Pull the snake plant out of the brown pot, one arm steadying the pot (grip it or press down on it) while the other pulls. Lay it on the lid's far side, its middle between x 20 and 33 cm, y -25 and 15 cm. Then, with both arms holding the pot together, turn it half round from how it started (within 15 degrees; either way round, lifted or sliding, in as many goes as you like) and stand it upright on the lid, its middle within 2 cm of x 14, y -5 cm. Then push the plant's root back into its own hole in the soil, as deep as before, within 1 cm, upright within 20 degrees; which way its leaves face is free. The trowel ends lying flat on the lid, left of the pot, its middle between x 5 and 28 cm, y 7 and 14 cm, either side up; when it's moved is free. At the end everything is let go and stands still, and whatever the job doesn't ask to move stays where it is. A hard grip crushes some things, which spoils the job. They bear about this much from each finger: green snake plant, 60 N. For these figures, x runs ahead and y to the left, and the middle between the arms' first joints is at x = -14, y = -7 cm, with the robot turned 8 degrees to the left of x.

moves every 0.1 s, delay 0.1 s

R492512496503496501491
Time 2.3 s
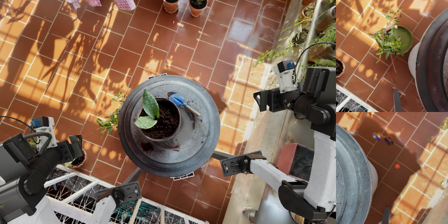C581 R588650290489588545597500524092 L416652249491590543597499523092

R485525492505492502491
R483522489506491502495
R479519486508489503487
R476520487510487504491
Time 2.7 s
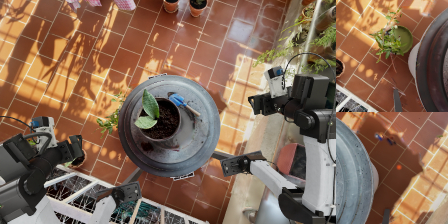C581 R585659289487587547596499528081 L416652249491590543597499523092

R474527485509485504494
R473529485508485504485
R472529485508484505491
R472529485508484505494
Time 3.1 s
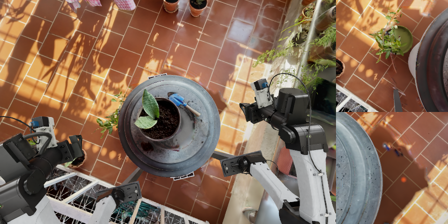C581 R578670285478582553592499539063 L416652249491590543597499523092

R471529485509484506485
R471529485509484506491
R472529485508485506493
R472529485507485506485
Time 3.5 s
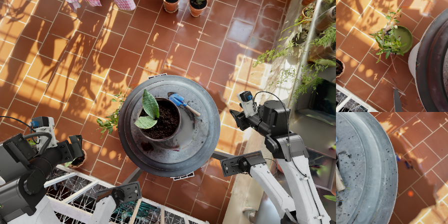C581 R570683281466576556585499552049 L416652249491590543597499523092

R472530485507485507491
R472530485507484507494
R472530485507484507500
R472530485507484507500
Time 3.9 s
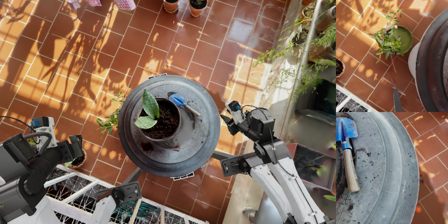C581 R563695278454568557578500563036 L416652249491590543597499523092

R473528485506485507500
R475524488505485507500
R478518492504487506500
R481516493502488505500
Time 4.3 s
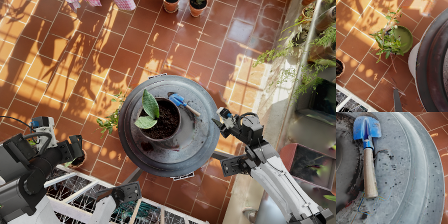C581 R555704276443560556569499572035 L416652249491590543597499523092

R484512493501490504500
R486508496501492503500
R487505498502493503500
R488504499502494502500
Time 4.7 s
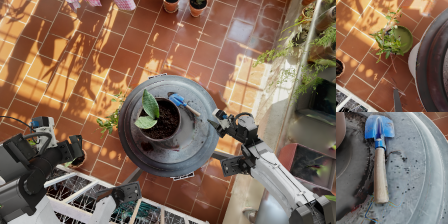C581 R552709275437557552564500577035 L416652249491590543597499523092

R489505498501494502500
R489504499501495502500
R490504499501495502500
R490504499500495501500
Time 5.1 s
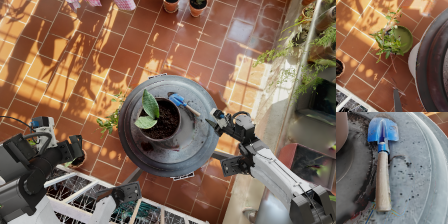C581 R549711277435555552562500578035 L416652249491590543597499523092

R493502498500496501500
R494499497501497501500
R494495498502497502500
R495496498501497502500
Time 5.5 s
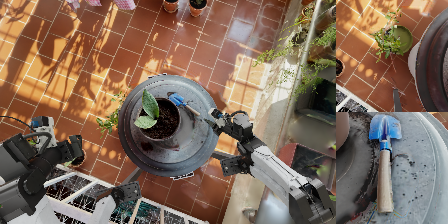C581 R548712277434556550561501579035 L416652249491590543597499523092

R496496498501497502500
R496496498501497502500
R497497499
R498498499
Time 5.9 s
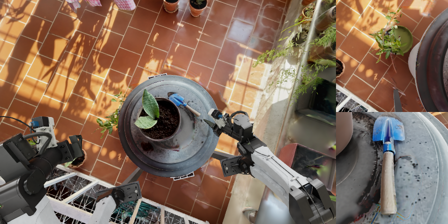C581 R548712276433555549560501580035 L416652249491590543597499523092

R499499499
hold
hold
hold
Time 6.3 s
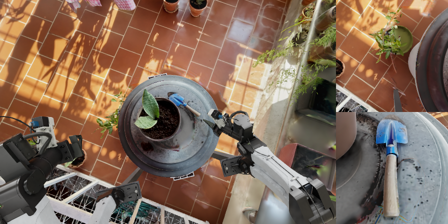C581 R547711276432554549559501581035 L416652249491590543597499523092

hold
R493506505501501499508
R486513509501501499508
R485522509498502498500
R488525510496504498500
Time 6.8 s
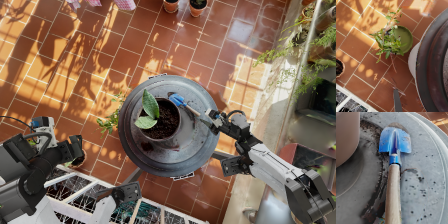C581 R543713277430552549556499583042 L416652249491590543597499523092

R488520512497505498500
R488517513497506498500
R486511517499506499500
R485506522501505501500
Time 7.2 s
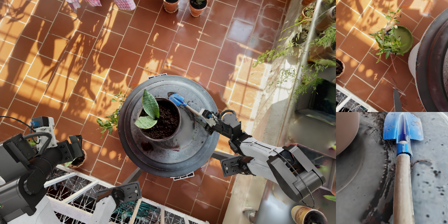C581 R539721278431556546556500583042 L416652249491590543597499523092

R486505522501505501500
R487506519500505500500
R487504518500504500500
R487503518501504501500
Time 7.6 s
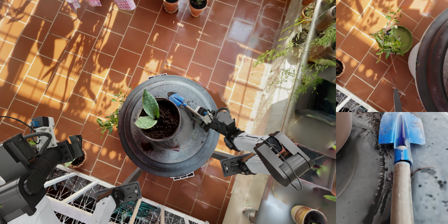C581 R535724281432556547557500582042 L416652249491590543597499523092

R488502518502504501500
R489503516501504501500
R493501513500504501500
R496501510499504500500
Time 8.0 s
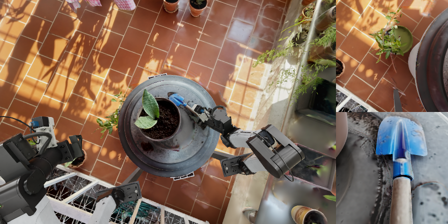C581 R532725284431554548557500582042 L416652249491590543597499523092

R498501508499504500500
R498501508500504500500
R498501508500504500491
R498501507499504500491
R498501506499503500482
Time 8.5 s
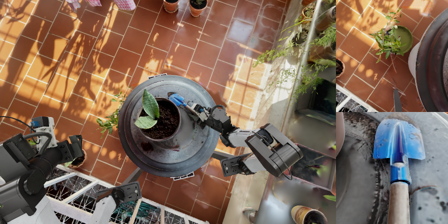C581 R532725285432554549558500582036 L416652249491590543597499523092

R499501504499502500482
R500501502500501500483
R500501500500500499487
R500501499500500499488
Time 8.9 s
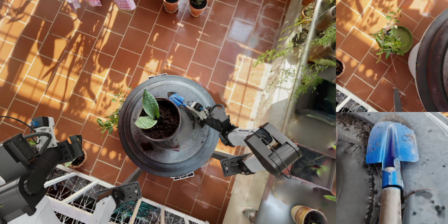C581 R531725287433554550560500580018 L416652249491590543597499523092

R500501499500500500492
R500501499500499500492
R501494500500499500492
R502488501
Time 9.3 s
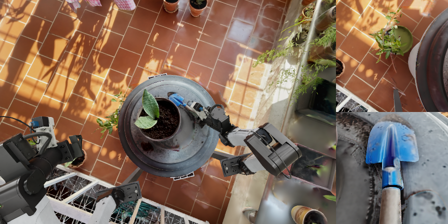C581 R531725287433554550560500580017 L416652249491590543597499523092

R504476503
R504466504
R501469505503499502490
R497474508506499504490
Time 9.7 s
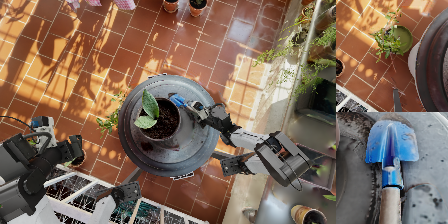C581 R533722285435560547560502580017 L416652249491590543597499523092

R495479508506498504490
R496482507506498504490
R496481508506498504490
R496481508506498504490
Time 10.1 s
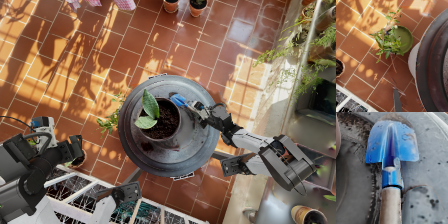C581 R533721286435560548560502580017 L416652249491590543597499523092

R496483507505498504490
R496488504504498503490
R498494501
R499498500
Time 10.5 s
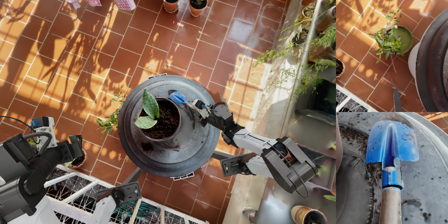C581 R532717287433555549559500581017 L416652249491590543597499523092

hold
hold
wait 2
R506487498501505501490
R511474495502509502490
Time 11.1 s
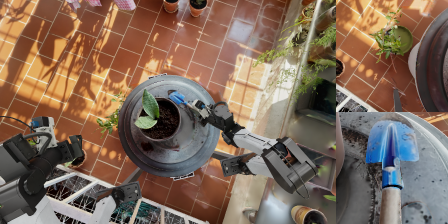C581 R532716287432554549559500581017 L416652249491590543597499523092

R518464489504513503490
R525469482503516503490
R526480473500516502490
R525484470500516501490
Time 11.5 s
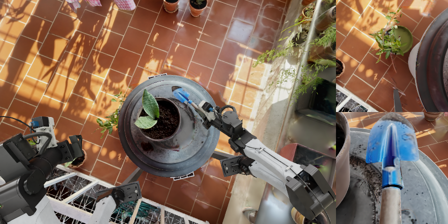C581 R535700284434546559565497576017 L416652249491590543597499523092

R519489468500516500490
R516493467500515500490
R515502478499514499490
R513506479499515499490
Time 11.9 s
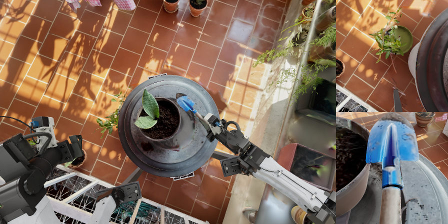C581 R537691271436542564570497571017 L416652249491590543597499523092

R510509475499515497490
R506509470500514498490
R505504474501516499490
R502501476502517500490
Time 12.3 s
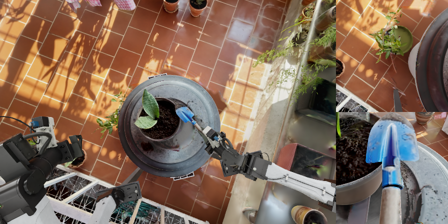C581 R536692258438544565571495571017 L416652249491590543597499523092

R498495477504517502490
R500492488504516503490
R498492488504516504490
R493492482505514504490
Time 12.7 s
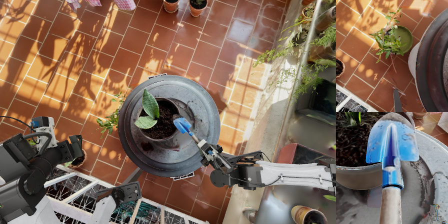C581 R533693247443546568574492567017 L416652249491590543597499523092

R491491483504512505490
R489493483504512506490
R485492481505511507490
R484493481505509506490
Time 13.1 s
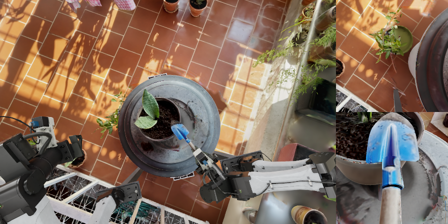C581 R528693239448547571577489563017 L416652249491590543597499523092

R481494481505509507490
R476493480505509506490
R472494478506508506490
R469495480506507506490
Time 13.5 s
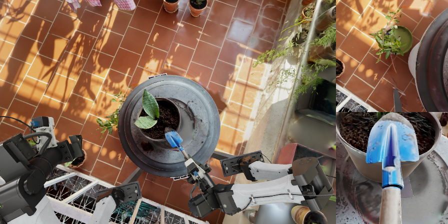C581 R520693230451546574579488560017 L416652249491590543597499523092

R467496482506507506490
R465497483507506504490
R477497490507505504490
R475498494507504503490
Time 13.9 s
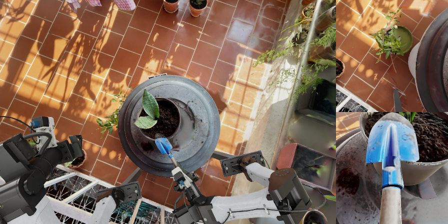C581 R508693223455546576583490555017 L416652249491590543597499523092

R470498497508504502490
R461500496508505500490
R475501501509504498490
R475503507509505498490
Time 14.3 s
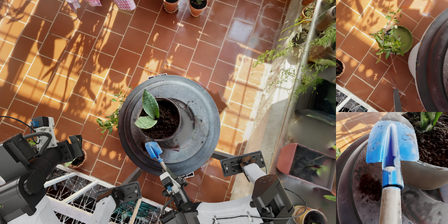C581 R497692219456545577584491553017 L416652249491590543597499523092

R471503511508505498490
R462504513508506498490
R476505511509504496490
R477508513509504495490
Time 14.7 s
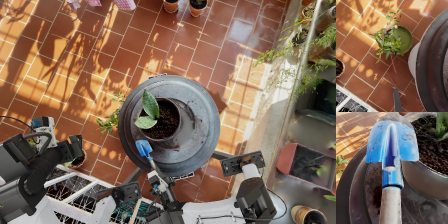C581 R486692221459545579587493549017 L416652249491590543597499523092

R474509516508504495490
R466511521508505495490
R479511517508504494490
R481514519507504494490
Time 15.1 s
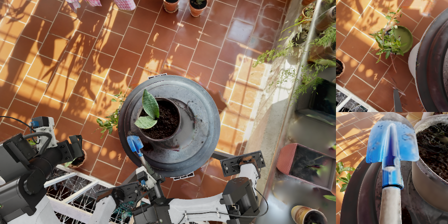C581 R476693225463545581589492545017 L416652249491590543597499523092

R479517522505506494490
R473520529505507493490
R483520523505506493490
R489523524504506493490
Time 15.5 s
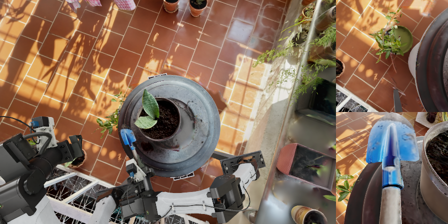C581 R467695232468545583591490540017 L416652249491590543597499523092

R495519515504504494490
R498516507504502495490
R503514504505501495490
R503512502505501495490
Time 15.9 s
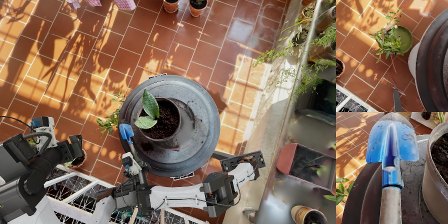C581 R464697236472547584592490537017 L416652249491590543597499523092

R503512502505501495490
R503512502505501495490
R503510502505501496490
R502504502505501498490
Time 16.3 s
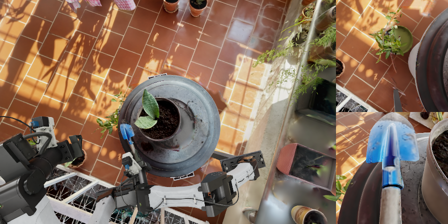C581 R464700237473547584592486537017 L416652249491590543597499523092

R502498502504501500490
R501497501
hold
hold
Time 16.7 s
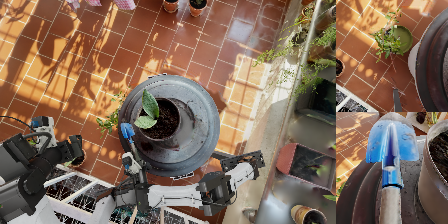C581 R465700237475544586592484535017 L416652249491590543597499523092

hold
hold
hold
R498507510498500499490
R495513521497501499490
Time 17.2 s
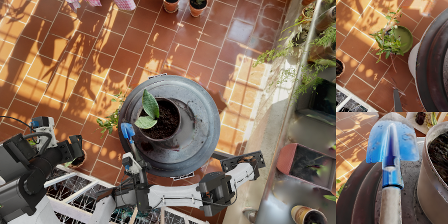C581 R465700237474543586592484535017 L416652249491590543597499523092

R494521529495503497490
R496530535494504493490
R494535533493507494490
R492533528492508496490
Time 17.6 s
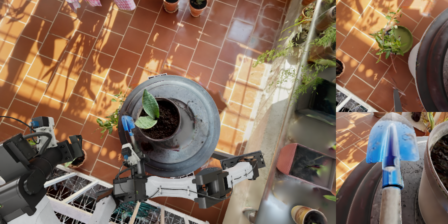C581 R463705247480545587594484530017 L416652249491590543597499523092

R493521516493506500490
R495520512493507503490
R497518511494509503490
R497520512494510504490
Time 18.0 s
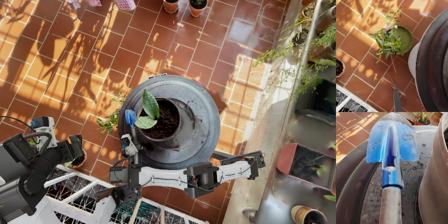C581 R462713254490549586595479523017 L416652249491590543597499523092

R498518509495508504490
R500516506495506504490
R500513503496505504490
R501512502496504504490
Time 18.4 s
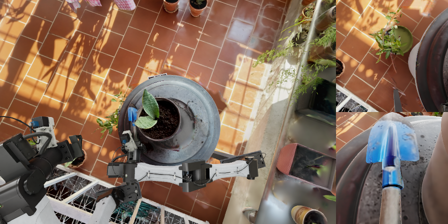C581 R462718257496551586597481516017 L416652249491590543597499523092

R501514503497504503490
R502513503497504501490
R502513503497503501490
R502513503497503502490
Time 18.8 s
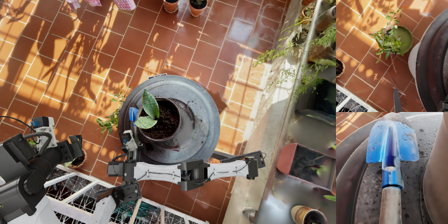C581 R462721257498551586597482513017 L416652249491590543597499523092

R503511502497502502490
R503511502497502501490
R504511501497502499490
R504510501497501499490
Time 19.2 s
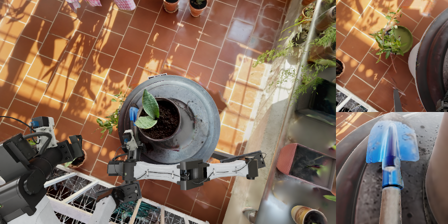C581 R462722258498552586598484512017 L416652249491590543597499523092

R502509501497501500490
R502506501
R503506502497501500520
R503506501498501499520
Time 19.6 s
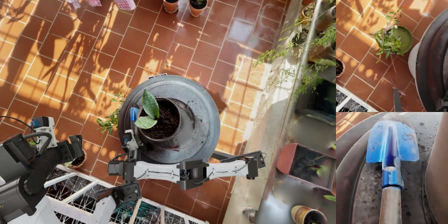C581 R462723258499552585598484512020 L416652249491590543597499523092

R503505501498500499514
R502504499
R502503499
hold
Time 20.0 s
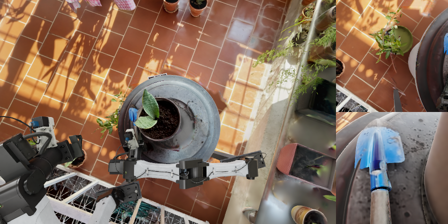C581 R463724258500553585598483511036 L416652249491590543597499523092

hold
hold
hold
hold
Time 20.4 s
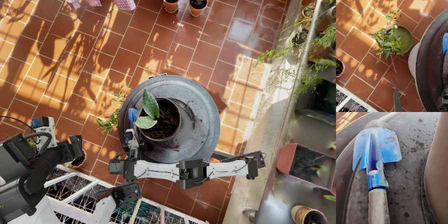C581 R463724258499552585598483511036 L416652249491590543597499523092

hold
hold
hold
hold
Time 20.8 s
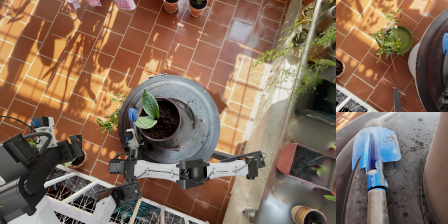C581 R463724258500553585598483511036 L416652249491590543597499523092

hold
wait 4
R499498496507499501495
R499498493512497502495
R500498495513497501500
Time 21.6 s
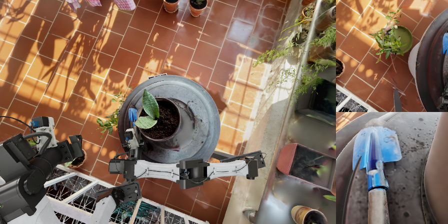C581 R463724258499552585598484511033 L416652249491590543597499523092

R501497496510498499493
R501497496506498498493
R500497497505499499500
R500497498504499499500
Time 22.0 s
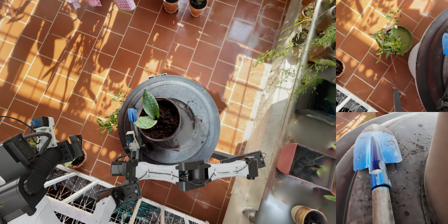C581 R463725258497547588598484512025 L416652249491590543597499523092

R500497498504500500500
R500497498504500500500
R499497499504500501491
R499498501503500501491
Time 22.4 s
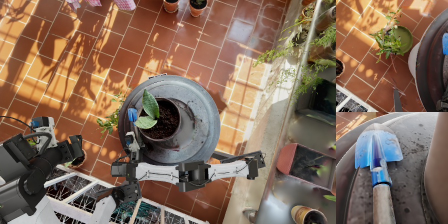C581 R463724257496546589598484513023 L416652249491590543597499523092

R500498503503501500486
R501499503502501500487
R499499503502501501488
R498500502501500502492
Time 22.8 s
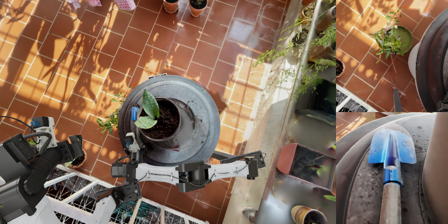C581 R464724257497545589598482513018 L416652249491590543597499523092

R499500502501500501492
R500499502501500500492
R502497501
R503496501
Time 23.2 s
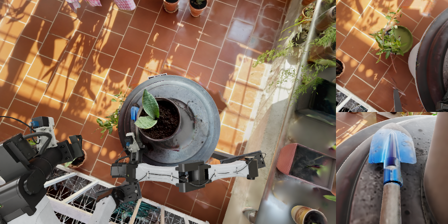C581 R463723257496544590598484512018 L416652249491590543597499523092

R503493501
R503494501
R503494501
R502494501
R502493501
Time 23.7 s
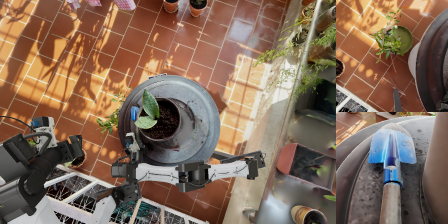C581 R463724257496543590598483512018 L416652249491590543597499523092

R501492500
R501492500
R501492501
R500492501
R499491500
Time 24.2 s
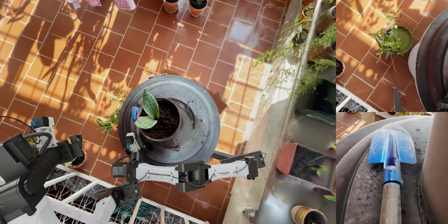C581 R464724257497543590598482512018 L416652249491590543597499523092

R498492499
R498493499
R499495500
hold
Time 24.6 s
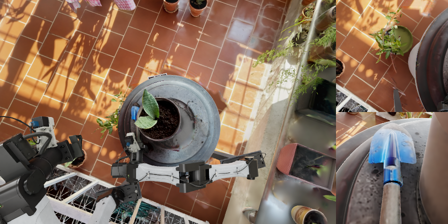C581 R464722257496543590598483512018 L416652249491590543597499523092

hold
R500503499
R500503499
R500502499
R500502500
R500502500
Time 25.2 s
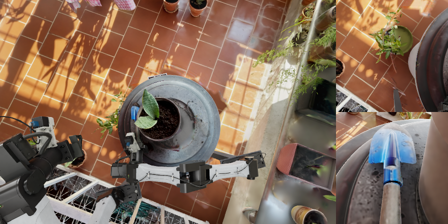C581 R464721257496543590598483512018 L416652249491590543597499523092

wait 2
R500503500500503503490
R499504500500506505490
R495505500500508509490
R493514500501509512490
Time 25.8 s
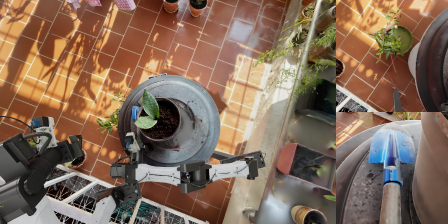C581 R464718257498544590598483510018 L416652249491590543597499523092

R497525501501508509490
R499529501501507507490
R499524501501504505490
R499519500501503504490
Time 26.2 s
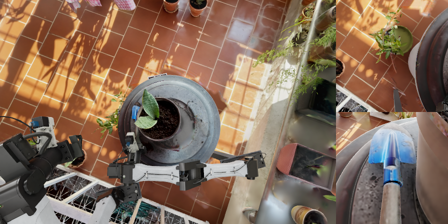C581 R463720257501544590599490504018 L416652249491590543597499523092

R500516500
R500516501
R500518501501501500514
R501519501501501499513
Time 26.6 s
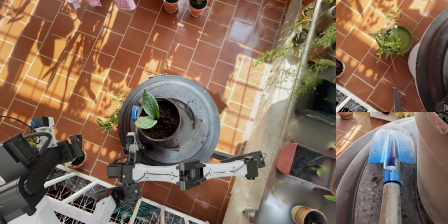C581 R463720257501544590600494502019 L416652249491590543597499523092

R501516501501501499510
R501510501
R500503500
hold
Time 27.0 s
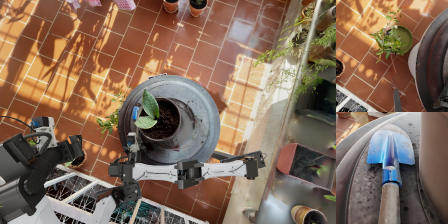C581 R463724257502543590600493501030 L416652249491590543597499523092

hold
hold
hold
hold
hold
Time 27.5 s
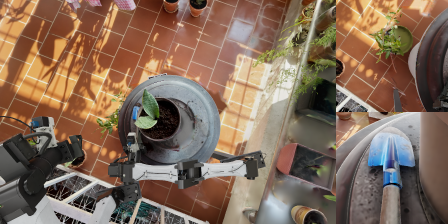C581 R463724257502543590600494501030 L416652249491590543597499523092

hold
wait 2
R499490501500497500500
R498480501500495500500
R501468498500492499500
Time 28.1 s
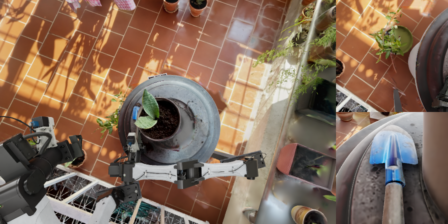C581 R462725257500541591600495502030 L416652249491590543597499523092

R499461495498491500500
R499450492499488502500
R499446489499485504500
R503443484499482502500
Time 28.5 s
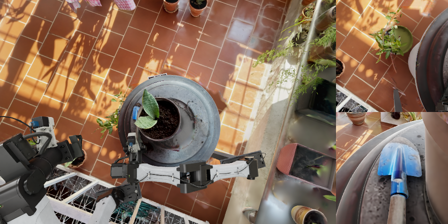C581 R462719257491540591600501509030 L416652249491590543597499523092

R506443480499480500500
R506457483499484498500
R509462485499484498506
R513464486498483500506
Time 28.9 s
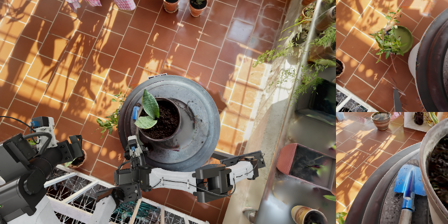C581 R462704253475538589597509524031 L416652249491590543597499523092

R522463488498480502505
R527458490498478504500
R534466496498478503500
R538478502498478501500
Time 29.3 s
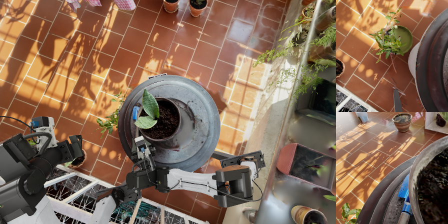C581 R469694251458536583591518538037 L416652249491590543597499523092

R532489503498481499500
R533495507498483500500
R534495507498482502500
R530495505498484502500
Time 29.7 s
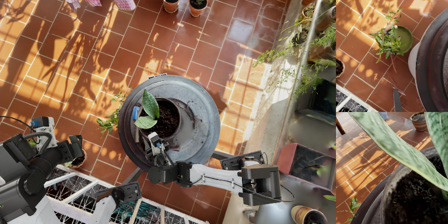C581 R481691254445535576583522550037 L416652249491590543597499523092

R529493506498483503505 L513507500501499497491
R531495506497482505505 L526515499502498494491
R527497504498484503500 L526515498502498493493
R523495502498484504500 L529514497503496491484
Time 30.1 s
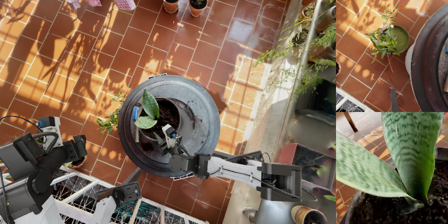C581 R492691260437534570578527557042 L421655249494590543597496522083

R522495501498483505500 L533517499504496490485
R525495502498483505500 L537520498504496489493
R525492502498482507500 L538520497504495488486
R524490501498480508500 L539521497504494487491
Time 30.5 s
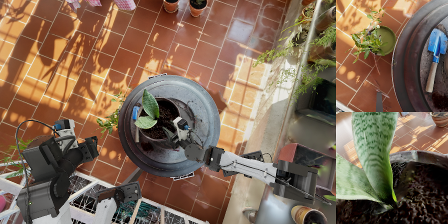C581 R501690266430533564572532562042 L431661249500588548597488523065

R523490500498480508500 L537521497503494488493
R519488496498479508500 L537522498502494487483
R516487494497477509500 L536523498502493487491
R514486493498477509500 L534523498501493488493
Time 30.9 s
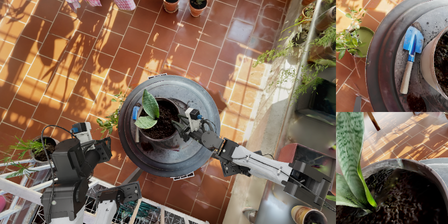C581 R510688272423530556563540566042 L444667249509585552594476523046

R509486490498477509500 L533524498502492488494
R503487487498476509500 L531524500502492488494
R501487486498477509500 L527524499501492490500
R499490484499481507500 L516518498500492493500
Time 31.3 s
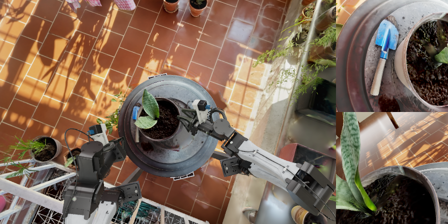C581 R514685277414525545551548571042 L456675250518581556590464523039

R493494484499483506500 L510516501499493495500
R489494487499486505500 L506515505500494496500
R489495490499488505500 L506516506500495496500
R490490492500490505500 L505517504499496497500
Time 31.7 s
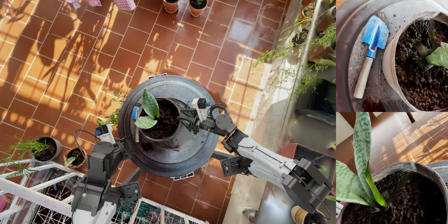C581 R513686276409523535542552575042 L461679251521578559586457526039

R492488494500491505500 L505516503499497498500
R493488494501492505500 L504514503499498499500
R493488494501492505500 L503514503
R494489494501492505500 L503513503499498499500
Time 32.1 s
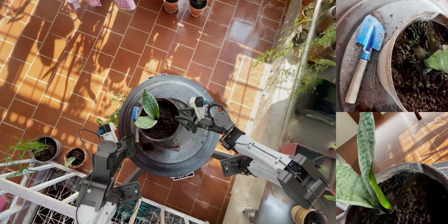C581 R511686276407522531538554575042 L463682253523577560584454527039

R494489494501493505500 L503513503
R495489494501493504500 L502512501
R496489493501494504500 L501510500
R497489493502494504500 L500508499
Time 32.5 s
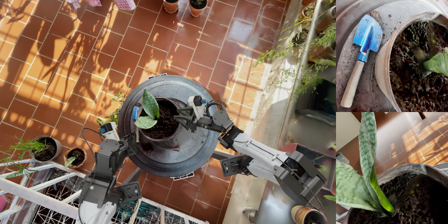C581 R510686276407521529536555575042 L464684254523576560584453528039

R498490493502494503500 L500506500
R499490493502494503500 L500506500
R499489493502495503500 L499505499
R499491494502496503500 L499503499
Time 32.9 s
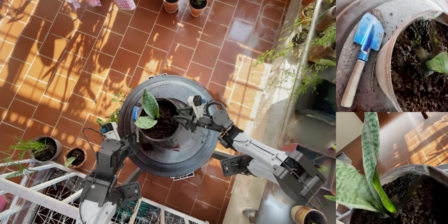C581 R509685276406520527534556576042 L464685254523577560584453529039

R499491495502497502500
R500493497
R501494498
R501495500
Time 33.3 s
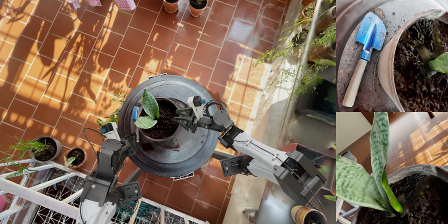C581 R509684275405518524530556577042 L464686254522577559584454529039

R501498501
hold
hold
hold
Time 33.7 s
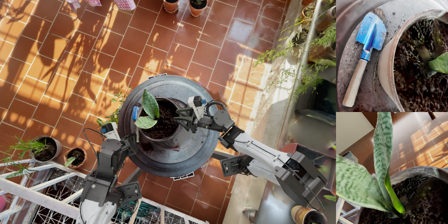C581 R509683275405518524530556578042 L464686254522577559584454529038

hold
R488501503 L502510508
R477503505 L504520515
R467508508500500500500 L505528516
R466515507 L504528512497499500500
R475516506498501497500 L502518508
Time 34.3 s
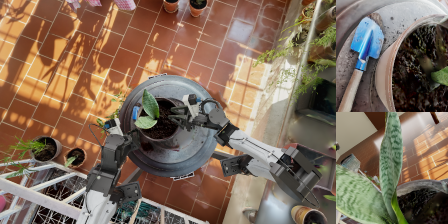C581 R502681276404515522527554580042 L465692259522576561584453528038

R479513505498502498500 L502514507
R481512505498502498500 L502512508
R481515504497502498500 L502513507
R484515504497502498500 L501512505
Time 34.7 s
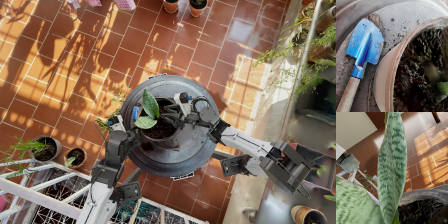C581 R495682278404516522527553580042 L467696262522576561583452529038

R486514503497502498500 L501510505
R487513503497502499500 L501509505
R489513502497502499500 L501508503
R489514502497502498500 L501508503
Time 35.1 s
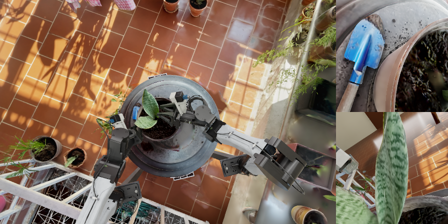C581 R492683279404516522527553580042 L467699264522576560583453529038

R489514501497502498500 L501508504
R489514501497501498500 L501508504
R493515500496501498500 L500507502
R495515500496501498500 L500504501
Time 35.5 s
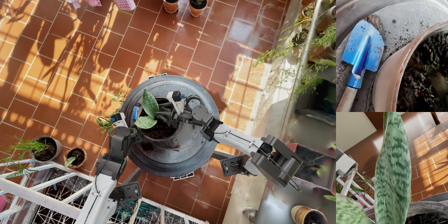C581 R489683280404515523527553581042 L468701265522577560583453529038

R496514499496501498500 L500502500
R496514499496502498500 L500502500
R496514499496501498491 L500502500499500500491
R496514499496501498491 L499502500499500500491
R497511499497501499482 L499502500499500500482
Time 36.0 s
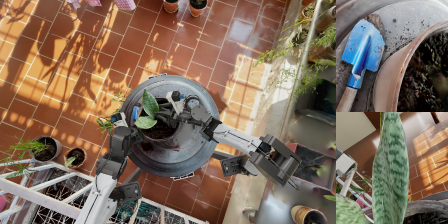C581 R489684280404517523528553580036 L468701265522577560583453529032

R498506500499501500482 L500501500499500500482
R500503500499501500483 L500500500500500500485
R501503500499501499487 L499499500500500500489
R501502499500500499490 L499500500500500500491
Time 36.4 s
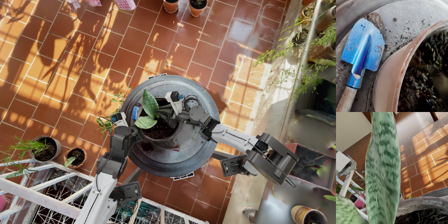C581 R488686280404517523529555578010 L468701265523577560583453529007

R501502499500500499494 L497501499
R500502499500500499495 L498500499
R500502499500500499495
hold
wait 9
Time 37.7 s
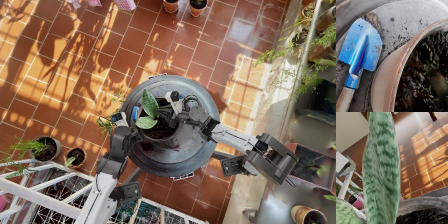C581 R488686280405517524530555578007 L468701265523577560583452529005

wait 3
R502500499502499503494 L499500500
R504499499503499506494 L499500501
R503495499502499506494 L499501501
R500491502501500504494 L500501501
R500485503
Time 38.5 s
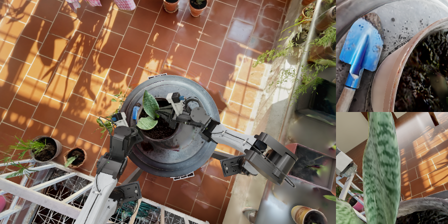C581 R489686279404514524528554580007 L468701265523577560583452529005

R500478503
R500469502501500503494
R500460502502500504494
R500452502503500506494
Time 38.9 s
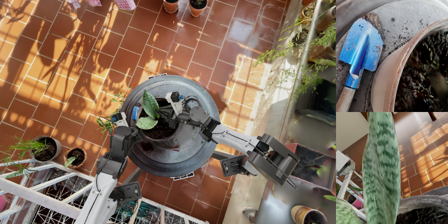C581 R489686280405519524531555578007 L468701265523577560583452529005

R500445502504499509494
R499442502505499510494
R498446502505499510494
R498453502504499509494
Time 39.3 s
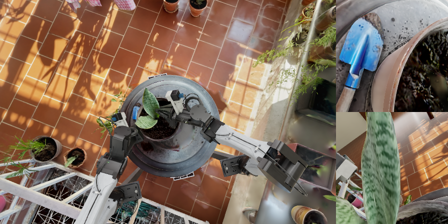C581 R489680280405520525532555577007 L468701265523577560583452529005

R499457502504499508494
R499457502504499509494
R499456502504499509494
R499456502504499509494
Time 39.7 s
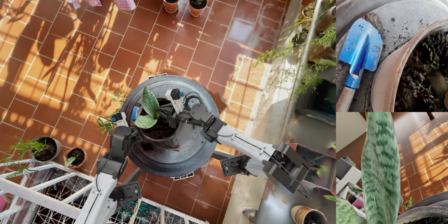C581 R489676280405520525532555577007 L468701265523577560583452529005

R499457502504499509494
R499460502504499509494
R499463502504499509494
R500466501504499508494
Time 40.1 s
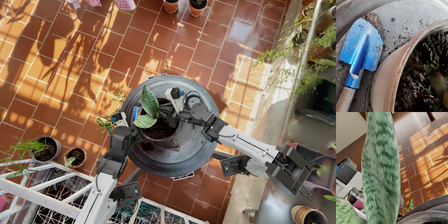C581 R489674280405520525532555578007 L468701265523577560583452529005

R500467501504499508494
R500466501504499509494
R499466501504499509494
R499470501503499508494
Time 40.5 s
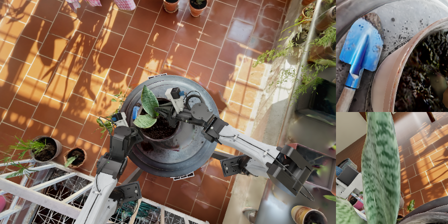C581 R488672280405518525531554578007 L468701265523577560583452529005

R500481501501499505494
R501493501
hold
hold
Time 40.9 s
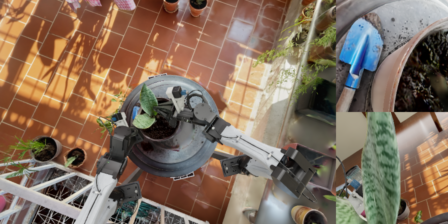C581 R488665279404512524526554580007 L468701265523577560583452529005

hold
R500501502
R501501502
R500501501
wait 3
R501492502501500496494 L500501499499500501526
R502483503501501493494 L500501499499500501526
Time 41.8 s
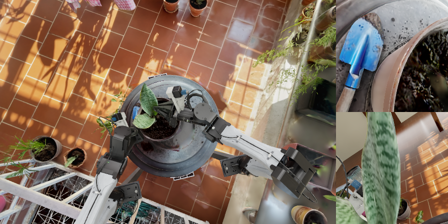C581 R488665279404513523527555579007 L468702265523577560583453529009

R507476507504501491494 L501499500500500499517
R511472511507501490494 L504492502502500497500
R516481517508502487494 L502484496502500496500
R518490520508501485494 L500476490502500496500
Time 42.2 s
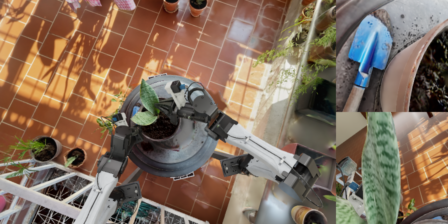C581 R490661282407527524535553577007 L467704264520579558585457530029

R520496522507501484494 L499471489502503497500
R520498523506501484494 L499470492501506498500
R518502523505501483494 L501472500500510499500
R517509523504501482494 L506469508501515499500
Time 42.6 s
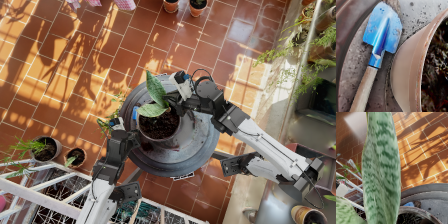C581 R498659289414543528547544577007 L464701258520583553586460531030

R516520525502502480494 L509472515501519500500
R516528526501503479494 L511479519499522501500
R516533526500505479494 L512485523497523502500
R517535526499505479494 L512486526498524502500
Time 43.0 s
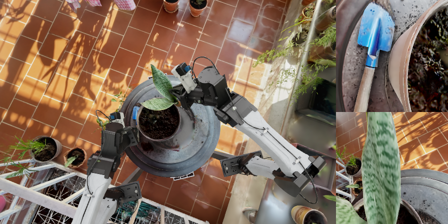C581 R504661295424558529556536575007 L464697260525587544591464519030

R518540525498506478494 L512486528499525502505
R519544525497507478494 L511486527499525503505
R520547525496507478494 L511485527499524503500
R521548526495507479494 L510485527500523503500
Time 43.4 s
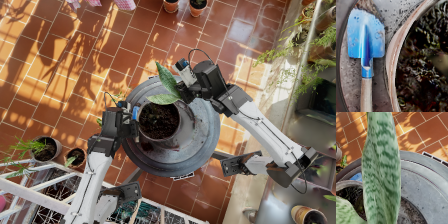C581 R510670301439573531567526569007 L466697267528592529596471501034

R516538521497505484494 L508486521502517501500
R517538521496506484494 L508487520502517502500
R519539521494506483494 L508487520500518503500
R516535519495505485494 L508488521501515502500
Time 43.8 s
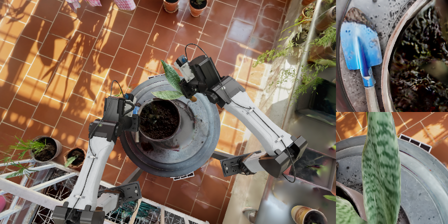C581 R514679308453583531575519563007 L467696271527594519596475484034

R518540518493506483494 L509491522501516503500
R520542517492507481494 L510491523500518504500
R519544513490508480494 L511492528501520506500
R519547507489510479494 L512494528501522507500
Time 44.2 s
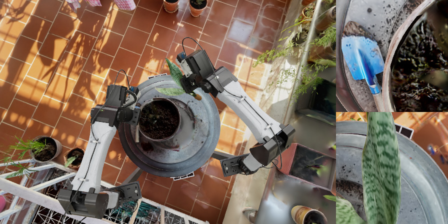C581 R519687313468591527582512557007 L467696277525596511593479470034

R514544496488510481494 L514495527501523508500
R509540489488510482494 L513495528502523509500
R506537485488508484494 L511495521503517506500
R500536483488506486494 L508495513503510502500
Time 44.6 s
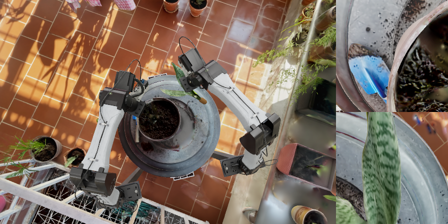C581 R524697312487598517588504547007 L469696285517598503586487451034

R499537485489504488494 L506493507503505500500
R500536488491503490494 L506493506503503499500
R502532490493502491494 L507494505
R503528492494501492494 L507494504
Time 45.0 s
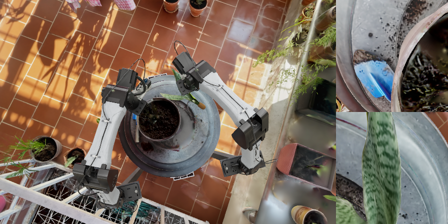C581 R523704309495600508590501543007 L469696286515599504583489446034

R503527493496500493494 L507495503
R503526493496499494494 L505497502
R503527492496499494494 L504500501
R505528490495499493494 L502501500
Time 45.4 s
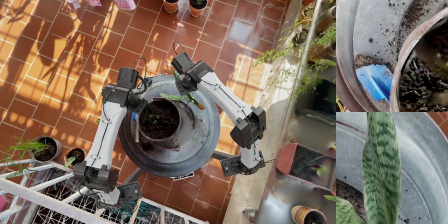C581 R522706310495600508591501542007 L471694287516599505583490445034

R506531489495499493494 L502501499
R507534488494499493494
R508534487494499492494
R507531487494499492494
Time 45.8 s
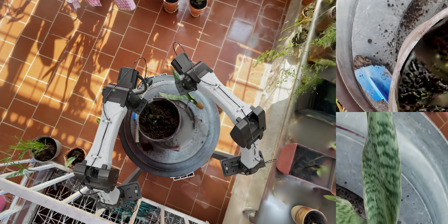C581 R522708311494599509591501542007 L471694287516599505582489444034

R507529487494499492494
R508528487494499492494
R507527487494499492494
R507527487494499492538
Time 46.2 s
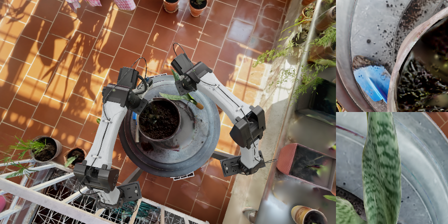C581 R522709310495600509591501542007 L471694287517599505582489444034

R506522489495499494538
R505512493497499496524
R504504497
R502501499
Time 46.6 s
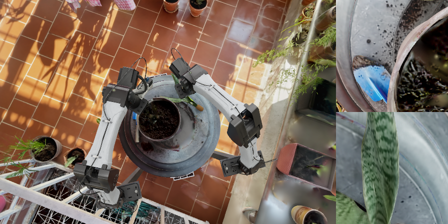C581 R523715308500600504591498542043 L471694287517599505582489444034

R501501499
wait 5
R500489499
R500477499
R497464501502502502500
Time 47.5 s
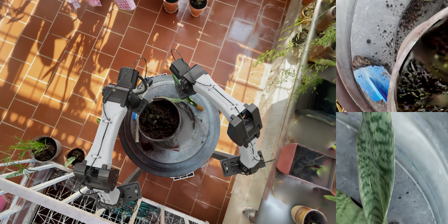C581 R525715306503600501590497543043 L471694287517599505582489444034

R492453506505505505500
R490453500506511506500
R489455493506517507500
R488456482507521508500
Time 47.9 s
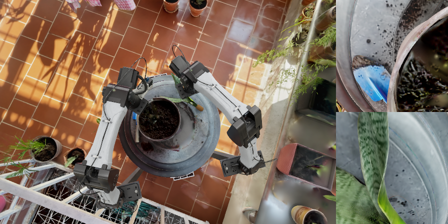C581 R525708304505600499592496538043 L471695287516599505582489444034

R487452476508524509500
R490456468508526509500
R493465465507527508500
R494475466506528507500
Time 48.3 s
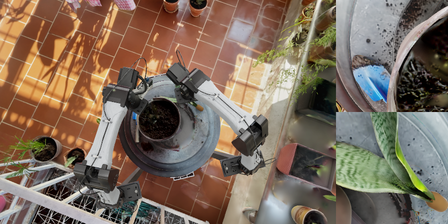C581 R522700295502600502598497519043 L471695287516599505582489445034

R495478468506529507500
R495481469507530507495
R495481470507530507495
R493482469507530507500
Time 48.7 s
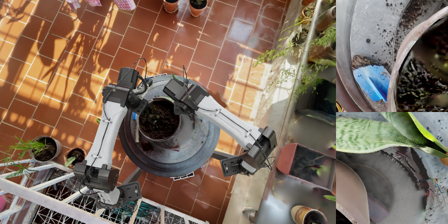C581 R520698282502600504600498495041 L471695287516599505582489445034

R492483469507530507500
R490484470507528506500
R490484474507526506500
R492484480507523506500
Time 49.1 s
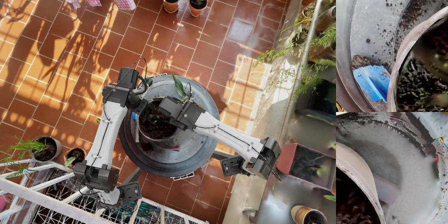C581 R517698270503600508596499471040 L471695287516599505582489445034

R496484490506517506500
R497484493506515506500
R497484493506513506500
R496484492506511506500
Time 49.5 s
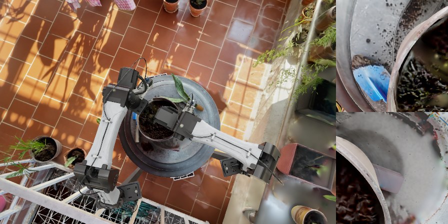C581 R515698264504599510590500457040 L471695287516599505582489445034

R496484493505510506500
R497484495505509506500
R497485495505508506500
R498485495505508505500
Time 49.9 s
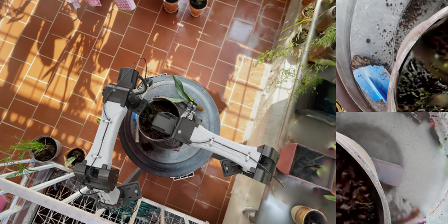C581 R514698261505599512587502450040 L471695287516599505582489445034

R497485495505507505500
R498484498504506505500
R499485501504504505500
R500485503504503505500
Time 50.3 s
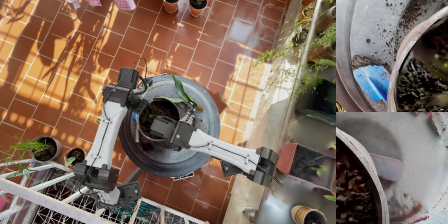C581 R513698259505599513584503446040 L471695287516599505582489445034

R500485503503502505500
R500485502503502505500
R500485502503502505500
R500487502503501504500
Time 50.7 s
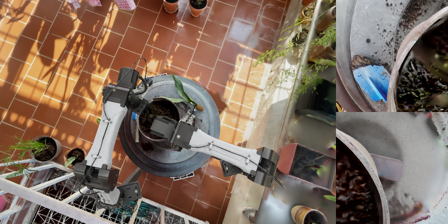C581 R513697259504599514583504445040 L471695287516599505582489445034

R500492502502501503500
R500498501
hold
hold
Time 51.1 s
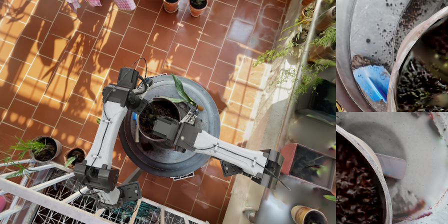C581 R513694259501599516583508444040 L471695287516599505582489445034

hold
hold
R499505501 L499505501
R499511501 L499511501
R500510500 L499510501
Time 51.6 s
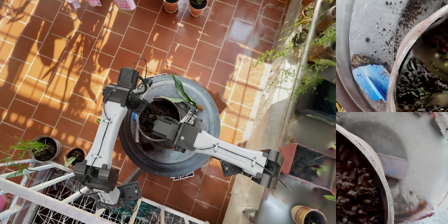C581 R513695260500599516583509444040 L471696286516599504582488445034

R501511500499499499494 L499509502
R500510500500499499494 L499508503
R501511500 L498508502
R501511500 L498507502
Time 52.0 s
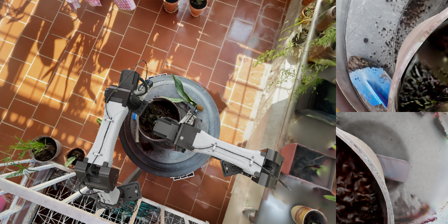C581 R513698260500599516583509444034 L471700286516599503583488445034

R500511500 L499506503
R500511500 L499506503
R501512499 L499505503
R501510499 L499502503
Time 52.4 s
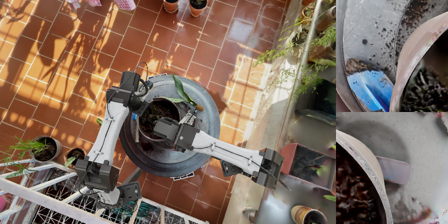C581 R512701260499599517582510444034 L471703286516599503583488445034

R501507499 L499499503
R500505500 L499498504
R500505500 L499498503
R500505500499499498491 L499498503502499500491
R500505500499500498491 L499498503502499500491
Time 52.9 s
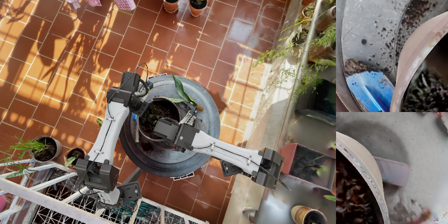C581 R513702260500599517583510444032 L471704286516599502583488445032

R500505500499500499482 L499497503501499500482
R500504500499500499483 L498497502501499500483
R500504500499500498487 L499497502501500500487
R500504500499499499492 L499497502501500500491
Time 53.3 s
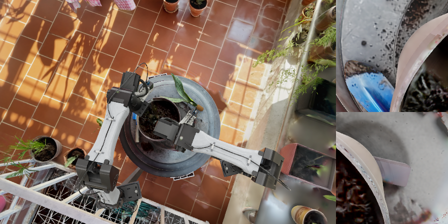C581 R512702260499599517582510444007 L472704286517599503582487445008

R501504499499500498495 L498498503501500501494
R501504499 L498498503501500501495
R500504499 L499498503501500501495
R500504499 L499498503
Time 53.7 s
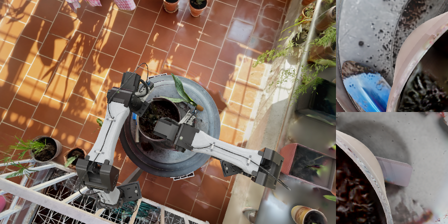C581 R512702260499599517583510445005 L472704286517598502582487445005

R501504499 L499498503
R500504499 L499498503
R501504499 L499498503
R500504499 L499498503
R501504499 L499498503
R500504499 L499498503
R500504499 L499498503
R500504499 L499498503
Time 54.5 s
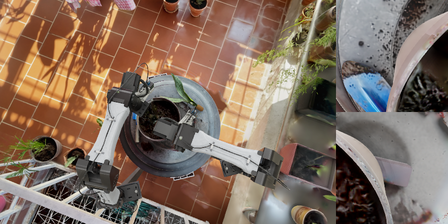C581 R512702260500599517583510445005 L472704286517599502582487445005

R500504499 L499498502
R500504499 L498499502
R500504499 L498499502
R500504499 L498499502
R500504499 L498499502
R500504499 L499499502
R500504499 L499499502
R500504499 L499499501
R500504499 L499499501
R500504499
R500504499
R501498499 L499494501
R502493499 L500489501
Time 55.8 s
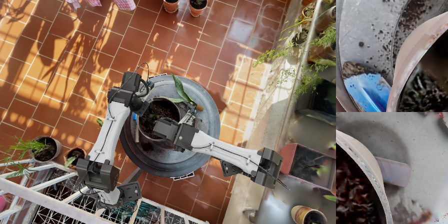C581 R512702260500599517583509445005 L472703286517599503582488444005

R503487499 L502483501
R504481499 L503479500
R505481501500498502496 L502482499502495499496
R508483503500495502496 L502487496502492498496
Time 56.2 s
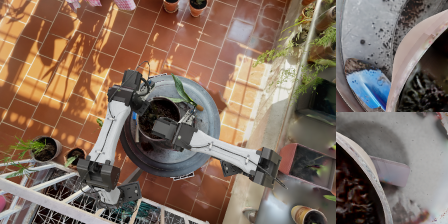C581 R512701260502599516584508446005 L472701286515599502582489444005

R513485506500489502496 L502490490502486497496
R516485508499484502496 L501490485502481497496
R519484510499478503496 L501489477501475498496
R520481512499475504496 L502485473502472498496
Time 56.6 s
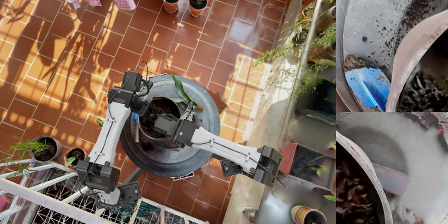C581 R514702263502599516590506456005 L472701285514599503587489452005

R521481515500473504496 L504485471502470498496
R520481516500473504496 L506486471502469498496
R517481517500473504496 L507487470502469498496
R516481517500472505496 L508487469502469497496
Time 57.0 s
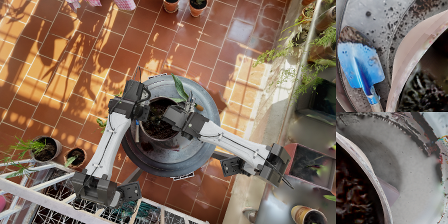C581 R519702268498599514598505482006 L472701278511599507597491478005

R513481518501472505496 L509488469502469497496
R512481518501472505496 L511489469502469497496
R510481519502472505496 L513490469502469498496
R507480520502472505496 L513490469503469498496
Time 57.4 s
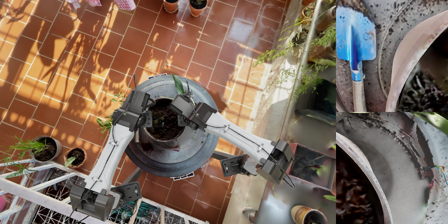C581 R523702274494599509599505510006 L475700270507599510600492506005

R503480521503472505496 L513491470503468498496
R499480522503471505496 L513492471503468498496
R496481523503471505496 L514493472502468498496
R495481522503471506496 L515493472502467498496
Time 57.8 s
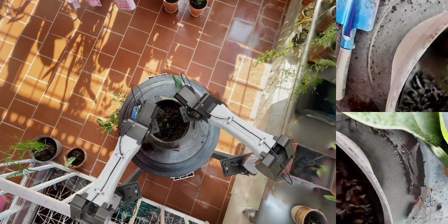C581 R525702280491599505593507537006 L480699263503599512594493533005

R493480520503471506496 L516493473502467498496
R492480519503471506496 L517494473503467498496
R490480517503474506496 L515494476503470498496
R489480515503477506496 L513494478503472499496
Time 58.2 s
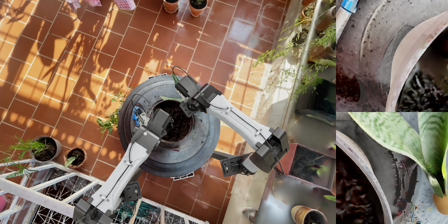C581 R525702285490599501578508561006 L487699257499599513581494558005

R489480511503483507496 L508495482502478499496
R490480510503487507496 L505494486503482499496
R491480508503493507496 L501494491502488500496
R492480506503496507496 L499494493502492500496
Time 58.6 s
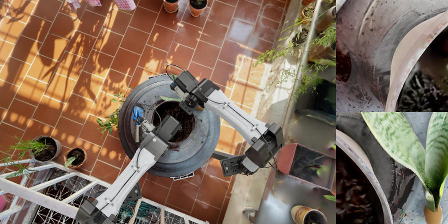C581 R524702288490599498566508575006 L491699253497599513569493572005

R493480506503499507496 L497494495502494500496
R493480505503500507496 L497494496502495500496
R493480505503500507496 L496494496502495500496
R493480505503500507496 L496494496502495500496
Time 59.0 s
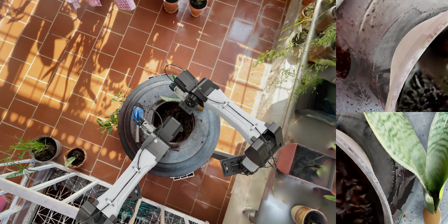C581 R523702288490599498564508576006 L492699252496599513568493573005

R494486505503500507496 L496501497502496500496
R495494504503501506496 L496508497502497500496
R498501503502502504496 L497515496
R500507500501503503496 L498519495
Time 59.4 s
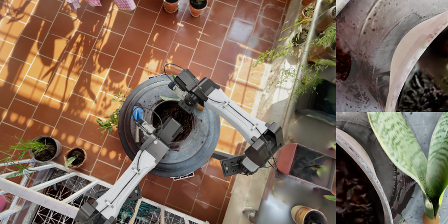C581 R522702289486599499562509578005 L491699253495598516566491575005

R503506497500503501496 L499516492497499499496
R503505496499503501496 L500513492496499499496
R504505496499503500496 L500513492496499499496
R504505496499503500496 L500513492496499499496
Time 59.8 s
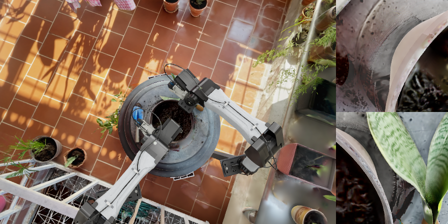C581 R521702290485599500562510578005 L491700253495598518565490575005

R504505496499503500520 L500513492496500499520
R504505496499503500520 L500513492496500499520
R505504496499503499514 L501513493496501500513
R502500497 L499515490493504502500
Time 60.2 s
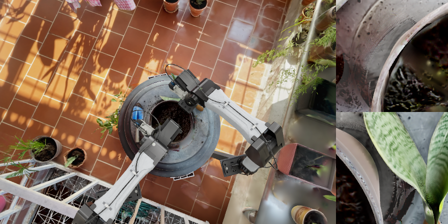C581 R522704289485599499564510576023 L491699254497598521562485577023

R500497498 L498517489493505502500
R500497498 L500514491493505502500
R499486499 L501499494495504501500
R499475500 L502484497496503501500
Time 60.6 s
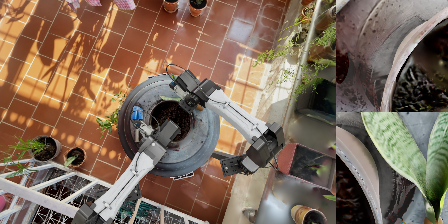C581 R522703289485599499565510575024 L490701252496598518562489577023

R502471495501507501514 L498477504499511500514
R503469492504515503514 L496475513502519498514
R508477487503522502507 L491483516501525498507
R513489483501526499500 L491484518502529498500
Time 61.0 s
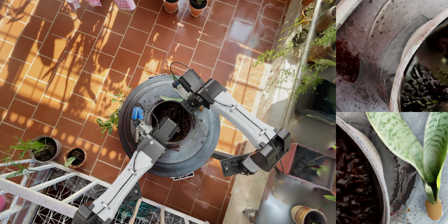C581 R524695287483599501571511570037 L488698252495599513570494571037

R512500482499528498500 L494484521503531497500
R511504483499529497500 L495485521503532497500
R510502483500529497500 L498486524504533497500
R509500483501529498500 L499488526504533497500
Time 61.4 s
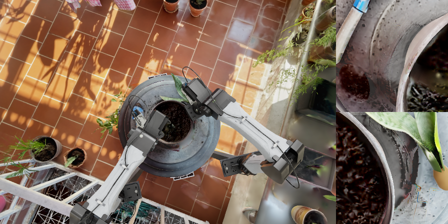C581 R528694280484599504587512548037 L483697256500599512586494551037

R508500483501530498500 L501491526503533497500
R508501483501530497500 L502494527502533498500
R506502483501531497500 L504496527501533498500
R505503483501531497500 L505495527502533498500
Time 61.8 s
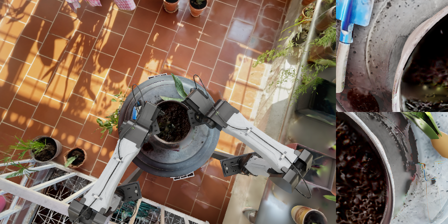C581 R530693273486599508597512522037 L481695264506599513597491524037

R503502484502531497500 L505495526502533498500
R503502484502531497500 L506495525501533499500
R502502483502531497500 L508496525501532499500
R502502483502532497500 L510496525502532498500
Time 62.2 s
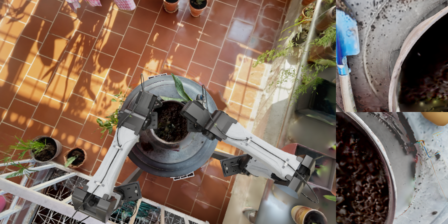C581 R530693266489599511599511494037 L481695271509599510599491495037

R503502490502523497500 L508496518502523498500
R502502492502522496500 L508495516502522498500
R502503492502520496500 L509495515501520498500
R499502491502519496500 L510496517502520498500
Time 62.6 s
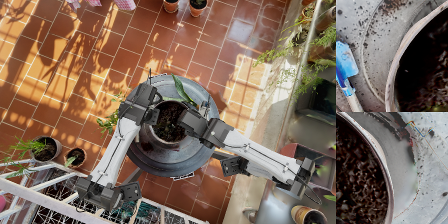C581 R529693261493599512595511471037 L482695276512599507595491471037

R500502496503514497500 L507497514501514498500
R499502499503513497500 L507497511501513498500
R499502499503512496500 L507497512501512498500
R498502497502512496500 L508497513501513498500
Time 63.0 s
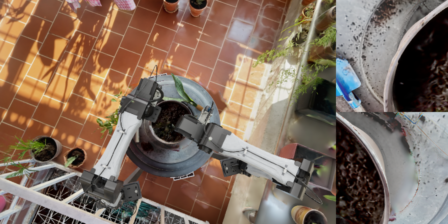C581 R528693258495599513590511457037 L483696279513599506590490458037

R496502497503512496500 L508497513501513498500
R494501498503511497500 L508497512501513497500
R494501502503508497500 L507497509502509497500
R495501505503505496500 L505497507501506498500
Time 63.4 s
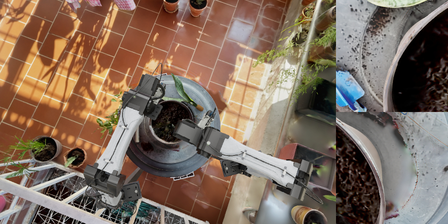C581 R528693255496599513584510447037 L485696282514599504585490448037

R496502506503502496500 L504497505501503498500
R496502506503501496500 L504497505501502498500
R496502506503500496500 L504498504
R496502505503500496500 L504498504
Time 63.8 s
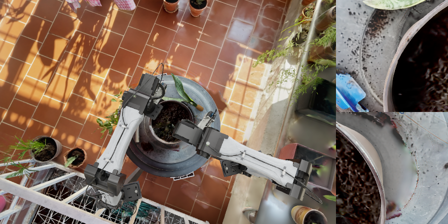C581 R528693255497599514582510444037 L485695282514599504583490446037

R498502504502499497500 L503498504
R499500503 L502499502
R499499502
hold
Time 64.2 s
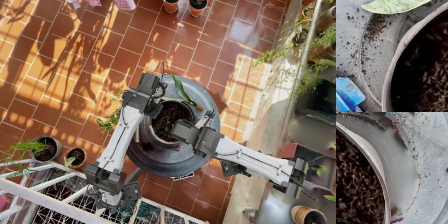C581 R527693256500599516583509444037 L486695283516599504583489445037

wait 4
R500506500 L499506501
R499512500 L499512502
R500512499 L499512501
R503517498499499498496 L498517497
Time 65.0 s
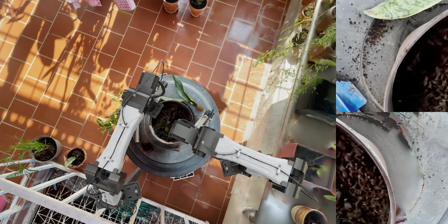C581 R526693257499599517582510444037 L486695284517598506583489445037

R505519497499499497500 L497519495
R506520497499499497500 L497520495
R506518497499500497500 L497518494
R507517497499500497500 L498517495498500501495
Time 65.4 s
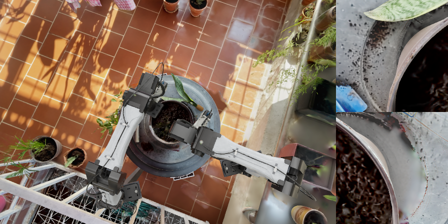C581 R525696257499599517583511445035 L486698285517598506583489445037

R506517497 L498517494498501501495
R506518497 L498516494
R507515497 L498513494
R507512497 L498510494
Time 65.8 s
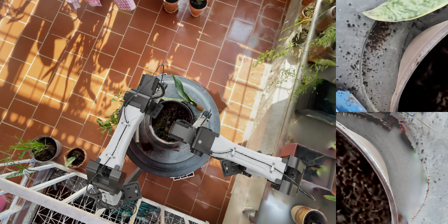C581 R525699257499599517583510445035 L486701285517598506582489444033

R506510497 L498508494
R506509498 L498508494
R506509498499500498491 L498507495498500501491
R506509497499500498491 L498507495498500501491
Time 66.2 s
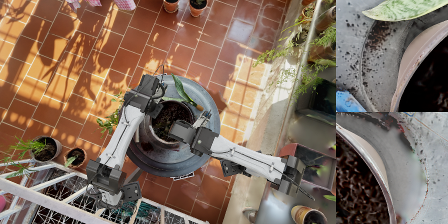C581 R526700257499599516583510445032 L486702284516598506582489444030

R505507498499500498482 L499505496498500501482
R503504499500500499483 L499503497499500500484
R501502500500500500487 L500502499500500500488
R503502499499500499491 L500501499500500500492
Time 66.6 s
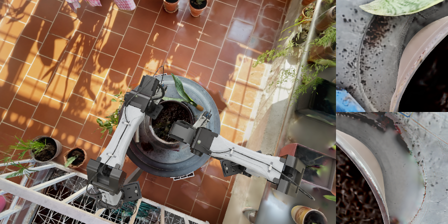C581 R526701257500599517583510445008 L486703283516599504582489444007

R504502497 L500499500500500500495
R504502498 L500499500500500500495
R503501498
R503501498
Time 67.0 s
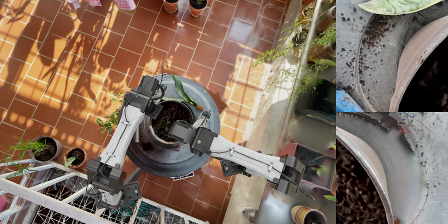C581 R526701257499599517583510446004 L486704283517599504583488445005

R503501498
R503501498
R503501498
R503501498
R503501498
R502501498
R502501498
R502501498
R502501498
R502501498
R502501498
R502501498
R502501498
R502496498 L500494501
R502491498 L500489501
R501485498 L500482502
R498479502 L496476505503500502496
R497479509503498503497 L492477505505496503496
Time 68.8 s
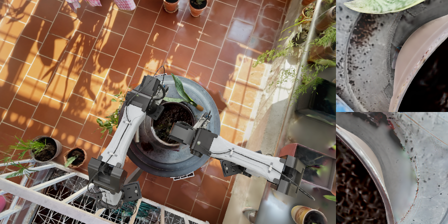C581 R527701254502599513584505446004 L488704281519598499582483445004

R496481515505494504497 L488477507507492503496
R498483522507488504497 L485478505509487504496
R500483526507483504497 L482478500508481504496
R501483529507477505497 L480478493508475504496
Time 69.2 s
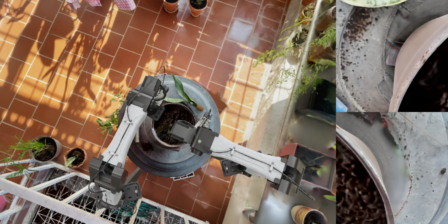C581 R529700254503599510586502449004 L488704280519598497584482448004

R501483532507473506497 L479478489507472505496
R500482533506471507497 L479477485506470505496
R499481533506470507497 L481477484507469505496
R497481534507470507497 L483477484507468505496
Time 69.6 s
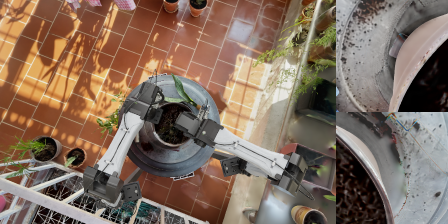C581 R531701260501600508595501470004 L486703275518598502594483469004

R495481536508470508497 L484478484507468506496
R493481537508470508497 L486478484507468505496
R491481539509470507497 L487480484507468505496
R488481541509470507497 L488480485507468505496
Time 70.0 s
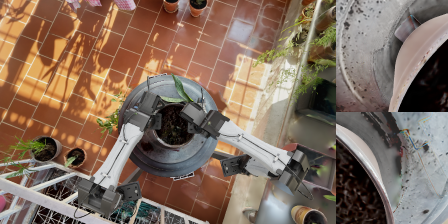C581 R533701265497600503600504497004 L486703268515599504599485495004

R485480543510469507497 L488481486507467506496
R483480544510469507497 L490481487508466506496
R481480544511469508497 L491482487508466505496
R479480544511469508497 L494483487508466505496
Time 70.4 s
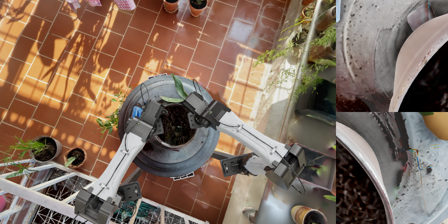C581 R533701271494600499597506523004 L486702261510599506597488521004

R478480543511469508497 L496483488508466505496
R476479543511468508497 L498484489508465504496
R474479541511468509497 L500484489508465504496
R471479540511468510497 L502484489508466504496
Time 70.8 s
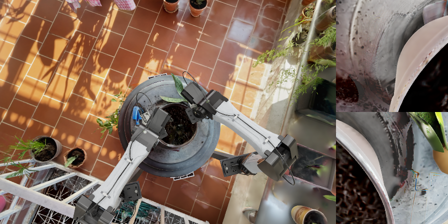C581 R531701277493600495588508548004 L488701256505600508588492547004

R469479538510468511497 L504484489508466503496
R467479537510468511497 L505485490508466503496
R465479536510468512497 L507485492508466503496
R465479533510471512497 L506485495508469503496
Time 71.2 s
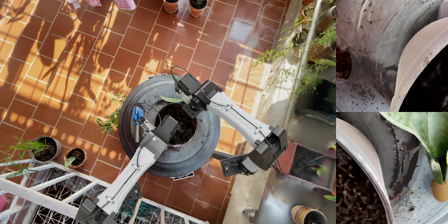C581 R528702283494599491571510570004 L492701250499600509571494570004

R466479531510474512497 L506485498508472503496
R471479529510479512497 L505487502508477502496
R474478527511483511497 L504488505508481501496
R477478524511488511497 L501488507507486501496
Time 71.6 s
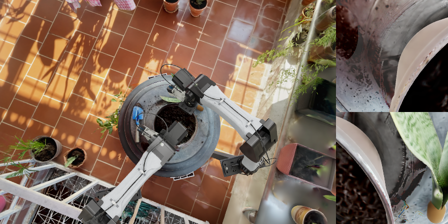C581 R523702286494599488555514583004 L495700247495599509555495583004

R479478523511491511497 L499488508507489501496
R480478522510493511497 L498488509507491501496
R481479522510494511497 L497488509507492501496
R481478522510494511497 L497488510506492501496
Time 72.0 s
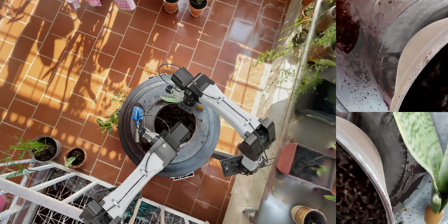C581 R523702286494599488551514585004 L496700246494599509552495585004

R481478521510494510497 L497488510506492501496
R484484519510495509497 L499493509506494500496
R489489515508497507497 L501498506504496498496
R495495509506499505497 L504503502502497497496
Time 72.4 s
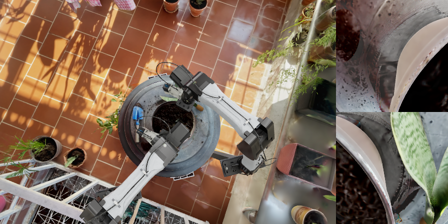C581 R519701289488599491546513588004 L494699248490599513548493587004

R499496506504501502497 L504504499500499497496
R500499505503501501497 L504507498500500497496
R501502503503502501497 L504509497499500497496
R501505502502502501497 L503512496499500497496
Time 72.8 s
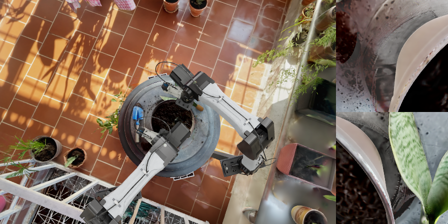C581 R518701291486599493544512589004 L494700249489598515547492588004

R501507501502502501497 L502513496499500497496
R502506501 L502512496498501497496
R504506500501503499497 L503511496498501497496
R505505500501503499497 L503510496498502497496
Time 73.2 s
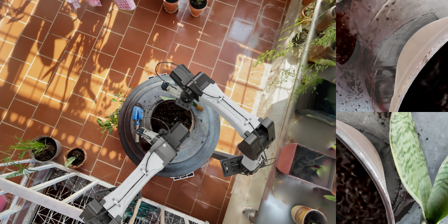C581 R517701291484599494543512589004 L494701249489598515545491589004

R505505500501503498497 L504510496498502497496
R505505499501503498521 L504510496498502497520
R505505500501503498521 L504509496498502497520
R507504497500502497514 L503507495497502498514
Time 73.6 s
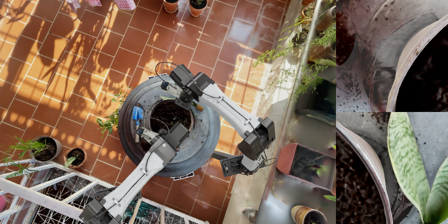C581 R516702292483598496544511589016 L495702250491598517545489589016

R505500498 L499506492496502500500
R502498498 L498505493497502501500
R501497499 L499503495
R500497499 L499501497
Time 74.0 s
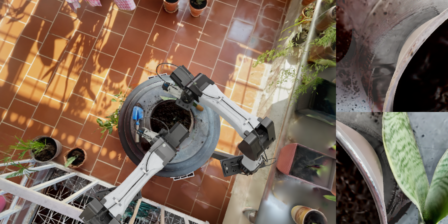C581 R518703292485599496546510588023 L495703249492599515545490589023

L499501497
L499501498
hold
hold
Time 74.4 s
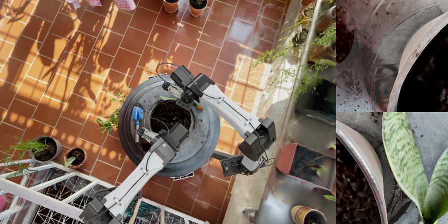C581 R518702292485599496546510588023 L495703249492599514546491588023

hold
R500490499 L500492500
R500481499 L500484500
R497473503501503502500 L501478502
R493469509504506504500 L506472507503500497500
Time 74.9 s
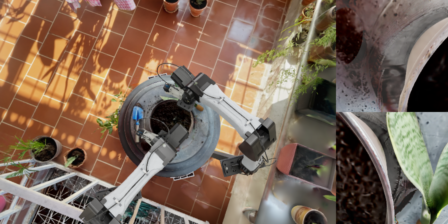C581 R520701290488599493546512588023 L494703247490599512547494588023

R495475511504510503507 L506470508506500495500
R498482513503514502507 L505470506508501495500
R502490517503518501509 L502470504509502495500
R505495520503521501506 L501470504510502495500
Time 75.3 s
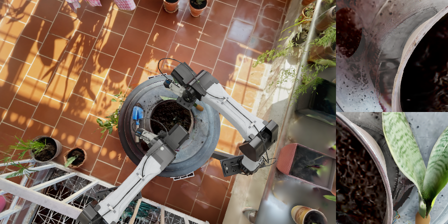C581 R519695291487599496554511584031 L494696247493599515547490588023

R507498524504523500509 L497470504511502495505
R507499525504524500506 L495472503512502495505
R508499525503525500506 L491473500512502496505
R509499527503526500500 L489476498512503497500
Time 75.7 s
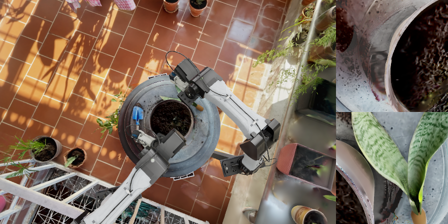C581 R522695296487599500571509570042 L494686246501597526548477585028

R509499529502526500500 L487475498513503496500
R508499531503526500500 L486474497514503495500
R504502523502518499500 L484469496516503494507
R501508514500511498500 L482466495517504494507
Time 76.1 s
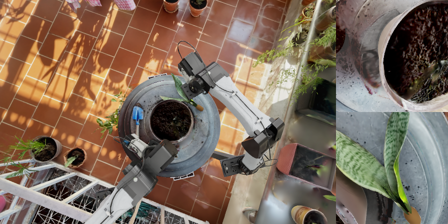C581 R526692303487599507586507551044 L490677244510592539548461579032

R498511509499505498500 L481467495517504494500
R497512508498503498500 L483471496515503495500
R497512508 L485478498512502496500
R497512508 L491488501507501499500
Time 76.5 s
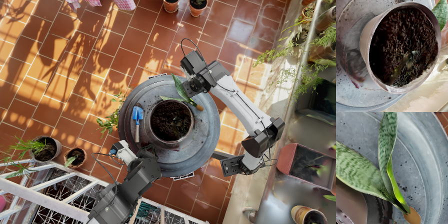C581 R526692304488599508589507546044 L485665241522581554547442567036

R499510505 L492492502505500500500
R500504504 L492492503505500500500
R500500503 L491491503506500499500
R500499502 L491490503506499498500
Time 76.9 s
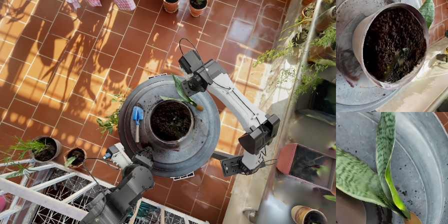C581 R526695305490599506589506545044 L483661239526577559546437562036

L493493503504499499500
L494495503503499499500
L495495503503500499500
L495494503503500499500
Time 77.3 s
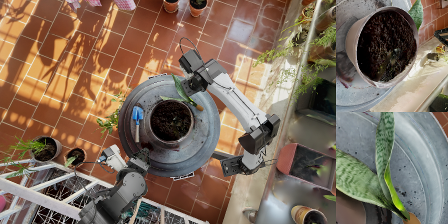C581 R526694306490599507589506545044 L481658239528572563545432558036

L496496503
L498499504
L500501504
L500501505
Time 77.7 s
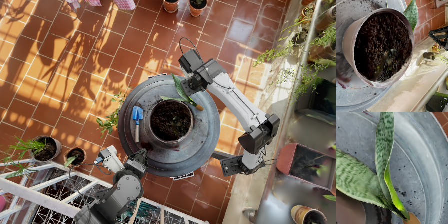C581 R526694306490599507589506545044 L480656238530571564545430556036

L500501505
L500501504
L500501502
hold
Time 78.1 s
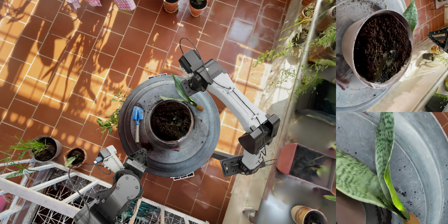C581 R526694306490599507589506545044 L480656239529570565544430556036

hold
R495515503499500499500
R491529506498501498500
R492527505498501498500
R494530502498501497500
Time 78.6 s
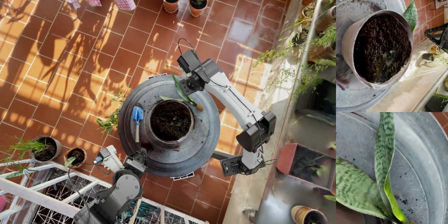C581 R525700308491599506590506544044 L480656239529570565544430556036

R493530502
R496525499
R501530493497501496500
R501530492497500497500
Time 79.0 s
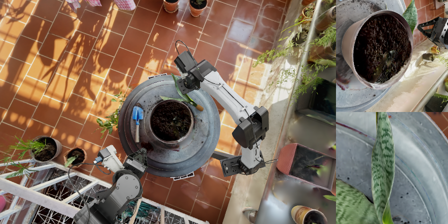C581 R522707311490599507590505543044 L480656239529570565544430556036

R500529492497500497500
R501527490496500497500
R501519490497500498500
R501513490497500498500
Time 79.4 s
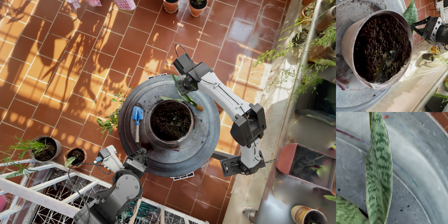C581 R522713311491599507591505542044 L480656239529570565544430556036

R501509490498499498500
R500508491
R500508491498499498491
R500508491498499498491
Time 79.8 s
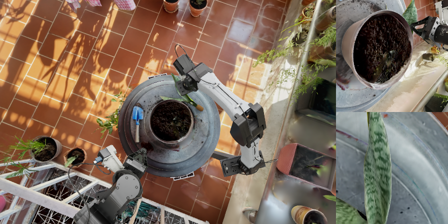C581 R522714311492599506591505542042 L480656239529570565544430556036

R500506492498499498482
R500504495499500499482
R501502497499500500482
R501502499500500500486
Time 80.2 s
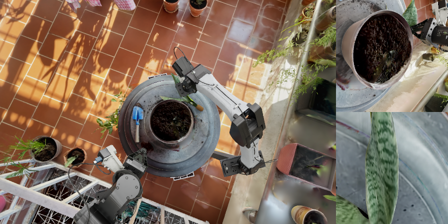C581 R522716309493600505590504543018 L480656239529570565544430556036

R500499500500500500489
R500499500500500500493
R499498501500500500495
R499498500500500500495
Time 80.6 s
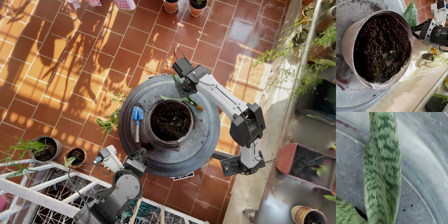C581 R523716309494600505590504543007 L480656239529570565544430556036

R499493501
R499487501
R498478503
R496470506502500502494
R494474508503500503494
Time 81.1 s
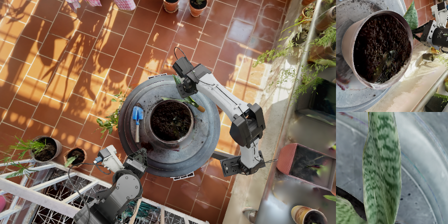C581 R524714307496600502591503542007 L480656239529570565544430556036

R495483507503500503494
R496489506503500503494
R497490505502500502494
R498490504
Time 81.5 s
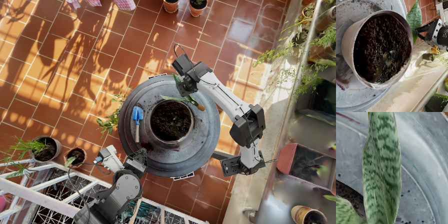C581 R523711308495600503590503542007 L480656239529570565544430556036

R497490504502500502494
R497491504502500502494
R498493503
R499494502
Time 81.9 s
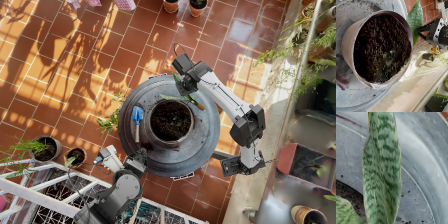C581 R523710309494600504590504542007 L480656239529570565544430556036

R500496501
R500496501
R500497500
R500497500
R500498500
R500498500
R500498500
R500498500
R500498500
R500498500
R500498500
R500498500
R500488503503500503494
R500479506505500505494
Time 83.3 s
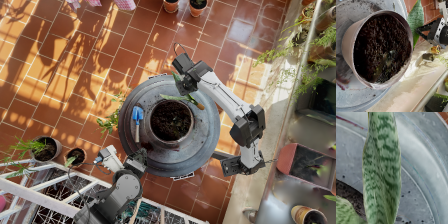C581 R522709309494600504590504543007 L480656239529570565544430556036

R500470510509499509494
R500467512511498511494
R504467508511496513494
R505471503510494513494
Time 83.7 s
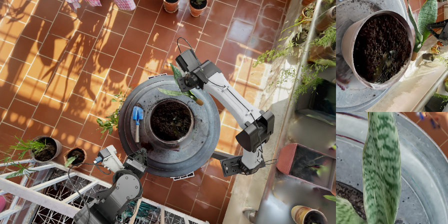C581 R521698314483597517590508543007 L480656239529570565544430556036

R503472491509492514494
R500471481509491514494
R499470471508491515494
R498469468508491516494
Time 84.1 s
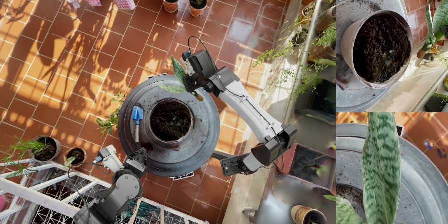C581 R522685313466589531586515549007 L480656239529570565544430556037

R496470466507491517494
R495472467507491517494
R495475468506492516494
R494479469505492516494
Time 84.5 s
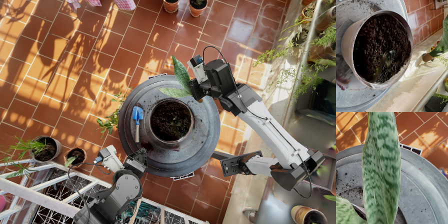C581 R522671305447575541578524557007 L480656239529570565544430556037

R492485468504493517494
R491491467502494518494
R490499466500494517494
R489505466500495517494
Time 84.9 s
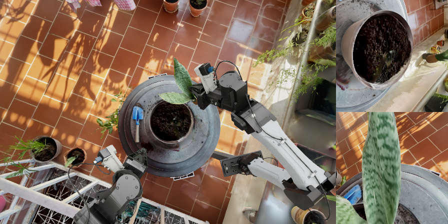C581 R521660297431556546569531565007 L480656239529570565544430556037

R488513468499496516494
R489519469497497515494
R489523473495498513494
R490524476495499512494
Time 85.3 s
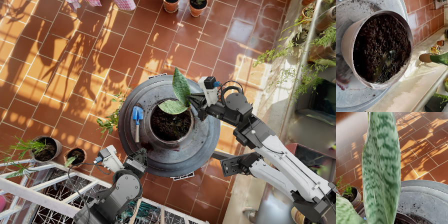C581 R518659288420537547559539570007 L480656239529570565544430556037

R493522484494500507494
R496522487494501505494
R496519490496501506494
R496519491497501505494
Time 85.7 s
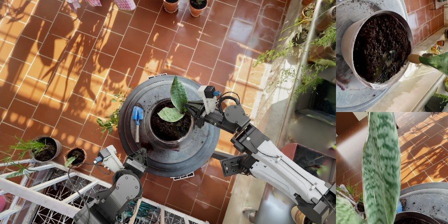C581 R516661282415527545553546571007 L480656239529570565544430556037

R497520493496502503494
R497520493496502502494
R498518494497502502494
R498517494497502503494
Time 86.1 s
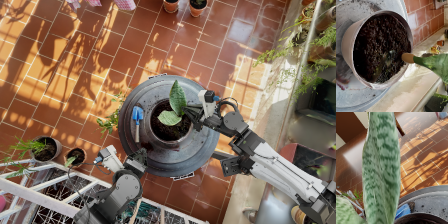C581 R514662279413522545550550571007 L480656239529570565544430556037

R498518493497502503494
R499518495497502501494
R500517497496502499494
R500514500497502499494
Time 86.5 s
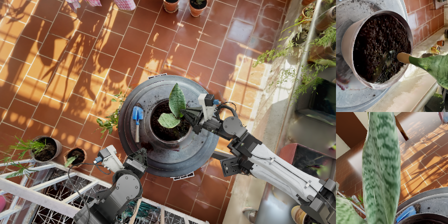C581 R514664277413518546548552571007 L480656239529570565544430556037

R500513500497501499494
R500514499498501498494
R500514499498501498494
R500512500
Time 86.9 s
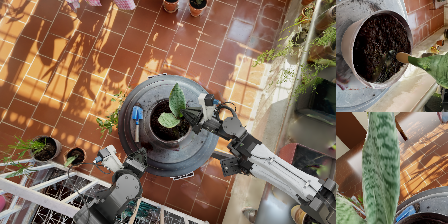C581 R514665277413518546548552570007 L480656239529570565544430556037

R500508501
R499506501
R499505501
R499505501
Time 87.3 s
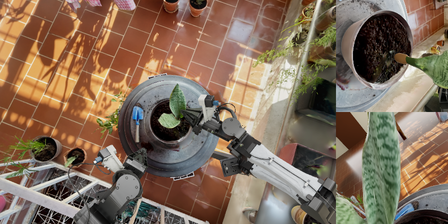C581 R514666277414518547549552570007 L480656239529570565544430556037

R499504500
R499502500
hold
hold
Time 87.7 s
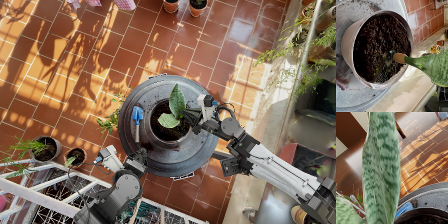C581 R514667277414519547549553569007 L480656239529570565544430556037

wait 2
R501500495
R502501491501500502494
R502504492
R503505496
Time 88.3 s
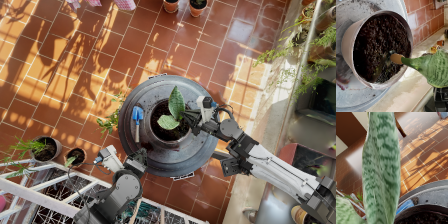C581 R513669275413520546549553570007 L480656239529570565544430556037

R503504499
R503507499
R502510499
R501512500
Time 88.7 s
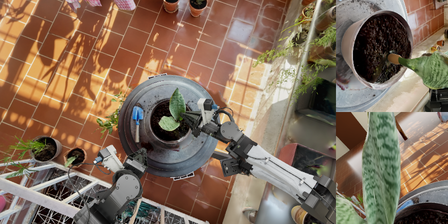C581 R514670275413517547548553570007 L480656239529570565544430556037

R500514500
R500514500
R500516500
R499518501
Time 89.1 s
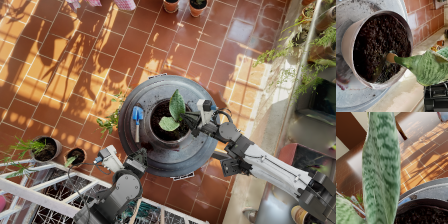C581 R514674275413517547548553570007 L480656239529570565544430556037

R499521501
R499523501
R500517500
R499513501
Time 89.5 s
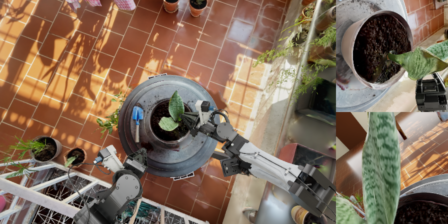C581 R513680275413517547548553570007 L480656239529570565544430556037

R499511501
R499513501
R500512500
R501510500
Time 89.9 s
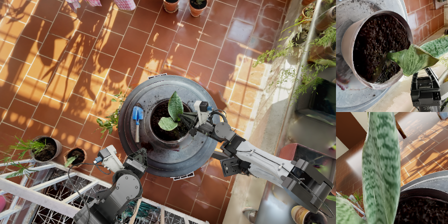C581 R513683275413517547548553570007 L480656239529570565544430556037

R501510500
R501511500
R501510500
R501506500
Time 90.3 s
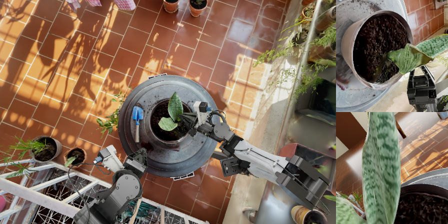C581 R513686275413517547548553570007 L480656239529570565544430556037

R501503500
R501503500
R501503500
R501503500
R501503500
R501503500
R501503500
R500503500
R500503499
R500503500
R500503500
R500502500
R500502500499500499538
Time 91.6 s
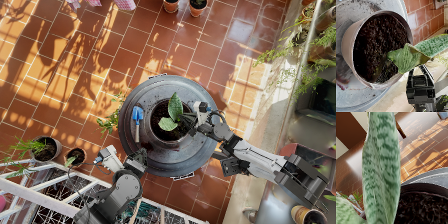C581 R513686275413517547548553570007 L480656239529570565544430556037

R500502500499500499538
R500500500500500499524
R500496500
R500496500
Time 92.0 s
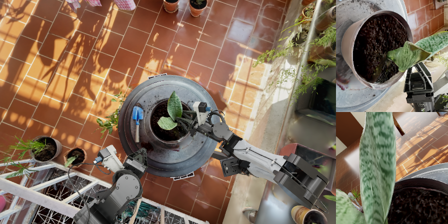C581 R513688275414519547549553569043 L480656239529570565544430556037

R500495500
R500495500
R507493497
R514492493
R524488487
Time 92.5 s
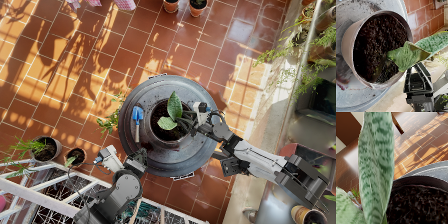C581 R514688274414520547549553569043 L480656239529570565544430556037

R530486483
R536478481
R538470479502498503500
R534458480503497504500
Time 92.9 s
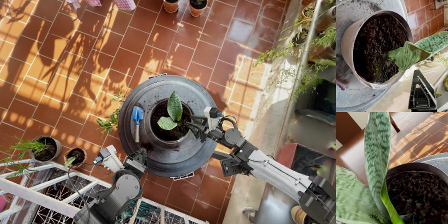C581 R525685269415522548552553567043 L480656239529570565544430556037

R529451481504497504500
R514460487504496504500
R502462495506496507500
R497476498504496504500
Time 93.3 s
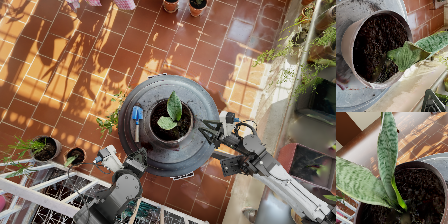C581 R535676264415521549551553567043 L480656239529570565544430556037

R497485499502497502500
R497485499502498502500
R498485500503498503500
R498488500502499502500
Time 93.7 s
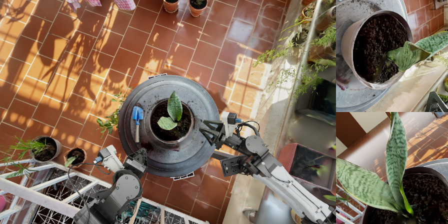C581 R535673263414519547549553569043 L480656239529570565544430556037

R499493500
R499495500
hold
hold
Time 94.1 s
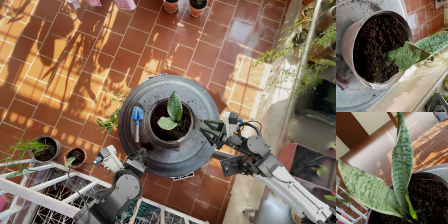C581 R535671263413517547548553570043 L480656239529570565544430556037

hold
hold
hold
hold
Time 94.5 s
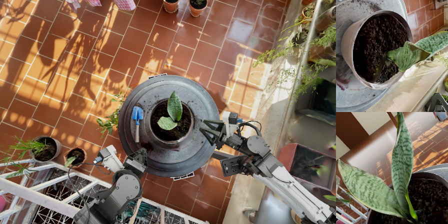C581 R535671263413517547548553570043 L480656239529570565544430556037

hold
hold
hold
hold
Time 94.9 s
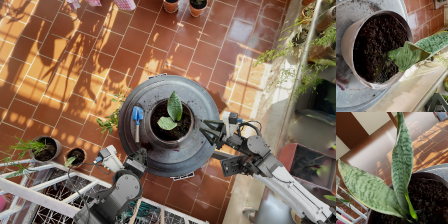C581 R535671263413517547548553570044 L480656239529570565544430556037

hold
hold
hold
hold
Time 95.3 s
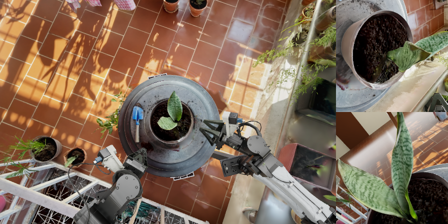C581 R535671263413517547548553570044 L480656239529570565544430556037

done
